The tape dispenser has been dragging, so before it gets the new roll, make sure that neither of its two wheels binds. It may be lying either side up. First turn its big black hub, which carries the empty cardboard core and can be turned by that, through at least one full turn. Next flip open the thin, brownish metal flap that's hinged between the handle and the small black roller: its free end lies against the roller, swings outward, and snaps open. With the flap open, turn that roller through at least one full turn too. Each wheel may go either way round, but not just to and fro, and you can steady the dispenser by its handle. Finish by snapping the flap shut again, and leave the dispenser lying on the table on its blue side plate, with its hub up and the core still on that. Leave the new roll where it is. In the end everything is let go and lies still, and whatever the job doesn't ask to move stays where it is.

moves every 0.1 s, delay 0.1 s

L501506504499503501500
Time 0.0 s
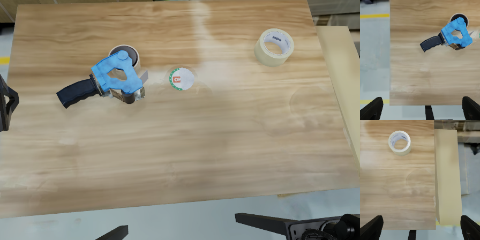C571 R604586302498587550600498507094 L431587284494588547600502507094

L502511507497506502500
L504523516495513504481
L506532524493519506481
L508545533491527508489
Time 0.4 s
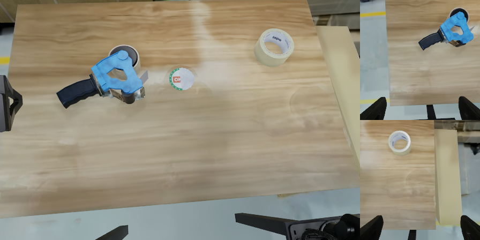C571 R604586302498587550600498507094 L432594286497591541600504498075

L508551539490532510500
L509556543490536510500
L509557544491539510500
L509558544491541509500
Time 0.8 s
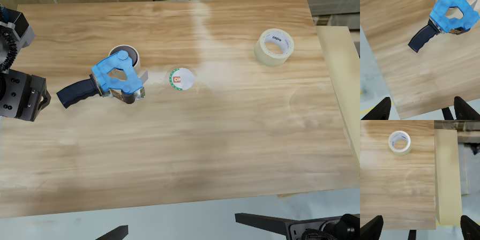C571 R604586302498587550600498507094 L435610297503596529595506470075

L509558543491542508500
L509556542491541507500
L509551543493541506500
L508539540496537505500
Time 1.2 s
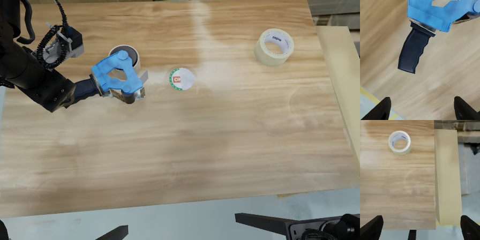C571 R604586302498587550600498507094 L438632309506599512576503435075

L507531535497533503500
L505521525497526502500
L504514517497520502500
L503506507498513501500
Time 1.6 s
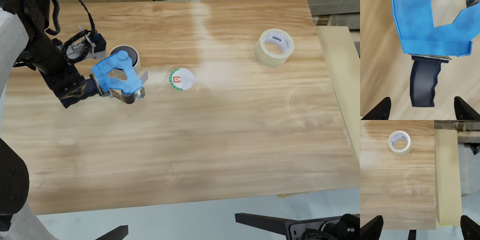C571 R604586302498587550600498507094 L440644320507600507554502416075

L503500501498508501500
L502497499498505501500
L502497499498504501500
L502497499498503500500
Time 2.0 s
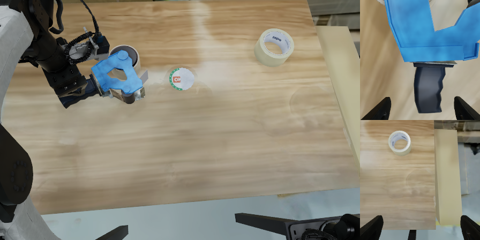C571 R604586302498587550600498507094 L440645321507600506548503412075

L503498498498502500500
L502499497497502500500
L502501494496501500500
L501502495497501500500
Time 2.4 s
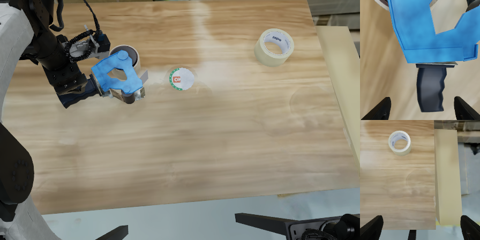C571 R604586302498587550600498507094 L441644322506600507546503411075

L500501495
L500501497
hold
hold
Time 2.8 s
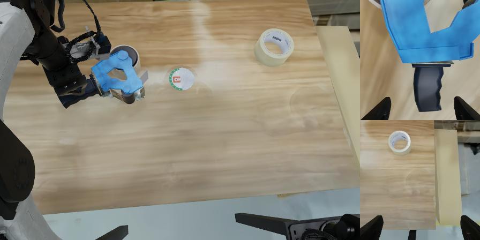C571 R604586302498587550600498507094 L441644321506600505546501411075

hold
L501504499
L503507498500498500500
L504515497
L506523497
L505526501503497500500
L503526507505496500500
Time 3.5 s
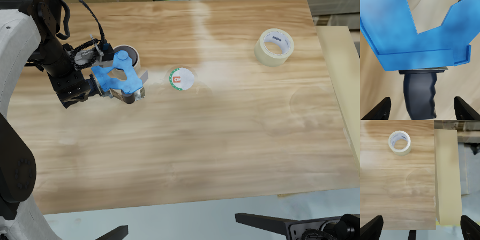C571 R604586302498587550600498507094 L442650318507600500545497411075

L501520510506496500500
L500515512506497500500
L501510510505497500500
L501508507503497500500
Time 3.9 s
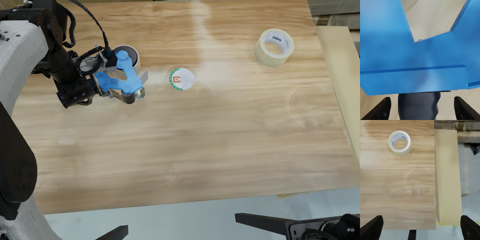C571 R604586302498587550600498507094 L443654319506600503546500411075

L501507505502497500500
L501507504
L500507504
L500507504
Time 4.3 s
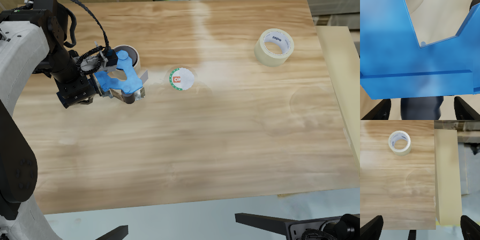C571 R604586302498587550600498507094 L443655320506600504546501411075

L500506503
L500504501
hold
hold
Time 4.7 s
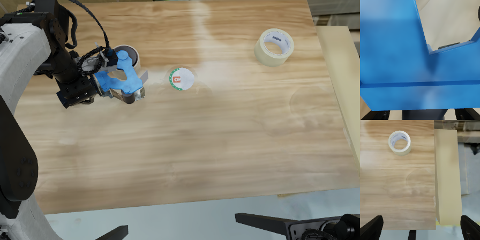C571 R604586302498587550600498507094 L443656320506600505548501412075

hold
hold
hold
hold
L500499500500501500460
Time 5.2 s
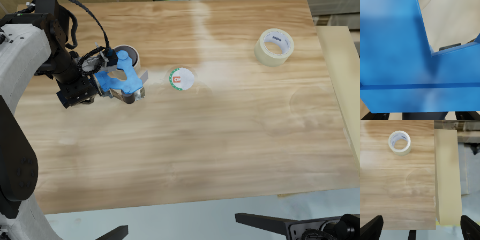C571 R604586302498587550600498507094 L443657320506600505548502412075

L500499500500501500460
L500499500500501500460
L500499500501501500460
L500499500501500500460
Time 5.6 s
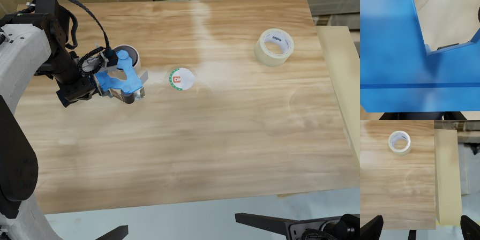C571 R604586302498587550600498507094 L443657320506600505548501412048

L500499500500500500460
R495502500501501501500 L500494501
R490503500503502502500 L500489501
R478507500507504504481 L502481501502498498490
R468506500512506506481 L505473501503495497490
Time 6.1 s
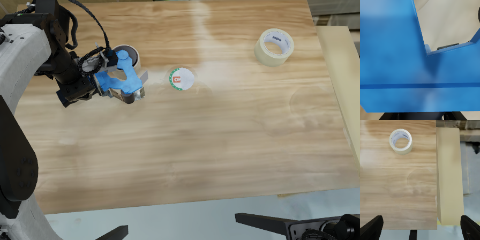C571 R602589302497587549600500508090 L443657320506600505548501412048

R456506501518510511490 L512466501507488492490
R450505505521513515500 L518460502511481487490
R446506509523516520500 L528456503516473479490
R444505513524518524500 L537452510522467473490
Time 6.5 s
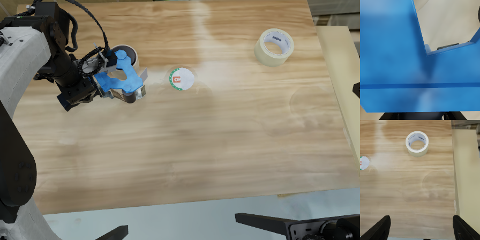C571 R584596298489580559599508507076 L445656315510599505560498420048

R443504515524518530500 L543448519526464467490
R442500516524519534500 L546445527527463462490
R443496517523518538500 L549444532526465457490
R442493517521516541500 L550442535525467454490
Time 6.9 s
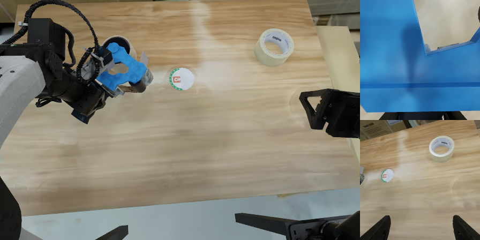C571 R566605297479568570596527503076 L454652312525595520582490443048

R445490516519514543500 L551441535523471451490
R447487514517512544500 L551438535521475449490
R449485513514510544500 L550436536520481448490
R450486513511507544500 L549434536519486448490
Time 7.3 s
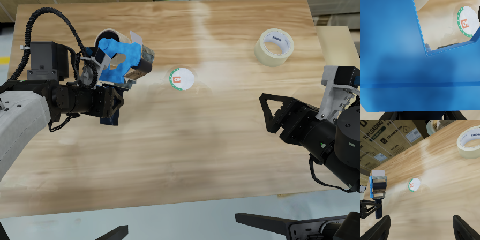C571 R548611298465550579583556501076 L466652311547580536588460474048

R451487511508505543500 L549432535517491449490
R452487509507503542500 L548430532516496450490
R453484506505501542500 L548429530514502452490
R455484505504500542500 L548432525511507453490
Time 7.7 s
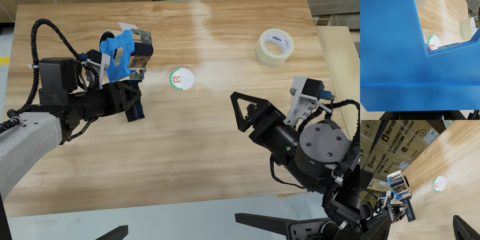C571 R534616300453535581561579501076 L480647314568557545567426493047

R456483504502498542500 L548429519506513456490
R456484502501496543500 L549422514503518457490
R459484500500495540500 L547414511503521462490
R463482497500494538500 L543408511505523466490
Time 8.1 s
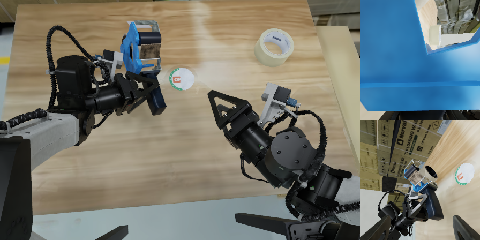C571 R521620301445521581534594499076 L493642316587532538532405509047

R471479496500494532500 L534409510510521473490
R477478496501494527500 L525416507514519480490
R485478496501495520500 L514433504518514487490
R488480496502496514500 L507446503520510492490
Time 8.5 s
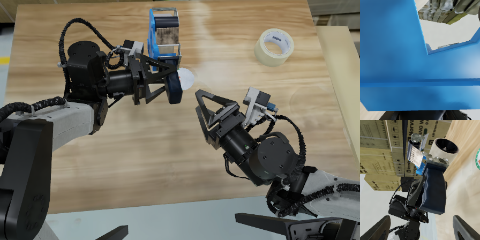C571 R513620302439508579509600497076 L504628318597511522507402521047

R491483496502497510500 L503456503521507495490
R492487496502497507500 L502460504522505496490
R492490497501497506500 L502460505523504497490
R493491498501497505500 L502461506524504498490
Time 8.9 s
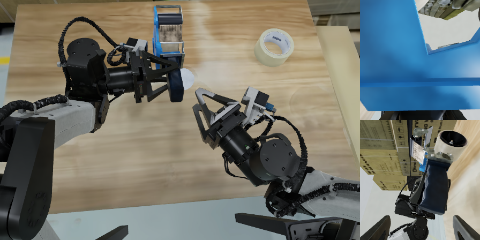C571 R512617301438504579504600498076 L505626318598509520504403523047

R493493498501497504500 L501463505523503498490
R495493499501498503500 L501470504521502498490
R496494499 L500478501517501499490
R497495500 L499484500513500499490
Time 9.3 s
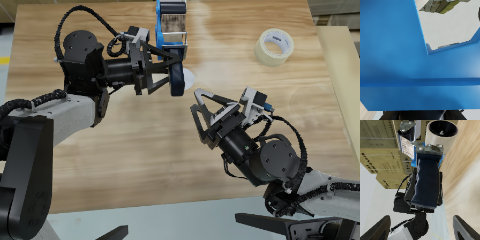C571 R511617301437502577502600499076 L505620319598505517503401512047

R498496501 L499488501509499500490
R499498501 L499491501506499500490
L499494502504498500490
L499494502
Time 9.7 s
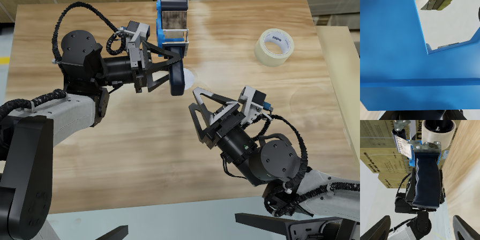C571 R511615301436501577500600499076 L505618319599503517503400504047

L499495502
L499496501
L499496501
L499496501
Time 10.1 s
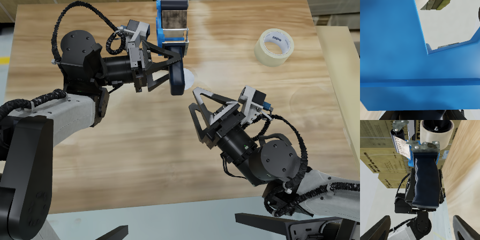C571 R511615301436501577500600499076 L505618319599503517503400502047

L500498501
hold
hold
L499502501
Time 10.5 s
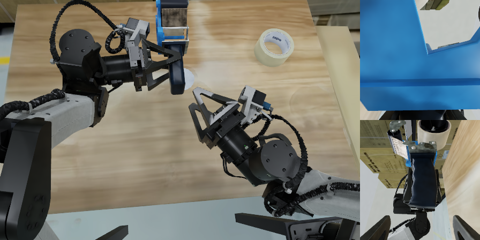C571 R511615301436500577500600499076 L505617319599503517503400501047

L499502501
L500502500
hold
R498502504
R496502508499499500500
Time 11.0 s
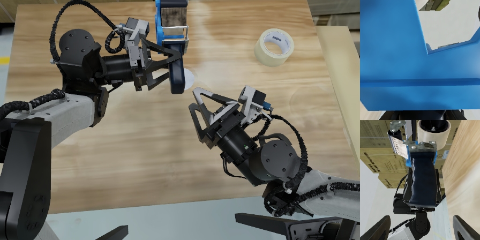C571 R510615301436500577500600499076 L505617319598503518503400501047

R490503515499498501500
R484503520498497501500 L500502499
R482503526498498501500
R481501527
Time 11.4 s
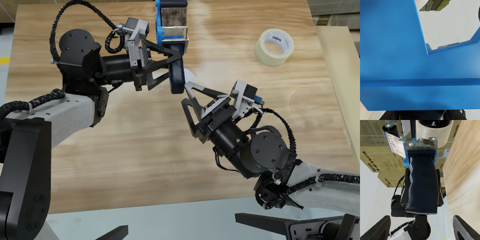C571 R505615306435500576499600499076 L505617319598503518503400501047

R485504521
R490507516
R497509510498499498500
R500509507498500498500
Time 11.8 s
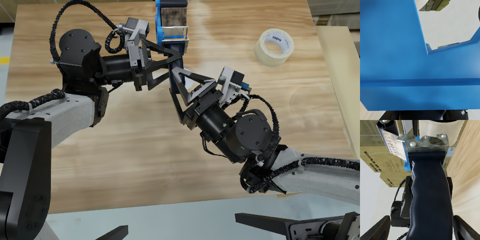C571 R500614310434498575497600500076 L505617319598503518503400501047

R502508505
R503506504
R503505504
R503505504
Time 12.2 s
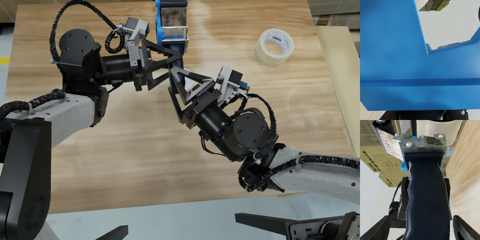C571 R500615311434499575498600499076 L505617319598503518503400501047

R503504504
R502504503
R501503501
hold
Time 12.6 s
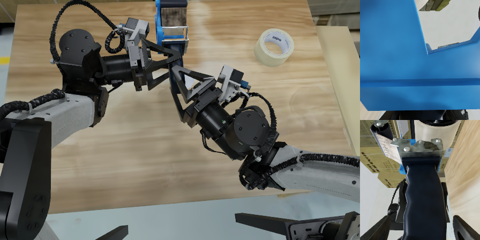C571 R500616312434500575498600498076 L505617319598503518503400501047

hold
hold
R500501500500500500460
R500500500500500500460
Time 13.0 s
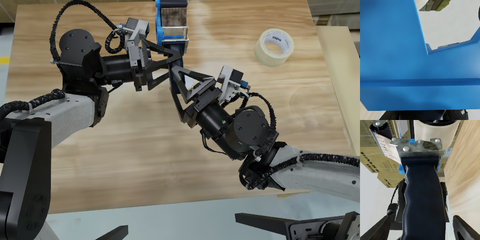C571 R500616312434501575499600498066 L505617319598503518503400501047

R500500500500500500460
R500499500500500500460
R500499500500500500460
R500499500500500500460
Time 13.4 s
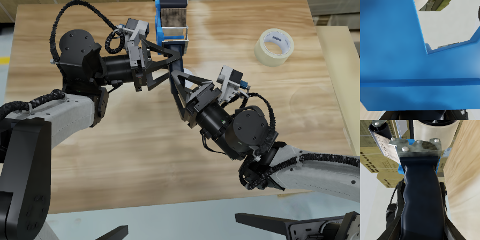C571 R500616312434501575499600498047 L505617319598503518503400502047

hold
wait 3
L500500500500501500528
L500500500500501500528
L500500500499501500524
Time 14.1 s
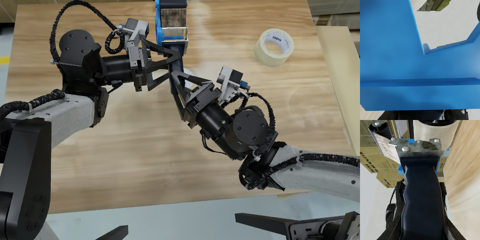C571 R500618312434503575500600496047 L505617319598503518503400501062

R500490500503500502490 L500503501
R500490500503500503490 L500503501
R500490500503500502490 L500503501
R500490500503500502490 L500503501
R500490500503500502490 L494503500
R500491500503500502490 L488503499
R500491500503500502490 L476502496496499500500
R501491501503500502490 L465502494494498500500
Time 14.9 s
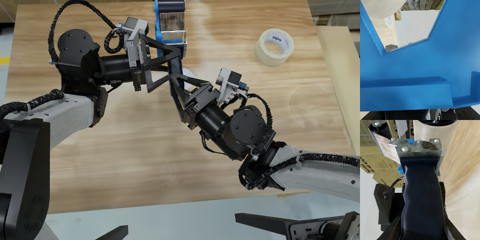C571 R500619311433505574501600495047 L504616319598503517503400500074

R502491502503501502490 L460500491489494500519
R502493502502502502490 L461499487484492500519
R502493502502502502490 L474500485475490500510
R502493502502502502490 L485507485467488500500
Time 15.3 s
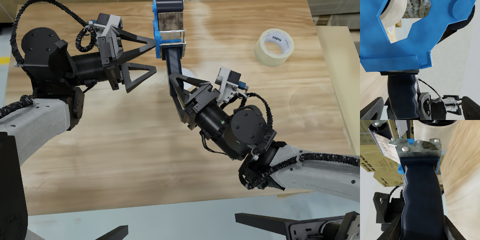C571 R500618311433504574501600495047 L492610318597503525503400501092

R502493501502501502490 L491514488461486501500
R501493501 L492519491458483502500
R499494497502500499490 L492524493457481504500
R498496493502500495490 L492525494457481505500
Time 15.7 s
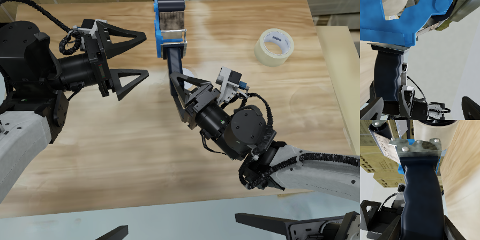C571 R500618312434504575501600495047 L489603314593510535502403523093

R495500485502499488490 L491523495457481507500
R492503476502499481490 L492518494459481508500
R488507465502497471490 L493515492459482510500
R485507457504495465490 L493516488459482511500
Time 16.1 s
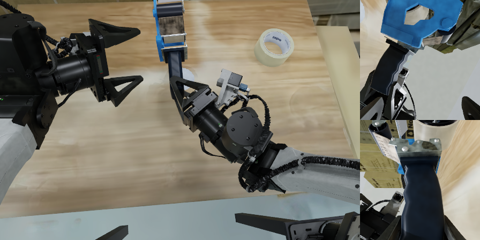C571 R500621309436512576514599497047 L486602314584528546502413550093

R485512456506494460490 L492518486458483513500
R488517458507494457490 L491520483457483514500
R492522461509495455490 L490523481457483517500
R496526462511495454490 L490528480456483519500
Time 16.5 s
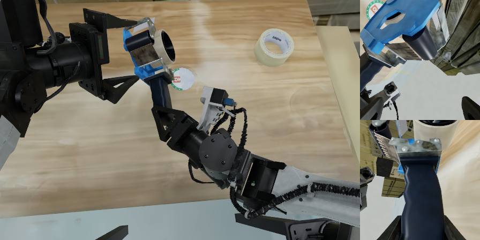C571 R493626295436531571548588505047 L485597313572549549502429570093

R499527463513494454490 L489545479454483524500
R500529465514493453490 L486560478451482529500
R501536467516493452490 L484575475450482535500
R503542468517492450490 L481581473451481540500
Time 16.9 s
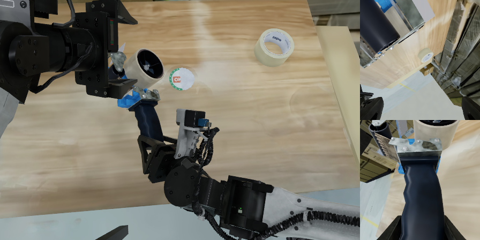C571 R488631282442545568575563522047 L485598312553575540504451587093

R508544470517493451490 L479580471454483541500
R510539473518493454490 L476574471458484540500
R513531481516496462490 L475559473466486534500
R515523488515498468490 L476545474472488528500
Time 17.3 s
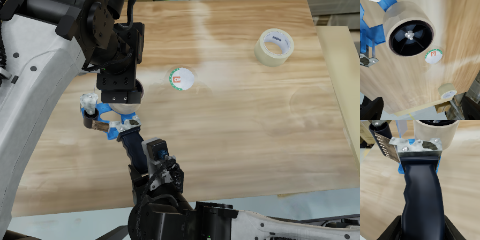C571 R483643269453557567588522543047 L484618310518597514502485599093

R518517496513502477490 L480531475478491520500
R519514500511504483490 L484522478483494514500
R521514501509506487490 L487519479485496511500
R520516500508506490490 L489519481485497509500
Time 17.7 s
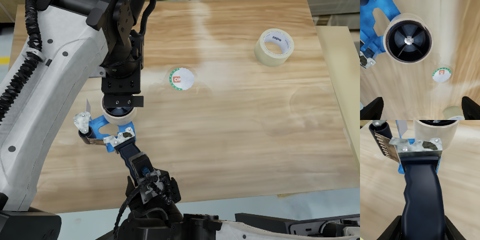C571 R483647267456559568588510547047 L481621308508599509498491600093

R521518498507506491490 L491519481486497508500
R521519498506506491490 L491519482486498508500
R521518499506507492490 L493518482487498507500
R522518500506507493490 L494512484489499505500
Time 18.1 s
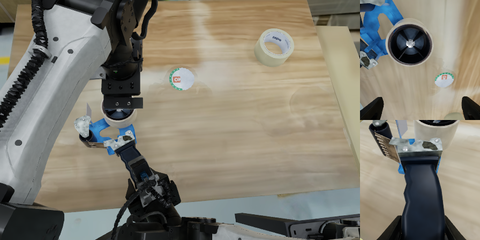C571 R483649266457559568587507548047 L480624307503600503497498600093

R522515502506507493490 L495505487493499503500
R522513502506507494490 L496501491496500502500
R522511503506507494490 L498500495
R522512503506507493490 L499500498
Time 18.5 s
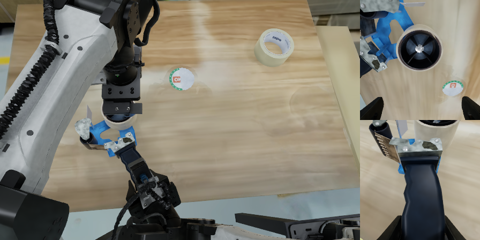C571 R483650265457559568587507549047 L479626304500600497496503600093

R522511503506507493490
R522511503506508493490
R521511503505507493490
R518509505504506494490
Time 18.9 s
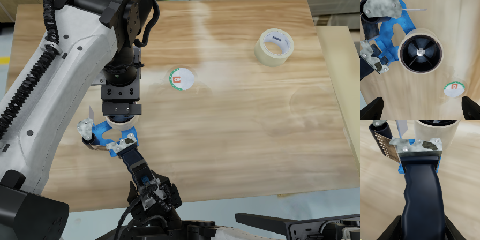C571 R485652265459558571588505547047 L478626303499600496496504600093

R515505506504505494490
R511502505503504496490
R506500504502502497490
R503499502
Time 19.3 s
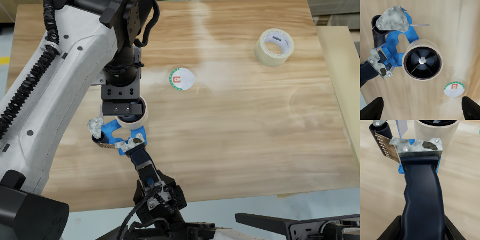C571 R488653266464558574590500543047 L478626303499600496496504600093

hold
hold
hold
R498499500
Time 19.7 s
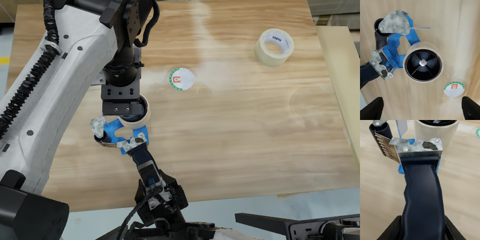C571 R489654266466558574590498543047 L478626303499600496496504600093

R498499500
R498499500
R498498500
R498498500
R498499499
R498498499
R498499499
R498499500
R498499500
hold
R498500500
R498501500
R498502500
R498503499
R498504499
R498503499
R498503500
R498502500
R498502500
R498502499
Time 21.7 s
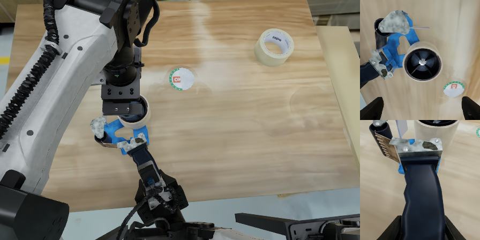C571 R489654266466558574590498543047 L478626303499600497496503600093

R498501499
R498500500
hold
hold
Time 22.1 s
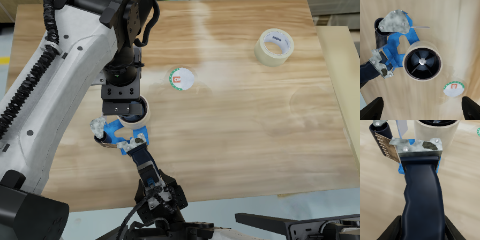C571 R489654266466558574590498543047 L478626303499600497496503600093

hold
R500501499
R500502499
R501504499
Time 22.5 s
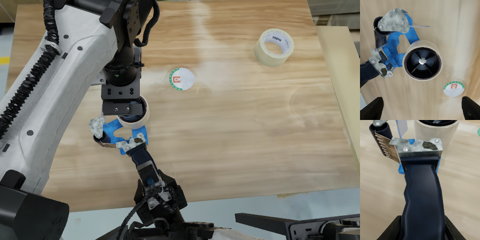C571 R488654266465557574590499543047 L478626303499600497496503600093

R501504500
R501504500
R501504500
R502504500
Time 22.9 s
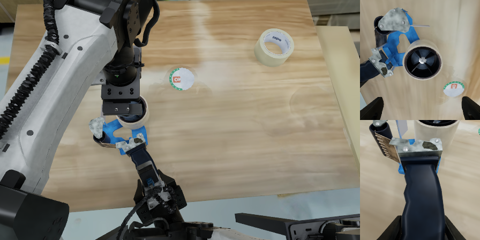C571 R488655266465557574590499543047 L478626303499600497496503600093

R502503500
R502503499
R502503499
R502503499
R503503500
R503503500
R503503500
R502503500
R502503500
R502503499
R502503499
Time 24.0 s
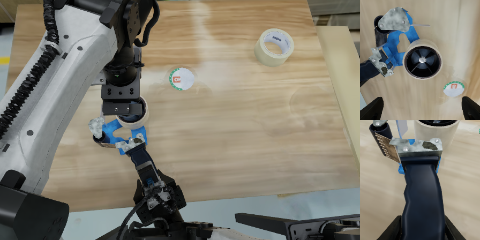C571 R488655266465557574590500543047 L478626303499600497496503600093

R502503499
R502503500
R502503500
R502503500
R502502499
R502502499
R502502500
R502502500
R502502500
R502502499
R502502500
R502502500
R502502500
R502502499 L496505499
R502502499 L493510499
R502502500 L484521499500499499500
R502502500 L477527500
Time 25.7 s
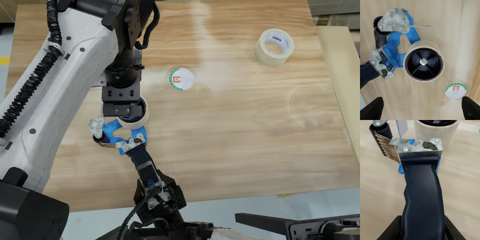C571 R488655266465557574590500543047 L478629303499600495497505600093

R502502500 L472531502504498499500
R502502499 L473529505507499498500
R502502499 L482527508509500498500
R502502499 L488525511509501498500
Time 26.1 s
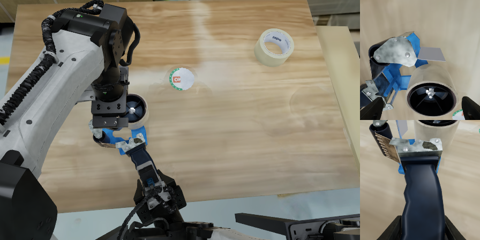C571 R488655266465557574590500543047 L469643300499600491494509599093

R502502500 L496520512508501498500
R502502500 L500516511507500499500
R502502500 L507510510506500499500
R502502500 L513507507504499499500
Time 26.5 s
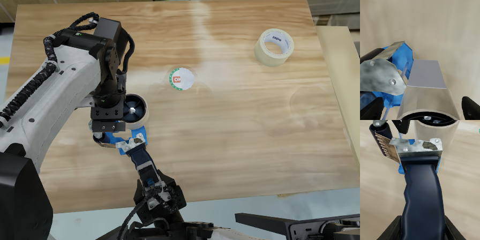C571 R488655266465557574590500543047 L468649302500600495496505600093

R502502500 L520504505
R501502499 L526503503
R501502499 L523503503
R501501500 L518503505500497500500
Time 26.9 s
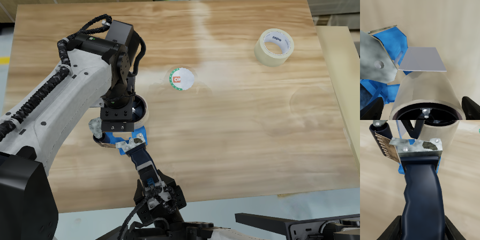C571 R488655266464557574590500543047 L474650302500600498498502600093

R502501500 L510501505500496500500
R501501500 L505500504500496500500
R501501499 L502500504500497500500
L502500504
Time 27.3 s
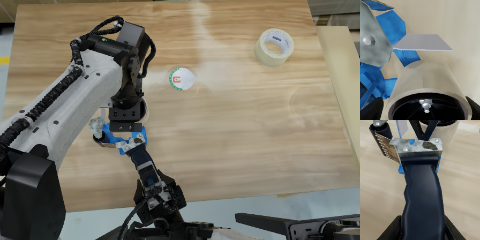C571 R488655266464557574590500543047 L477651303500600498497502600093

L502499504
L501500504
L501500503
hold
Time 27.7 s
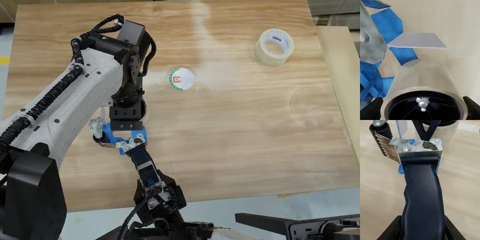C571 R488655266464557574590500543047 L477651304501600499496501600093

hold
hold
hold
hold
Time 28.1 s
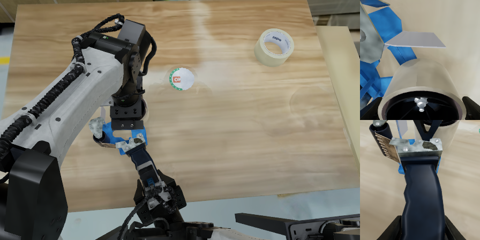C571 R488655266464557574590500543047 L477651304501600499495501600093

hold
hold
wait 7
L500500500500500500483
L500500500500500500482
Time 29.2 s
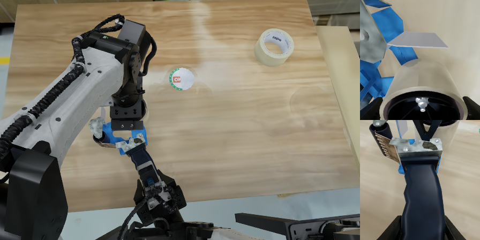C571 R488655266464557574590500543047 L477651304500600498495502600089

L500500500500500500490
L500500499500500500494
L500500499500500500494
L500500499500500500494
L500500499500524501504
L500500499500549501500
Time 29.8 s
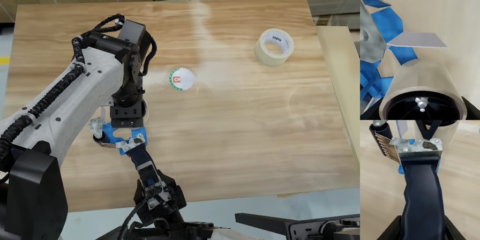C571 R488655266464557574590500543047 L477651304500600498496502600082

L500500499500570501500
L500500499500581502500
L500500499500587502500
L500500499500590502500
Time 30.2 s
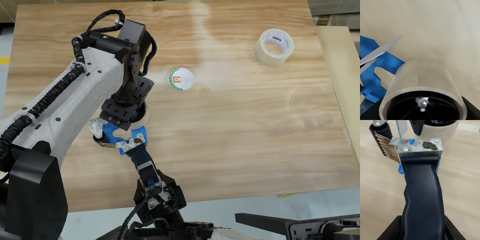C571 R488655266465557574590500543047 L477651303499600499553502585082

L500500499500591502500
L500500499500592502500
L500500498500592502500
L500500498500592502500
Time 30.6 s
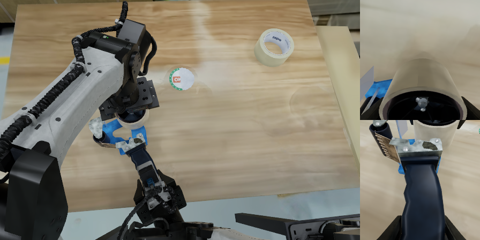C571 R488655266465557574590500543047 L475651304498600501600502506082

L500500498500592502500
L499500498500592502500
L499501498500592502500
L499500498500592502500
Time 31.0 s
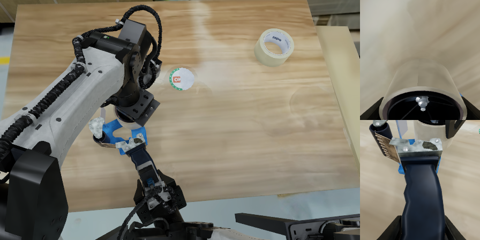C571 R488655266465557574590500543047 L475651304498600503577503436082

L499501498500592502500
L498500498500592502500
L498500499500592502500
L497501499500591502500
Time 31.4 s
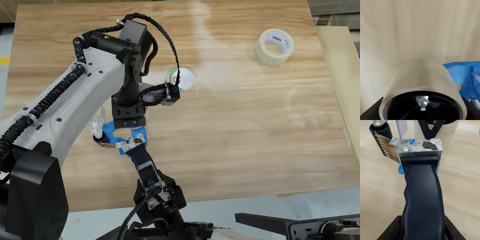C571 R488655266465557574590500543047 L475651306500600503501503400082

L497501499500567502500
L497500499500542501500
L497500499500522501514
L497500499500512501512
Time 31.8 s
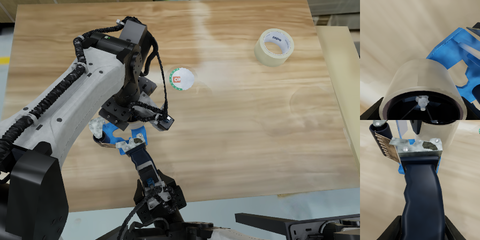C571 R488655266465557574590500543047 L476651306501600503443503418083

L497501499500506501508
L497501499500504501500
L498500499
L498500499
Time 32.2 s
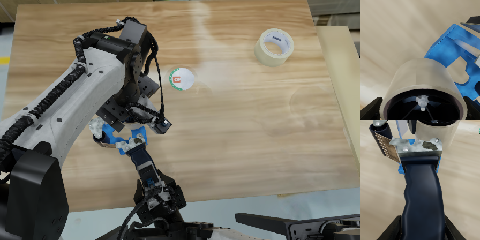C571 R488655266465557574590500543047 L476651306501600503437503423093

L498487499
L498473499
L499462500500474499500
L500456501501449499500
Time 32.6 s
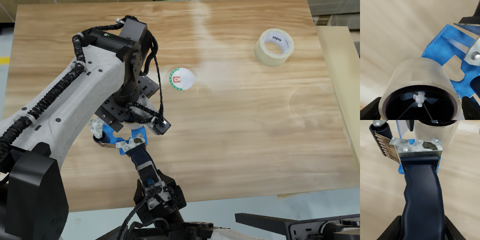C571 R488655266465557574590500543047 L476648306501600501437501422093

L499467498501428498500
L499478496500418498500
L498486496501412498500
L500486499502409499500
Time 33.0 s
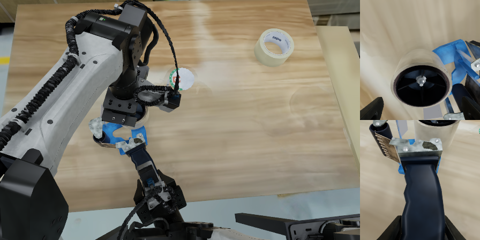C571 R488655266465557574590500543047 L475642304499600499501499400093

L500486502504407499500
L501486503504406499500
L501486505505405499500
L501486505505404499500
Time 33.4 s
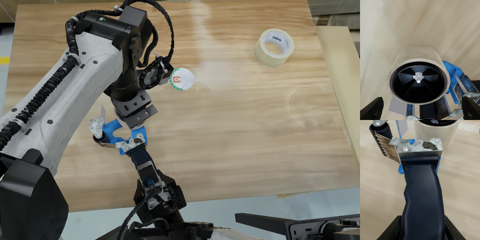C571 R488655266465557574590500543047 L474642302497600497574501433093

L500486510506403499500
L499486515506402499500
L494486517506402499500
L489489517505401499500
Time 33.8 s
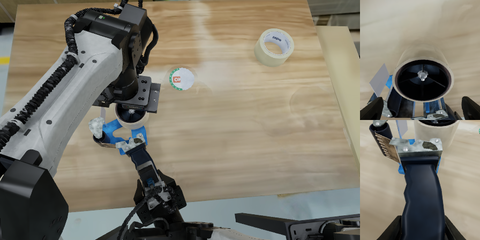C571 R488655266465557574590500543047 L475640302496600497600504499093

L482494511503400498500
L480497505502401498500
L481498497502402498500
L482498489502403498500
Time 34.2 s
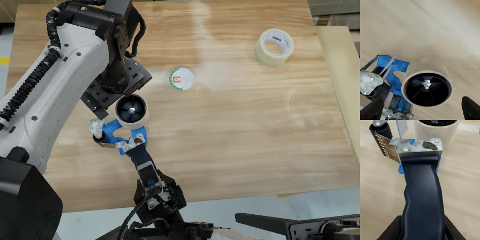C571 R488655266465557574590500543047 L471639305498600496554504584093

L488499489503429498500
L495496498506454498500
L500497507508474498500
L501501509507485498500
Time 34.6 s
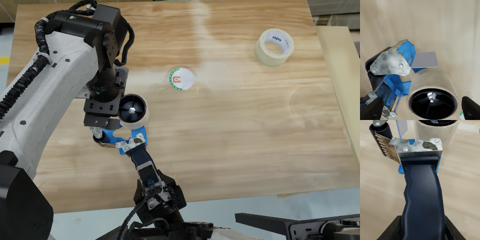C571 R488655266465557574590500543047 L468641301498600492506508600093

L501509508506490498500
L501516508506493498500
L502521508506494498500
L503522509506495498500
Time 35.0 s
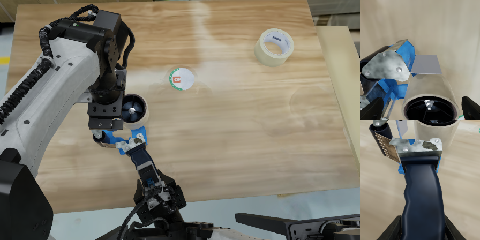C571 R488655266465557574590500543047 L468646300498600493499507600093

L509516511506495498500
L515512512506496498500
L521508511504496498500
L528508508503497499500
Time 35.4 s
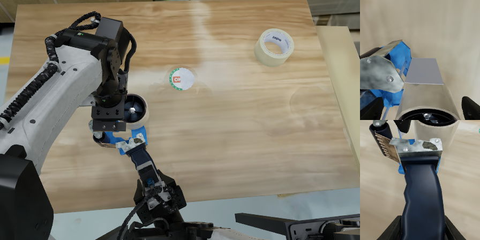C571 R488655266465557574590500543047 L469649302499600496498504600093

L525506507502496499500
L521502507503496499500
L513501505502496499500
L508501505501496499500
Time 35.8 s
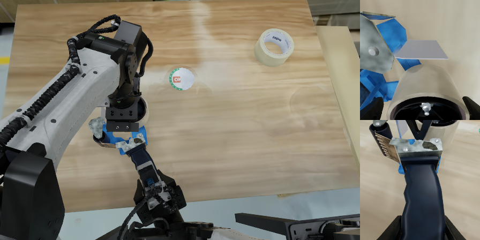C571 R488655266465557574590500543047 L476650302499600497498503600093

L505501505501496499500
L505501505501496499500
L505499505501497499500
L505499504501497499500
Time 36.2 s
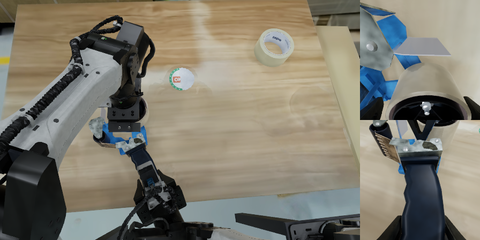C571 R488655266465557574590500543047 L476651303499600497497503600093

L505499504501498499500
L503500502
L502500502
hold
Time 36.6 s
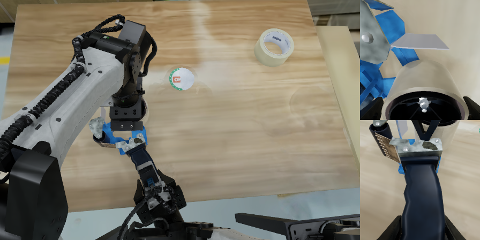C571 R488655266465557574590500543047 L477651303499600498495502600093

hold
hold
hold
L500500501501500500483
L500500501501500500483
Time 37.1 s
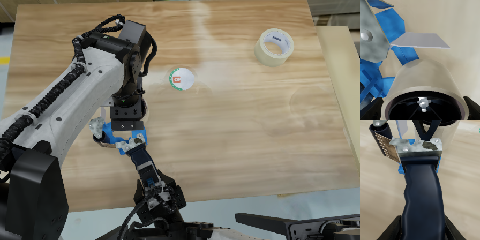C571 R488655266465557574590500543047 L477651303500600498495502600089

L500500501501500500490
L500500499500500500494
L500500499500500500494
L500500499500500500494
L500500500500525500504
L500500500500549501500
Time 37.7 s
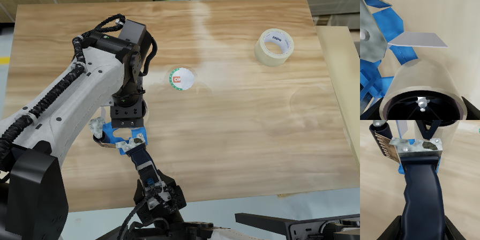C571 R488655266465557574590500543047 L477651304500600498496502600082

L500500499500570501500
L500500499500581501500
L500500499500587501500
L500500499500590501500
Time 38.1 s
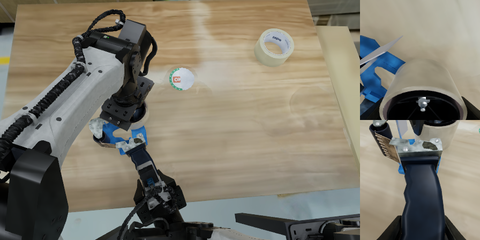C571 R488655266465557574590500543047 L477651303499600499553502585082

L500500499500591501500
L500500498500592501500
L500500498500592502500
L500500498500592502500
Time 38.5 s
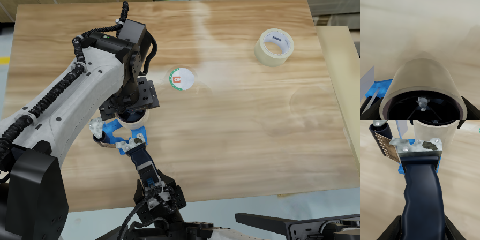C571 R488655266465557574590500543047 L476651303498600501598502517082

L499501498500593502500
L499501498499593502500
L499501498499593502500
L498501498500593502500
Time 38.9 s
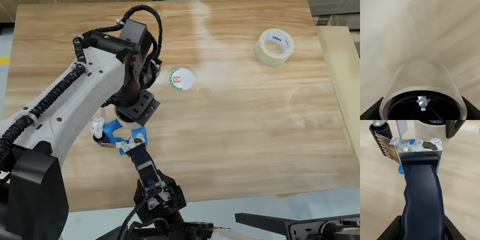C571 R488655266465557574590500543047 L475651304498600503577503436082

L498500498500592502500
L497501498500592502500
L497501498500592502500
L497501498500592502500
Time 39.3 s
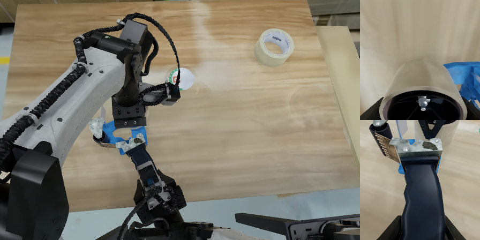C571 R488655266465557574590500543047 L475651306500600503491503400082

L497501498500568502500
L497501499500543501500
L497500499500522501514
L497500499500512501512
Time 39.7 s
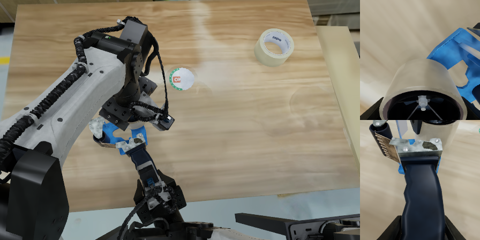C571 R488655266465557574590500543047 L476651306501600503442503419084

L497501499500507501508
L497501499500505500500
L497501499
L497501499
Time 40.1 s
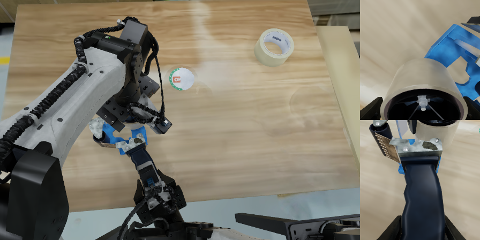C571 R488655266465557574590500543047 L476651306501600503437503422093

L498495498
L498489498
L498477498
L498465498
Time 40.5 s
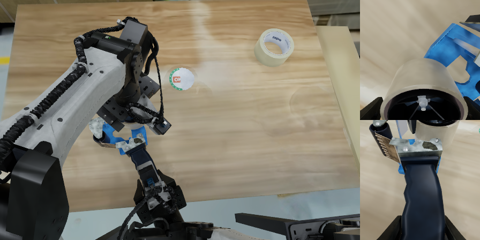C571 R488655266465557574590500543047 L476651306501600502436503424093

L498456498500494500500
L497453496500491500500
L493463488498478501500
L490471483497466501500
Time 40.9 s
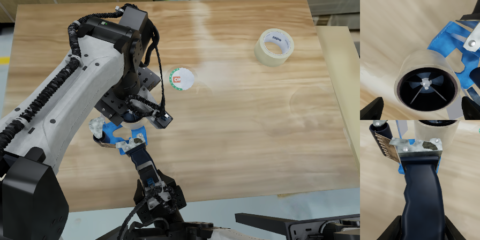C571 R488655266465557574590500543047 L476643307501600503438503422093

L487481478496449502500
L485486477496436503500
L483491474496427504460
L482495471495422505460
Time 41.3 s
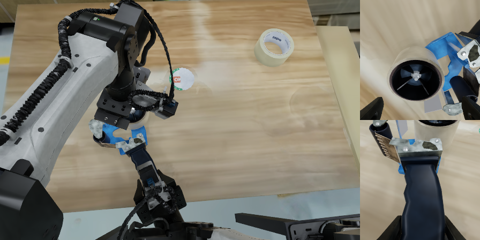C571 R488655266465557574590500543047 L473639302499600499484499401074

L482496470496419506460
L483496472497418507460
L484495474498423508460
L485494477498429508474
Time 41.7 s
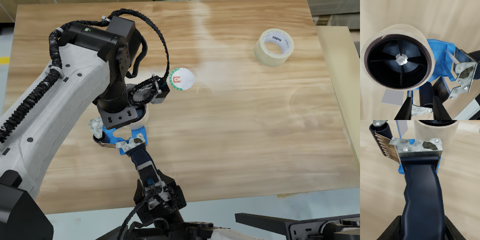C571 R488655266465557574590500543047 L469641295496600494546496411017

L488494481498443507492
L490493484499455505500
L492492488499471504500
L494491490500481503500
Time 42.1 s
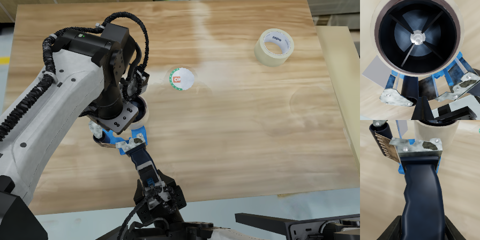C571 R488655266465557574590500543047 L467642290494599489583499445000

L495491492500489502500
L496491492500492501500
L495491492500494501500
L496492492500495501500
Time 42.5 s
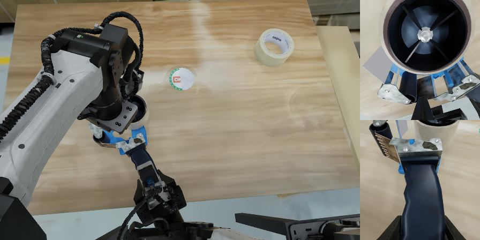C571 R488655266465557574590500543047 L466641290494599489588500453000

L496493494500496501500
L497496496
L498499498
hold
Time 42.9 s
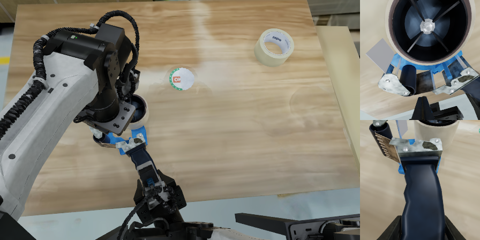C571 R488655266465557574590500543047 L466639288494599489590501456000

hold
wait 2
L500504501
L500507501
L500515502
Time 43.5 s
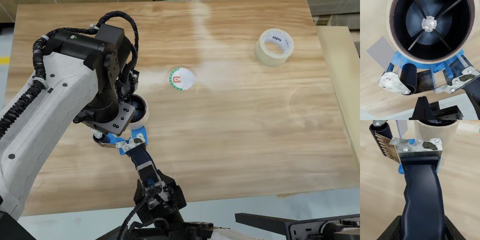C571 R488655266465557574590500543047 L465639288493599488590501457000

L501521504
L502526508502499499500
L503528512503499498500
L502526512504499498500
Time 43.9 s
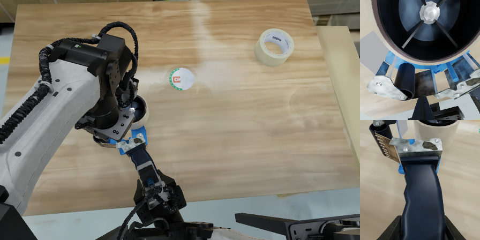C571 R488655266465557574590500543047 L465644285493599486590500457000

L502524511503499498500
L500519507
L499514504
L497512498
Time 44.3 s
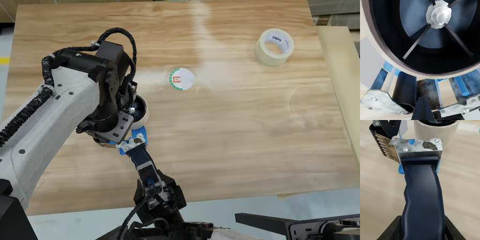C571 R488655266465557574590500543047 L464648285493599487591501458000

L496508494
L495504489503501499500
L492504481
L490504474
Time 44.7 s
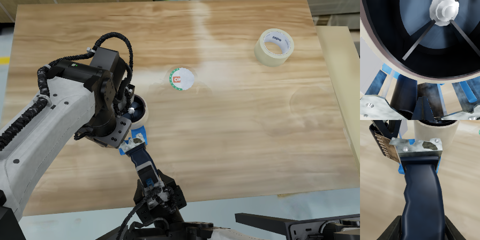C571 R488655266465557574590498544047 L463650284495600492591501459000

L489504469495502501500
L490504470494502501500
L491502475497502501500
L494500484500503499500
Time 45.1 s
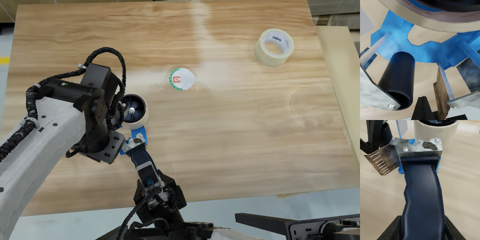C571 R488655266465557574590499543047 L460651275494599488592501460000

L495499489501504497500
L495500498503507493514
L495501502505510488512
L494501509508514481509
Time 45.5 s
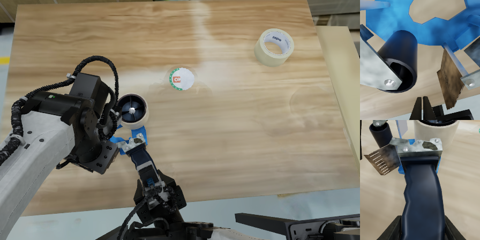C571 R488655266465557574590500543047 L456651271495599488591499459007

L496501517512518474500
L497501523516522469500
L499501525518525467500
L503501526519525468500
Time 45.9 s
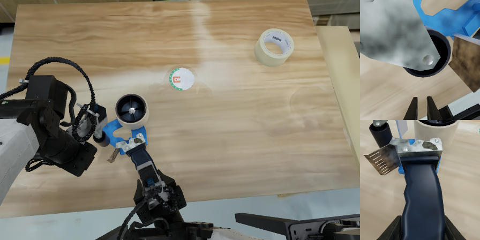C571 R488655266465557574590500543047 L450651272515599493586484452011

L507503526518525469500
L511505526515521475500
L512503527515517479500
L512499528514512486500
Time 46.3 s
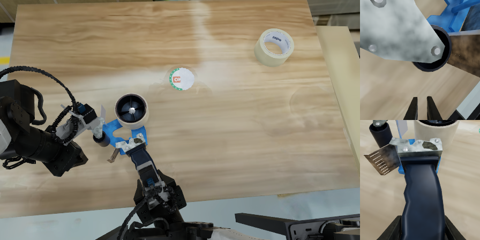C571 R488655266465557574590500543047 L450654274541591496569467436011

L511498526512508490500
L509498523510505493500
L507498521509504495500
L505498519508503495500
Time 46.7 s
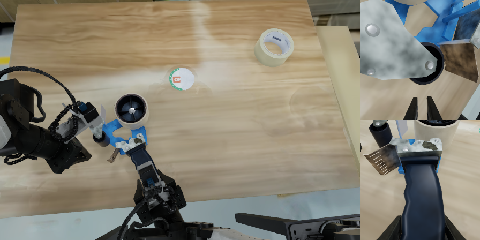C571 R488655266465557574590500543047 L451654276545590499565467432011

L505498518507503495500
L505498517506503495500
L505498517506503496500
L504499515506502496500
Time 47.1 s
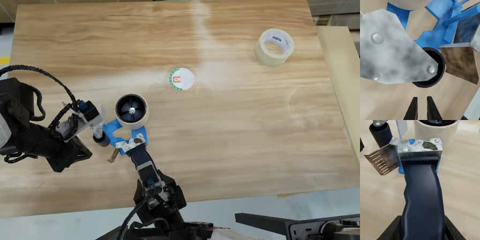C571 R488655266465557574590500543047 L451654279546589500563467430011

L504499510504501498500
L503499505
L502500502
hold
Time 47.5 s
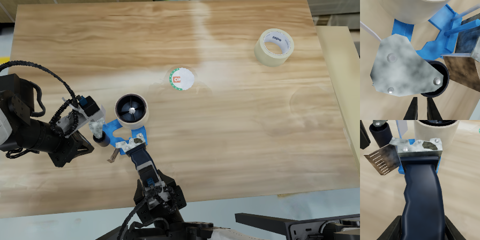C571 R488655266465557574590500543047 L452654281548588503562469428011

hold
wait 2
L507497505500501500500
L515493510501502500500
L520492515
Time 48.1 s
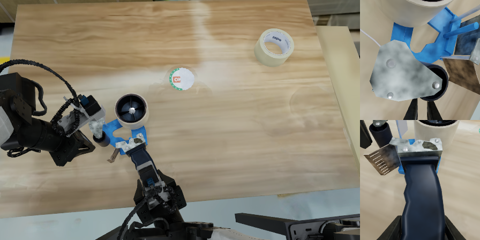C571 R488655266465557574590500543047 L454654282548588503561469427011

L521493516
L521497510502498498500
L523500504504498496500
R497500499 L525502499505498495500
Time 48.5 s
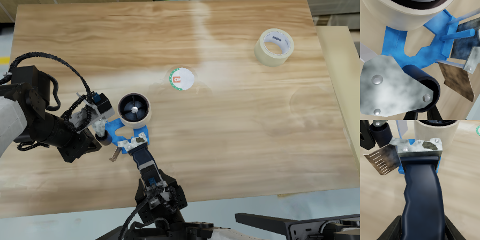C571 R489655266466557575591500541047 L457654282544590498561468427011

R497500499 L527504496507499494500
R496500499 L527502496508499494500
R496500499 L526501499509499494500
R496500499 L515499499510499495500
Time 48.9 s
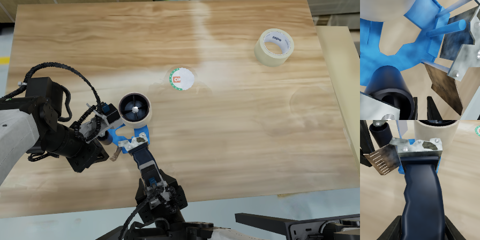C571 R489655266466557575591500541047 L461656276544590495562465429011

R496500498 L505498497511499495500
R496500498 L491496491510499496500
R496500498 L484494483507499496500
R496500499 L479492488505500497500
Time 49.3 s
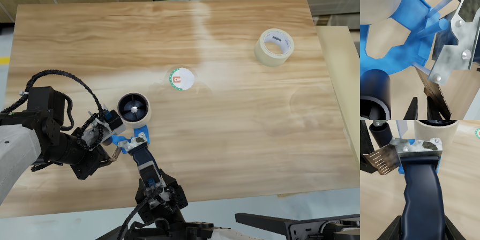C571 R489655266466556575591498542047 L462657274547588501561469427011

R497500499 L479492494
R497500499 L480493503
R497500498 L479494513
R497500498 L483499517
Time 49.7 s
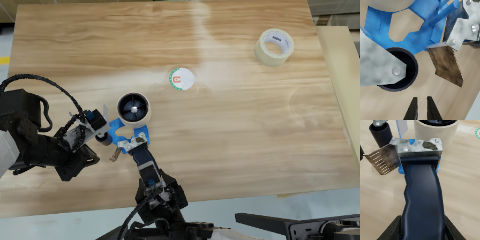C571 R489655266466556575591498542047 L455655276548588506561472426011

R497500499 L488503514497501499500
R498500499 L504501511496501499500
R498500499 L516497513496500499500
R497500498 L523495512497499499500
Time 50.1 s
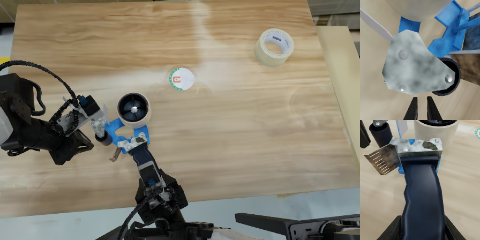C571 R489655266466556575591498542047 L452656284548588506560472425011

R497500499 L524495511497498499500
R498500499 L522497503498496498500
R498500499 L524498500501497497500
R498500499 L526499497503498496500
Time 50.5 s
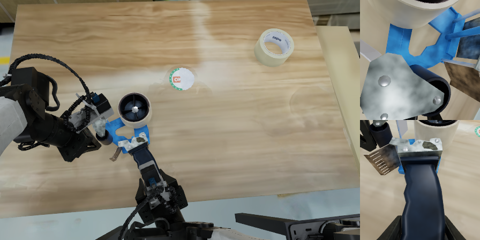C571 R489655266466557575591500541047 L456656282545589498560469427011

R498500499 L527499495506498495500
R498500499 L526497496508498495500
R498500499 L527497496509499494500
R498500499 L517496496509499494500
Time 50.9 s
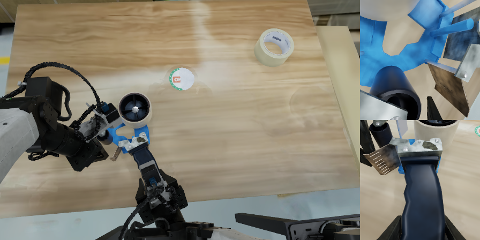C571 R489655266466557575591500541047 L461657276544590495562466429011

R498500499 L507496495510499494500
R498500499 L492495490509499496500
R498500499 L483494482507499497500
R498500499 L478492488505500498500
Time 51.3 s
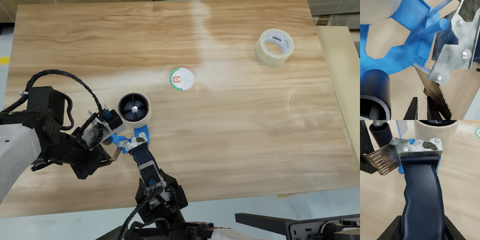C571 R489655266466556575591498542047 L462657274547588501561468427011

R498500499 L479492494
R497500499 L481493503
R497500498 L479493513
R497500498 L485499517
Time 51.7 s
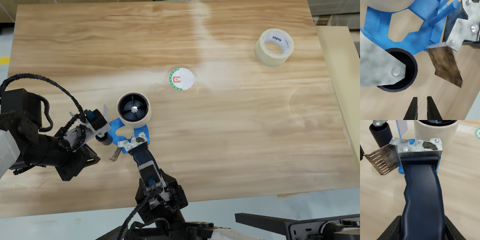C571 R489655267466556575591498542047 L455655276548588506561472426011

R497500499 L494503514497501499500
R498500499 L500503504496501499500
R498500499 L500500499497500499500
R497500498 L501498496
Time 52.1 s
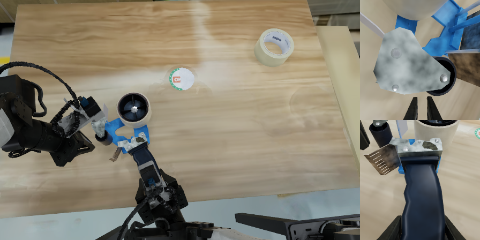C571 R489655267466556575591497542047 L452656282548588505560471426011

R497500499 L501498495
R497500499 L501498495
R497500499 L501498495
R497500498 L501498495
R497500498 L501498496
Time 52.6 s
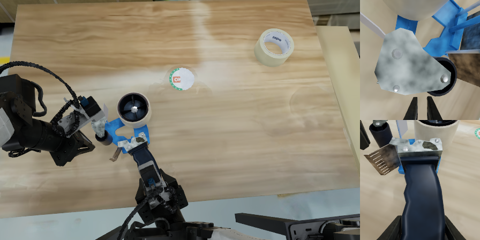C571 R489655267466556575591497542047 L452656282548587505560471426011

R498500499 L501499497
R498500499 L500499498
R497500499
R497500498
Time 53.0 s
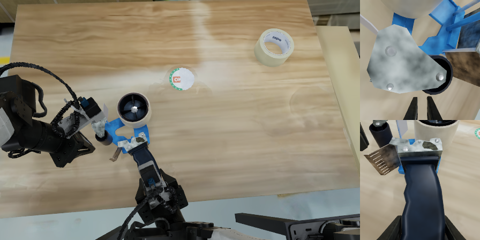C571 R489655267466556575591497542047 L452655281549587503560469426011

R497500499
R497500499
R498500499 L510498508501500499500
R497500498 L520497516502501498500
R497500498 L526496520
R497500499 L525497522
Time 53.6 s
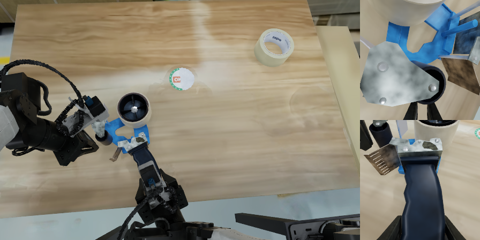C571 R489655267466556575591498542047 L456655282549587502558469425011

R498500499 L521501514502497498500
R498500499 L524503510505498497500
R497500499 L527503505507499495500
R498500499 L530504501508500494500
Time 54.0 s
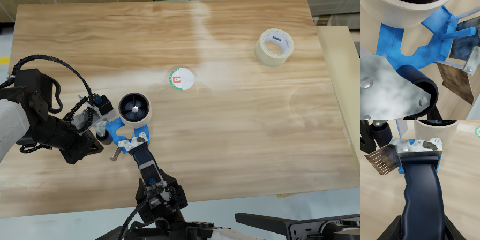C571 R489655266466557575591499541047 L458655280545589497561467428011

R498500499 L529502502510500494500
R498500499 L526501506512500495500
R498500499 L515501506512500495500
R497500499 L503502500510499496500
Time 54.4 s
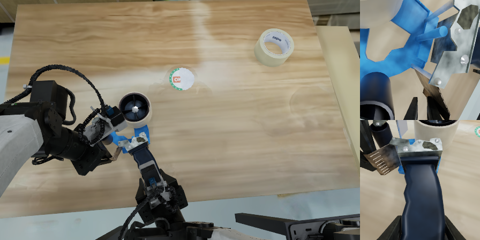C571 R489655266466557575591499541047 L464656275546589497560466427011

R497500499 L494501491508499495500
R498500499 L486500482506499496500
R497500499 L481497488504500497500
R497500499 L480495498502501499500
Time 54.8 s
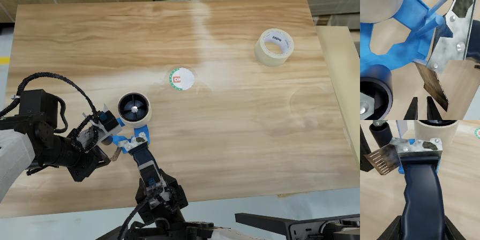C571 R489655267466556575591498542047 L461656274549587504560469426011

R497500499 L481497509
R497500498 L479497520
R497500498 L482503523
R497500499 L487507521
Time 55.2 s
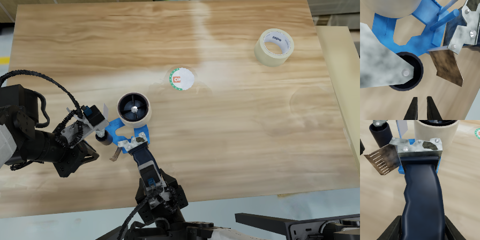C571 R489655267466556575591497542047 L454654279550587506560471426011

R498500499 L503506519
R497500499 L515503520
R497500498 L522500519
R497500499 L524499519
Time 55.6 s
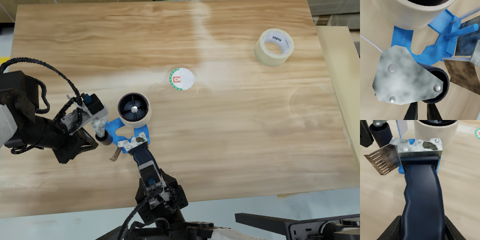C571 R489655267466556575591498542047 L456654283549587502558470424011

R498500499 L522502512501498498500
R498500499 L523503508504498497500
R497500499 L527503504507499495500
R497500499 L530504500508500494500
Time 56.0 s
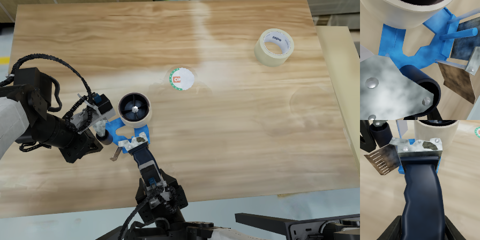C571 R489655267466557575591499541047 L458655280545589497561466428011

R498500499 L531502500510500494500
R497500499 L528501504511500495500
R497500499 L517501504512500495500
R497500499 L503501500511499496500
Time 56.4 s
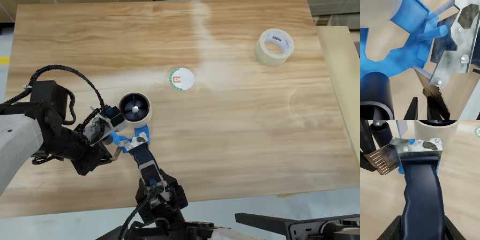C571 R489655267466556575591499541047 L464656275546588496559466427011

R497500499 L494501491508499495500
R497500499 L486499481506499496500
R497500498 L486495485504500497500
R497500498 L490491490
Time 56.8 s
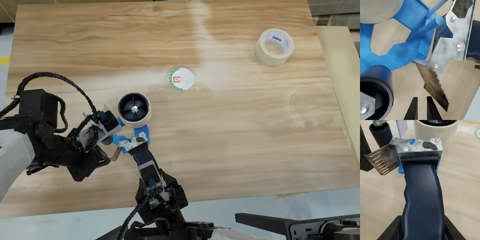C571 R489655267467556576591498542047 L461656274549587504560470426011

R497500499 L494483497500502500500
R497500499 L494475501
R497500499 L497468505500501505488
R497500498 L503467501498500509488
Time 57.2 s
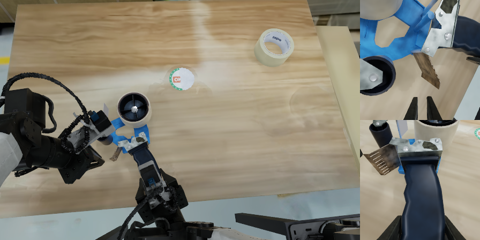C571 R489655267467556576591497542047 L459650274550587504559469425006

R497500499 L514475493495499515500
R497500499 L523483487492498520500
R497500499 L523492485491496521500
R497500498 L518495488492493522500
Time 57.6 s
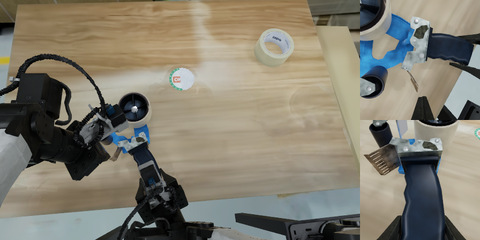C571 R489655267467556576591497542047 L467642272541591500557474422000

R497500498 L509498494495491519500
R497500499 L503498498498490516500
R497500499 L496499501500491512500
R497500499 L493499503501493509500
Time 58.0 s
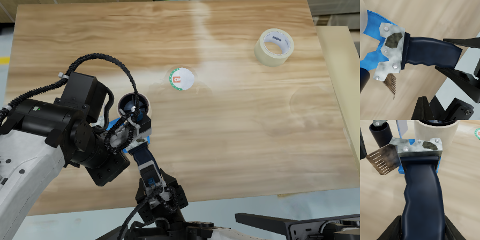C571 R489655267467556576591497542047 L473641268526596493562478425000

R497500498 L493499505502495506500
R497500499 L494499506503496505500
R497500499 L495499506503497504500
R497500499 L495499506503497504500
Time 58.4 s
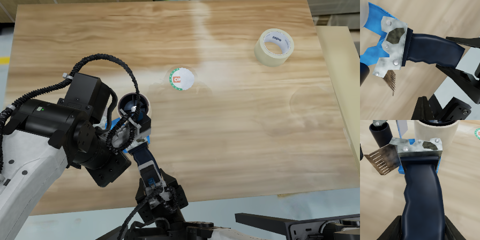C571 R489655267467556576591497542047 L472641268524597493565479427000

R497500498 L497498506503498503500
R497500498 L498498505503499502500
R497500499 L499499504
R497500499 L500499503
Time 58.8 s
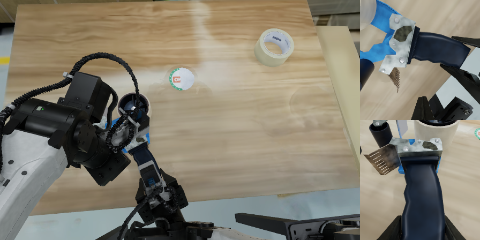C571 R489655267467556576591497542047 L471641269521598495567482428000

R497500499 L501500502
R497500498 L501500502
R497500499 L501500502
R497500499 L501500502
R497500499 L501500502
R497500498
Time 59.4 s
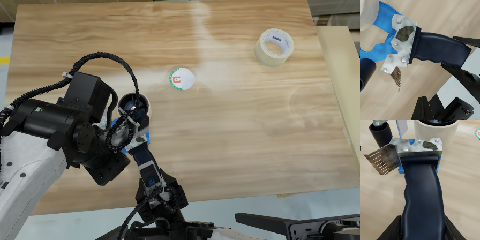C571 R489655267467556576591497542047 L471640269521598496567483428000

R497500498
R497500499
R497500499
R497500499
R497500498 L501504500
R497500499 L501507500
R497500499 L502515500
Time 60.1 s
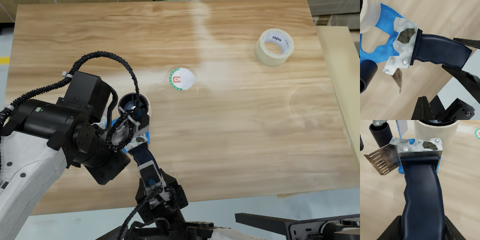C571 R489655267467556576591497542047 L471640270521598497567484428000

R497500499 L502523499
R497500498 L501532497497499500500
R497500498 L501536497496499500500
R497500499 L498533501496498500500
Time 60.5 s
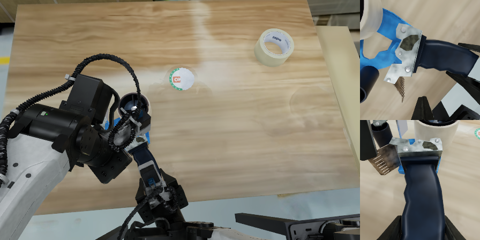C571 R489655267467556576591497542047 L472645271521598499567485427000

R497500499 L495529504496499500500
R497500499 L490521507497499500500
R497500498 L485516508496499500500
R497500498 L481513509496500500500
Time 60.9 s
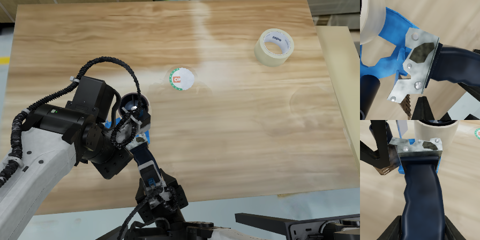C571 R489655267467556576591497542047 L471650274522598500568485428000

R497500499 L481509512497501500500
R497500499 L479507517
R497500499 L479506518
R497500498 L480504515
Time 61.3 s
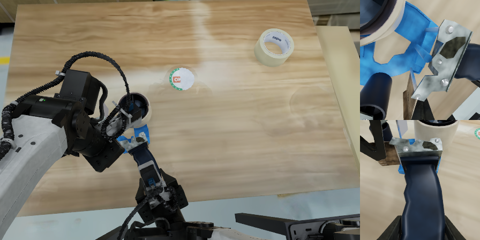C571 R489655267467556576591497542047 L466651277523597498568482429000

R497500499 L481503511
R497500499 L485496505
R497500499 L487490501
R497500498 L489483497
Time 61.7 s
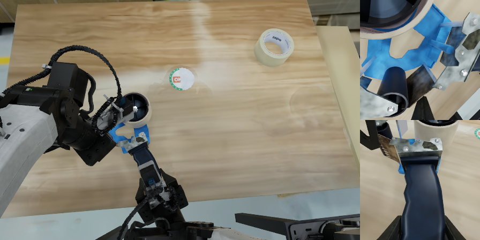C571 R489655267467556576591497542047 L462650279523597497568482429000

R497500498 L491476494
R497500499 L492474492
R497500499 L493477489497501501500
R497500499 L494488487494501501500
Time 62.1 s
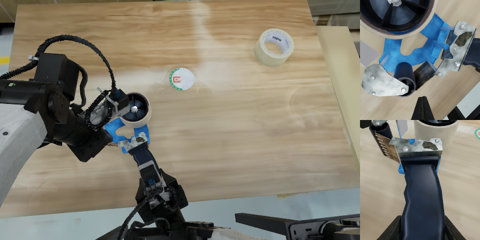C571 R489655267467556576591497542047 L461642282523597502568486428000

R497500499 L494496486493501501500
R497500499 L495500486494501501500
R497500498 L495500488495500501500
R497500498 L495500490495500501500
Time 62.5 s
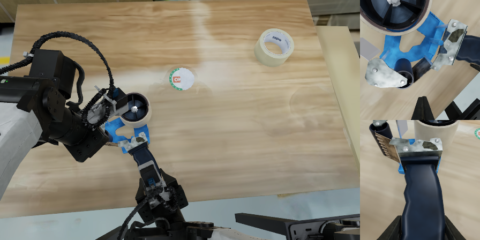C571 R489655267467556576591497542047 L460641281523597500567485428000

R497500499 L495500490495500501500
R497500499 L496500492496500501500
R497500499 L498500495
R497500498 L499500498
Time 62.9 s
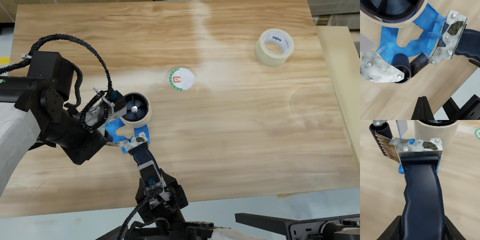C571 R489655267467556576591497542047 L459641279522598497568483428000

R497500499
R497500499
R497500499
R497500498
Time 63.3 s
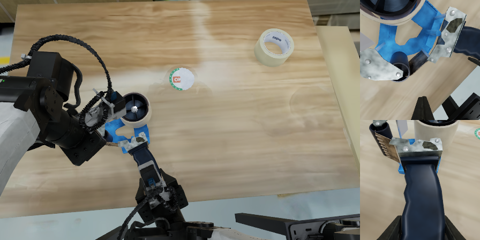C571 R489655267467556576591497542047 L459640278521598496568483428000

R497500498
R497500499499500502529
R497500499499500502529
R498500499499500502526
R500493505503504503500
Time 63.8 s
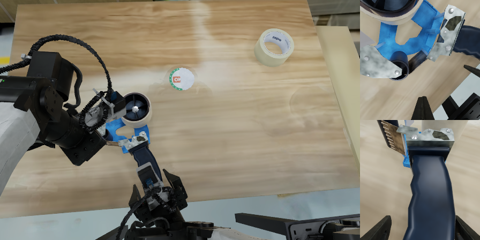C571 R488657264464561571589498546074 L459640278521598496568483428000

R501490508505505504500
R501490508505505504500
R502486505505505504500 L500498498
R503483502505505504500 L500495495
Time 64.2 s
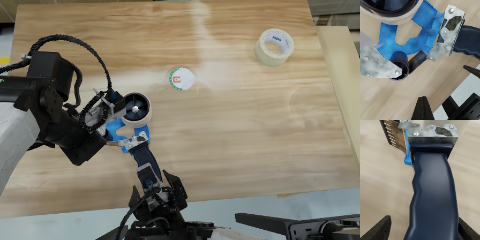C571 R488657265464561571589498546074 L459640278521598496568483428000

R505474496504504503500 L499488490
R508466489503503503500 L498481484
R510457484502503503500 L497472478
R510448483502503504500 L496467473
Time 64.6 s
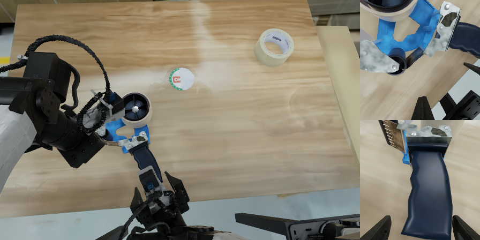C571 R490656262465560572589497545074 L459638276521598496568482429000

R508451488502504504500 L496469472
R506458493503504503500 L497473472
R504467498503504503500 L498480476497501500540
R503473501503503503500 L499485480497501500540
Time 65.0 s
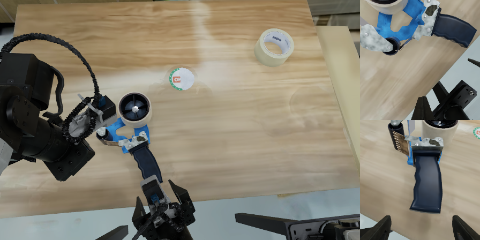C571 R492648258465560572589497545074 L457629270522598499568484429007

R500474501502503504500 L499491486498501500540
R498473501502502505500 L500495490499501500521
R497473501502502506500 L500497493500501500513
R496472501502502506500 L500498495
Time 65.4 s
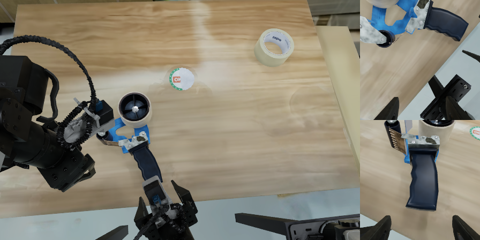C571 R493648258467560573589495544074 L457626267522598497568482429057

R496475501502502506500 L500497495
R497484501502501504500 L500498495
R501496501 L500498496
R502503500 L500500497
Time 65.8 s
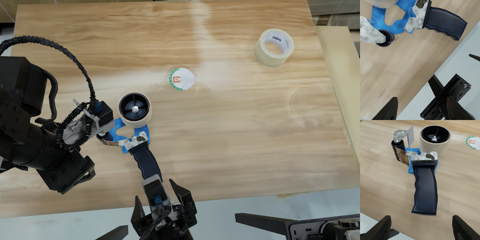C571 R492640258465557574590500543074 L457625267522598498568483428058

R502504500 L500501498
R501504500
R501504500
R501504500
R501504500
R501504500
R501504500
R501504500
R501504500
R501504500
R501504500
R501503500
R501503500
R501503500
R501503500
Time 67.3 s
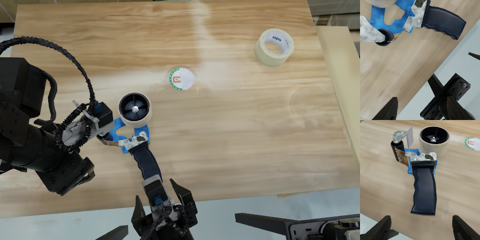C571 R492641258465557575590500543074 L457625266522598497567483428058

R500502500
hold
hold
hold
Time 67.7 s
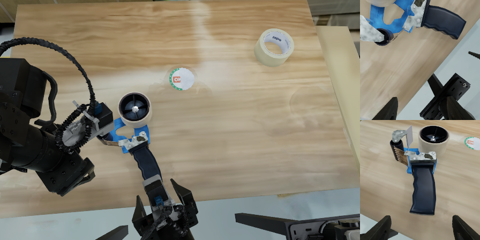C571 R492641258465557575590499543074 L457625266522598497567483428058

hold
hold
hold
hold
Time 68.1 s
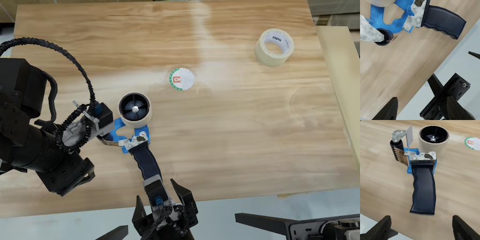C571 R492641258465557575590499543074 L457625266522598497567483428058

hold
hold
hold
hold
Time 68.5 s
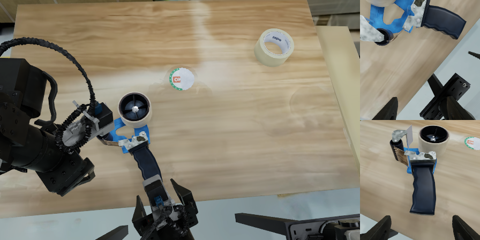C571 R492641258465557575590499543074 L457625266522598497567483428058

done
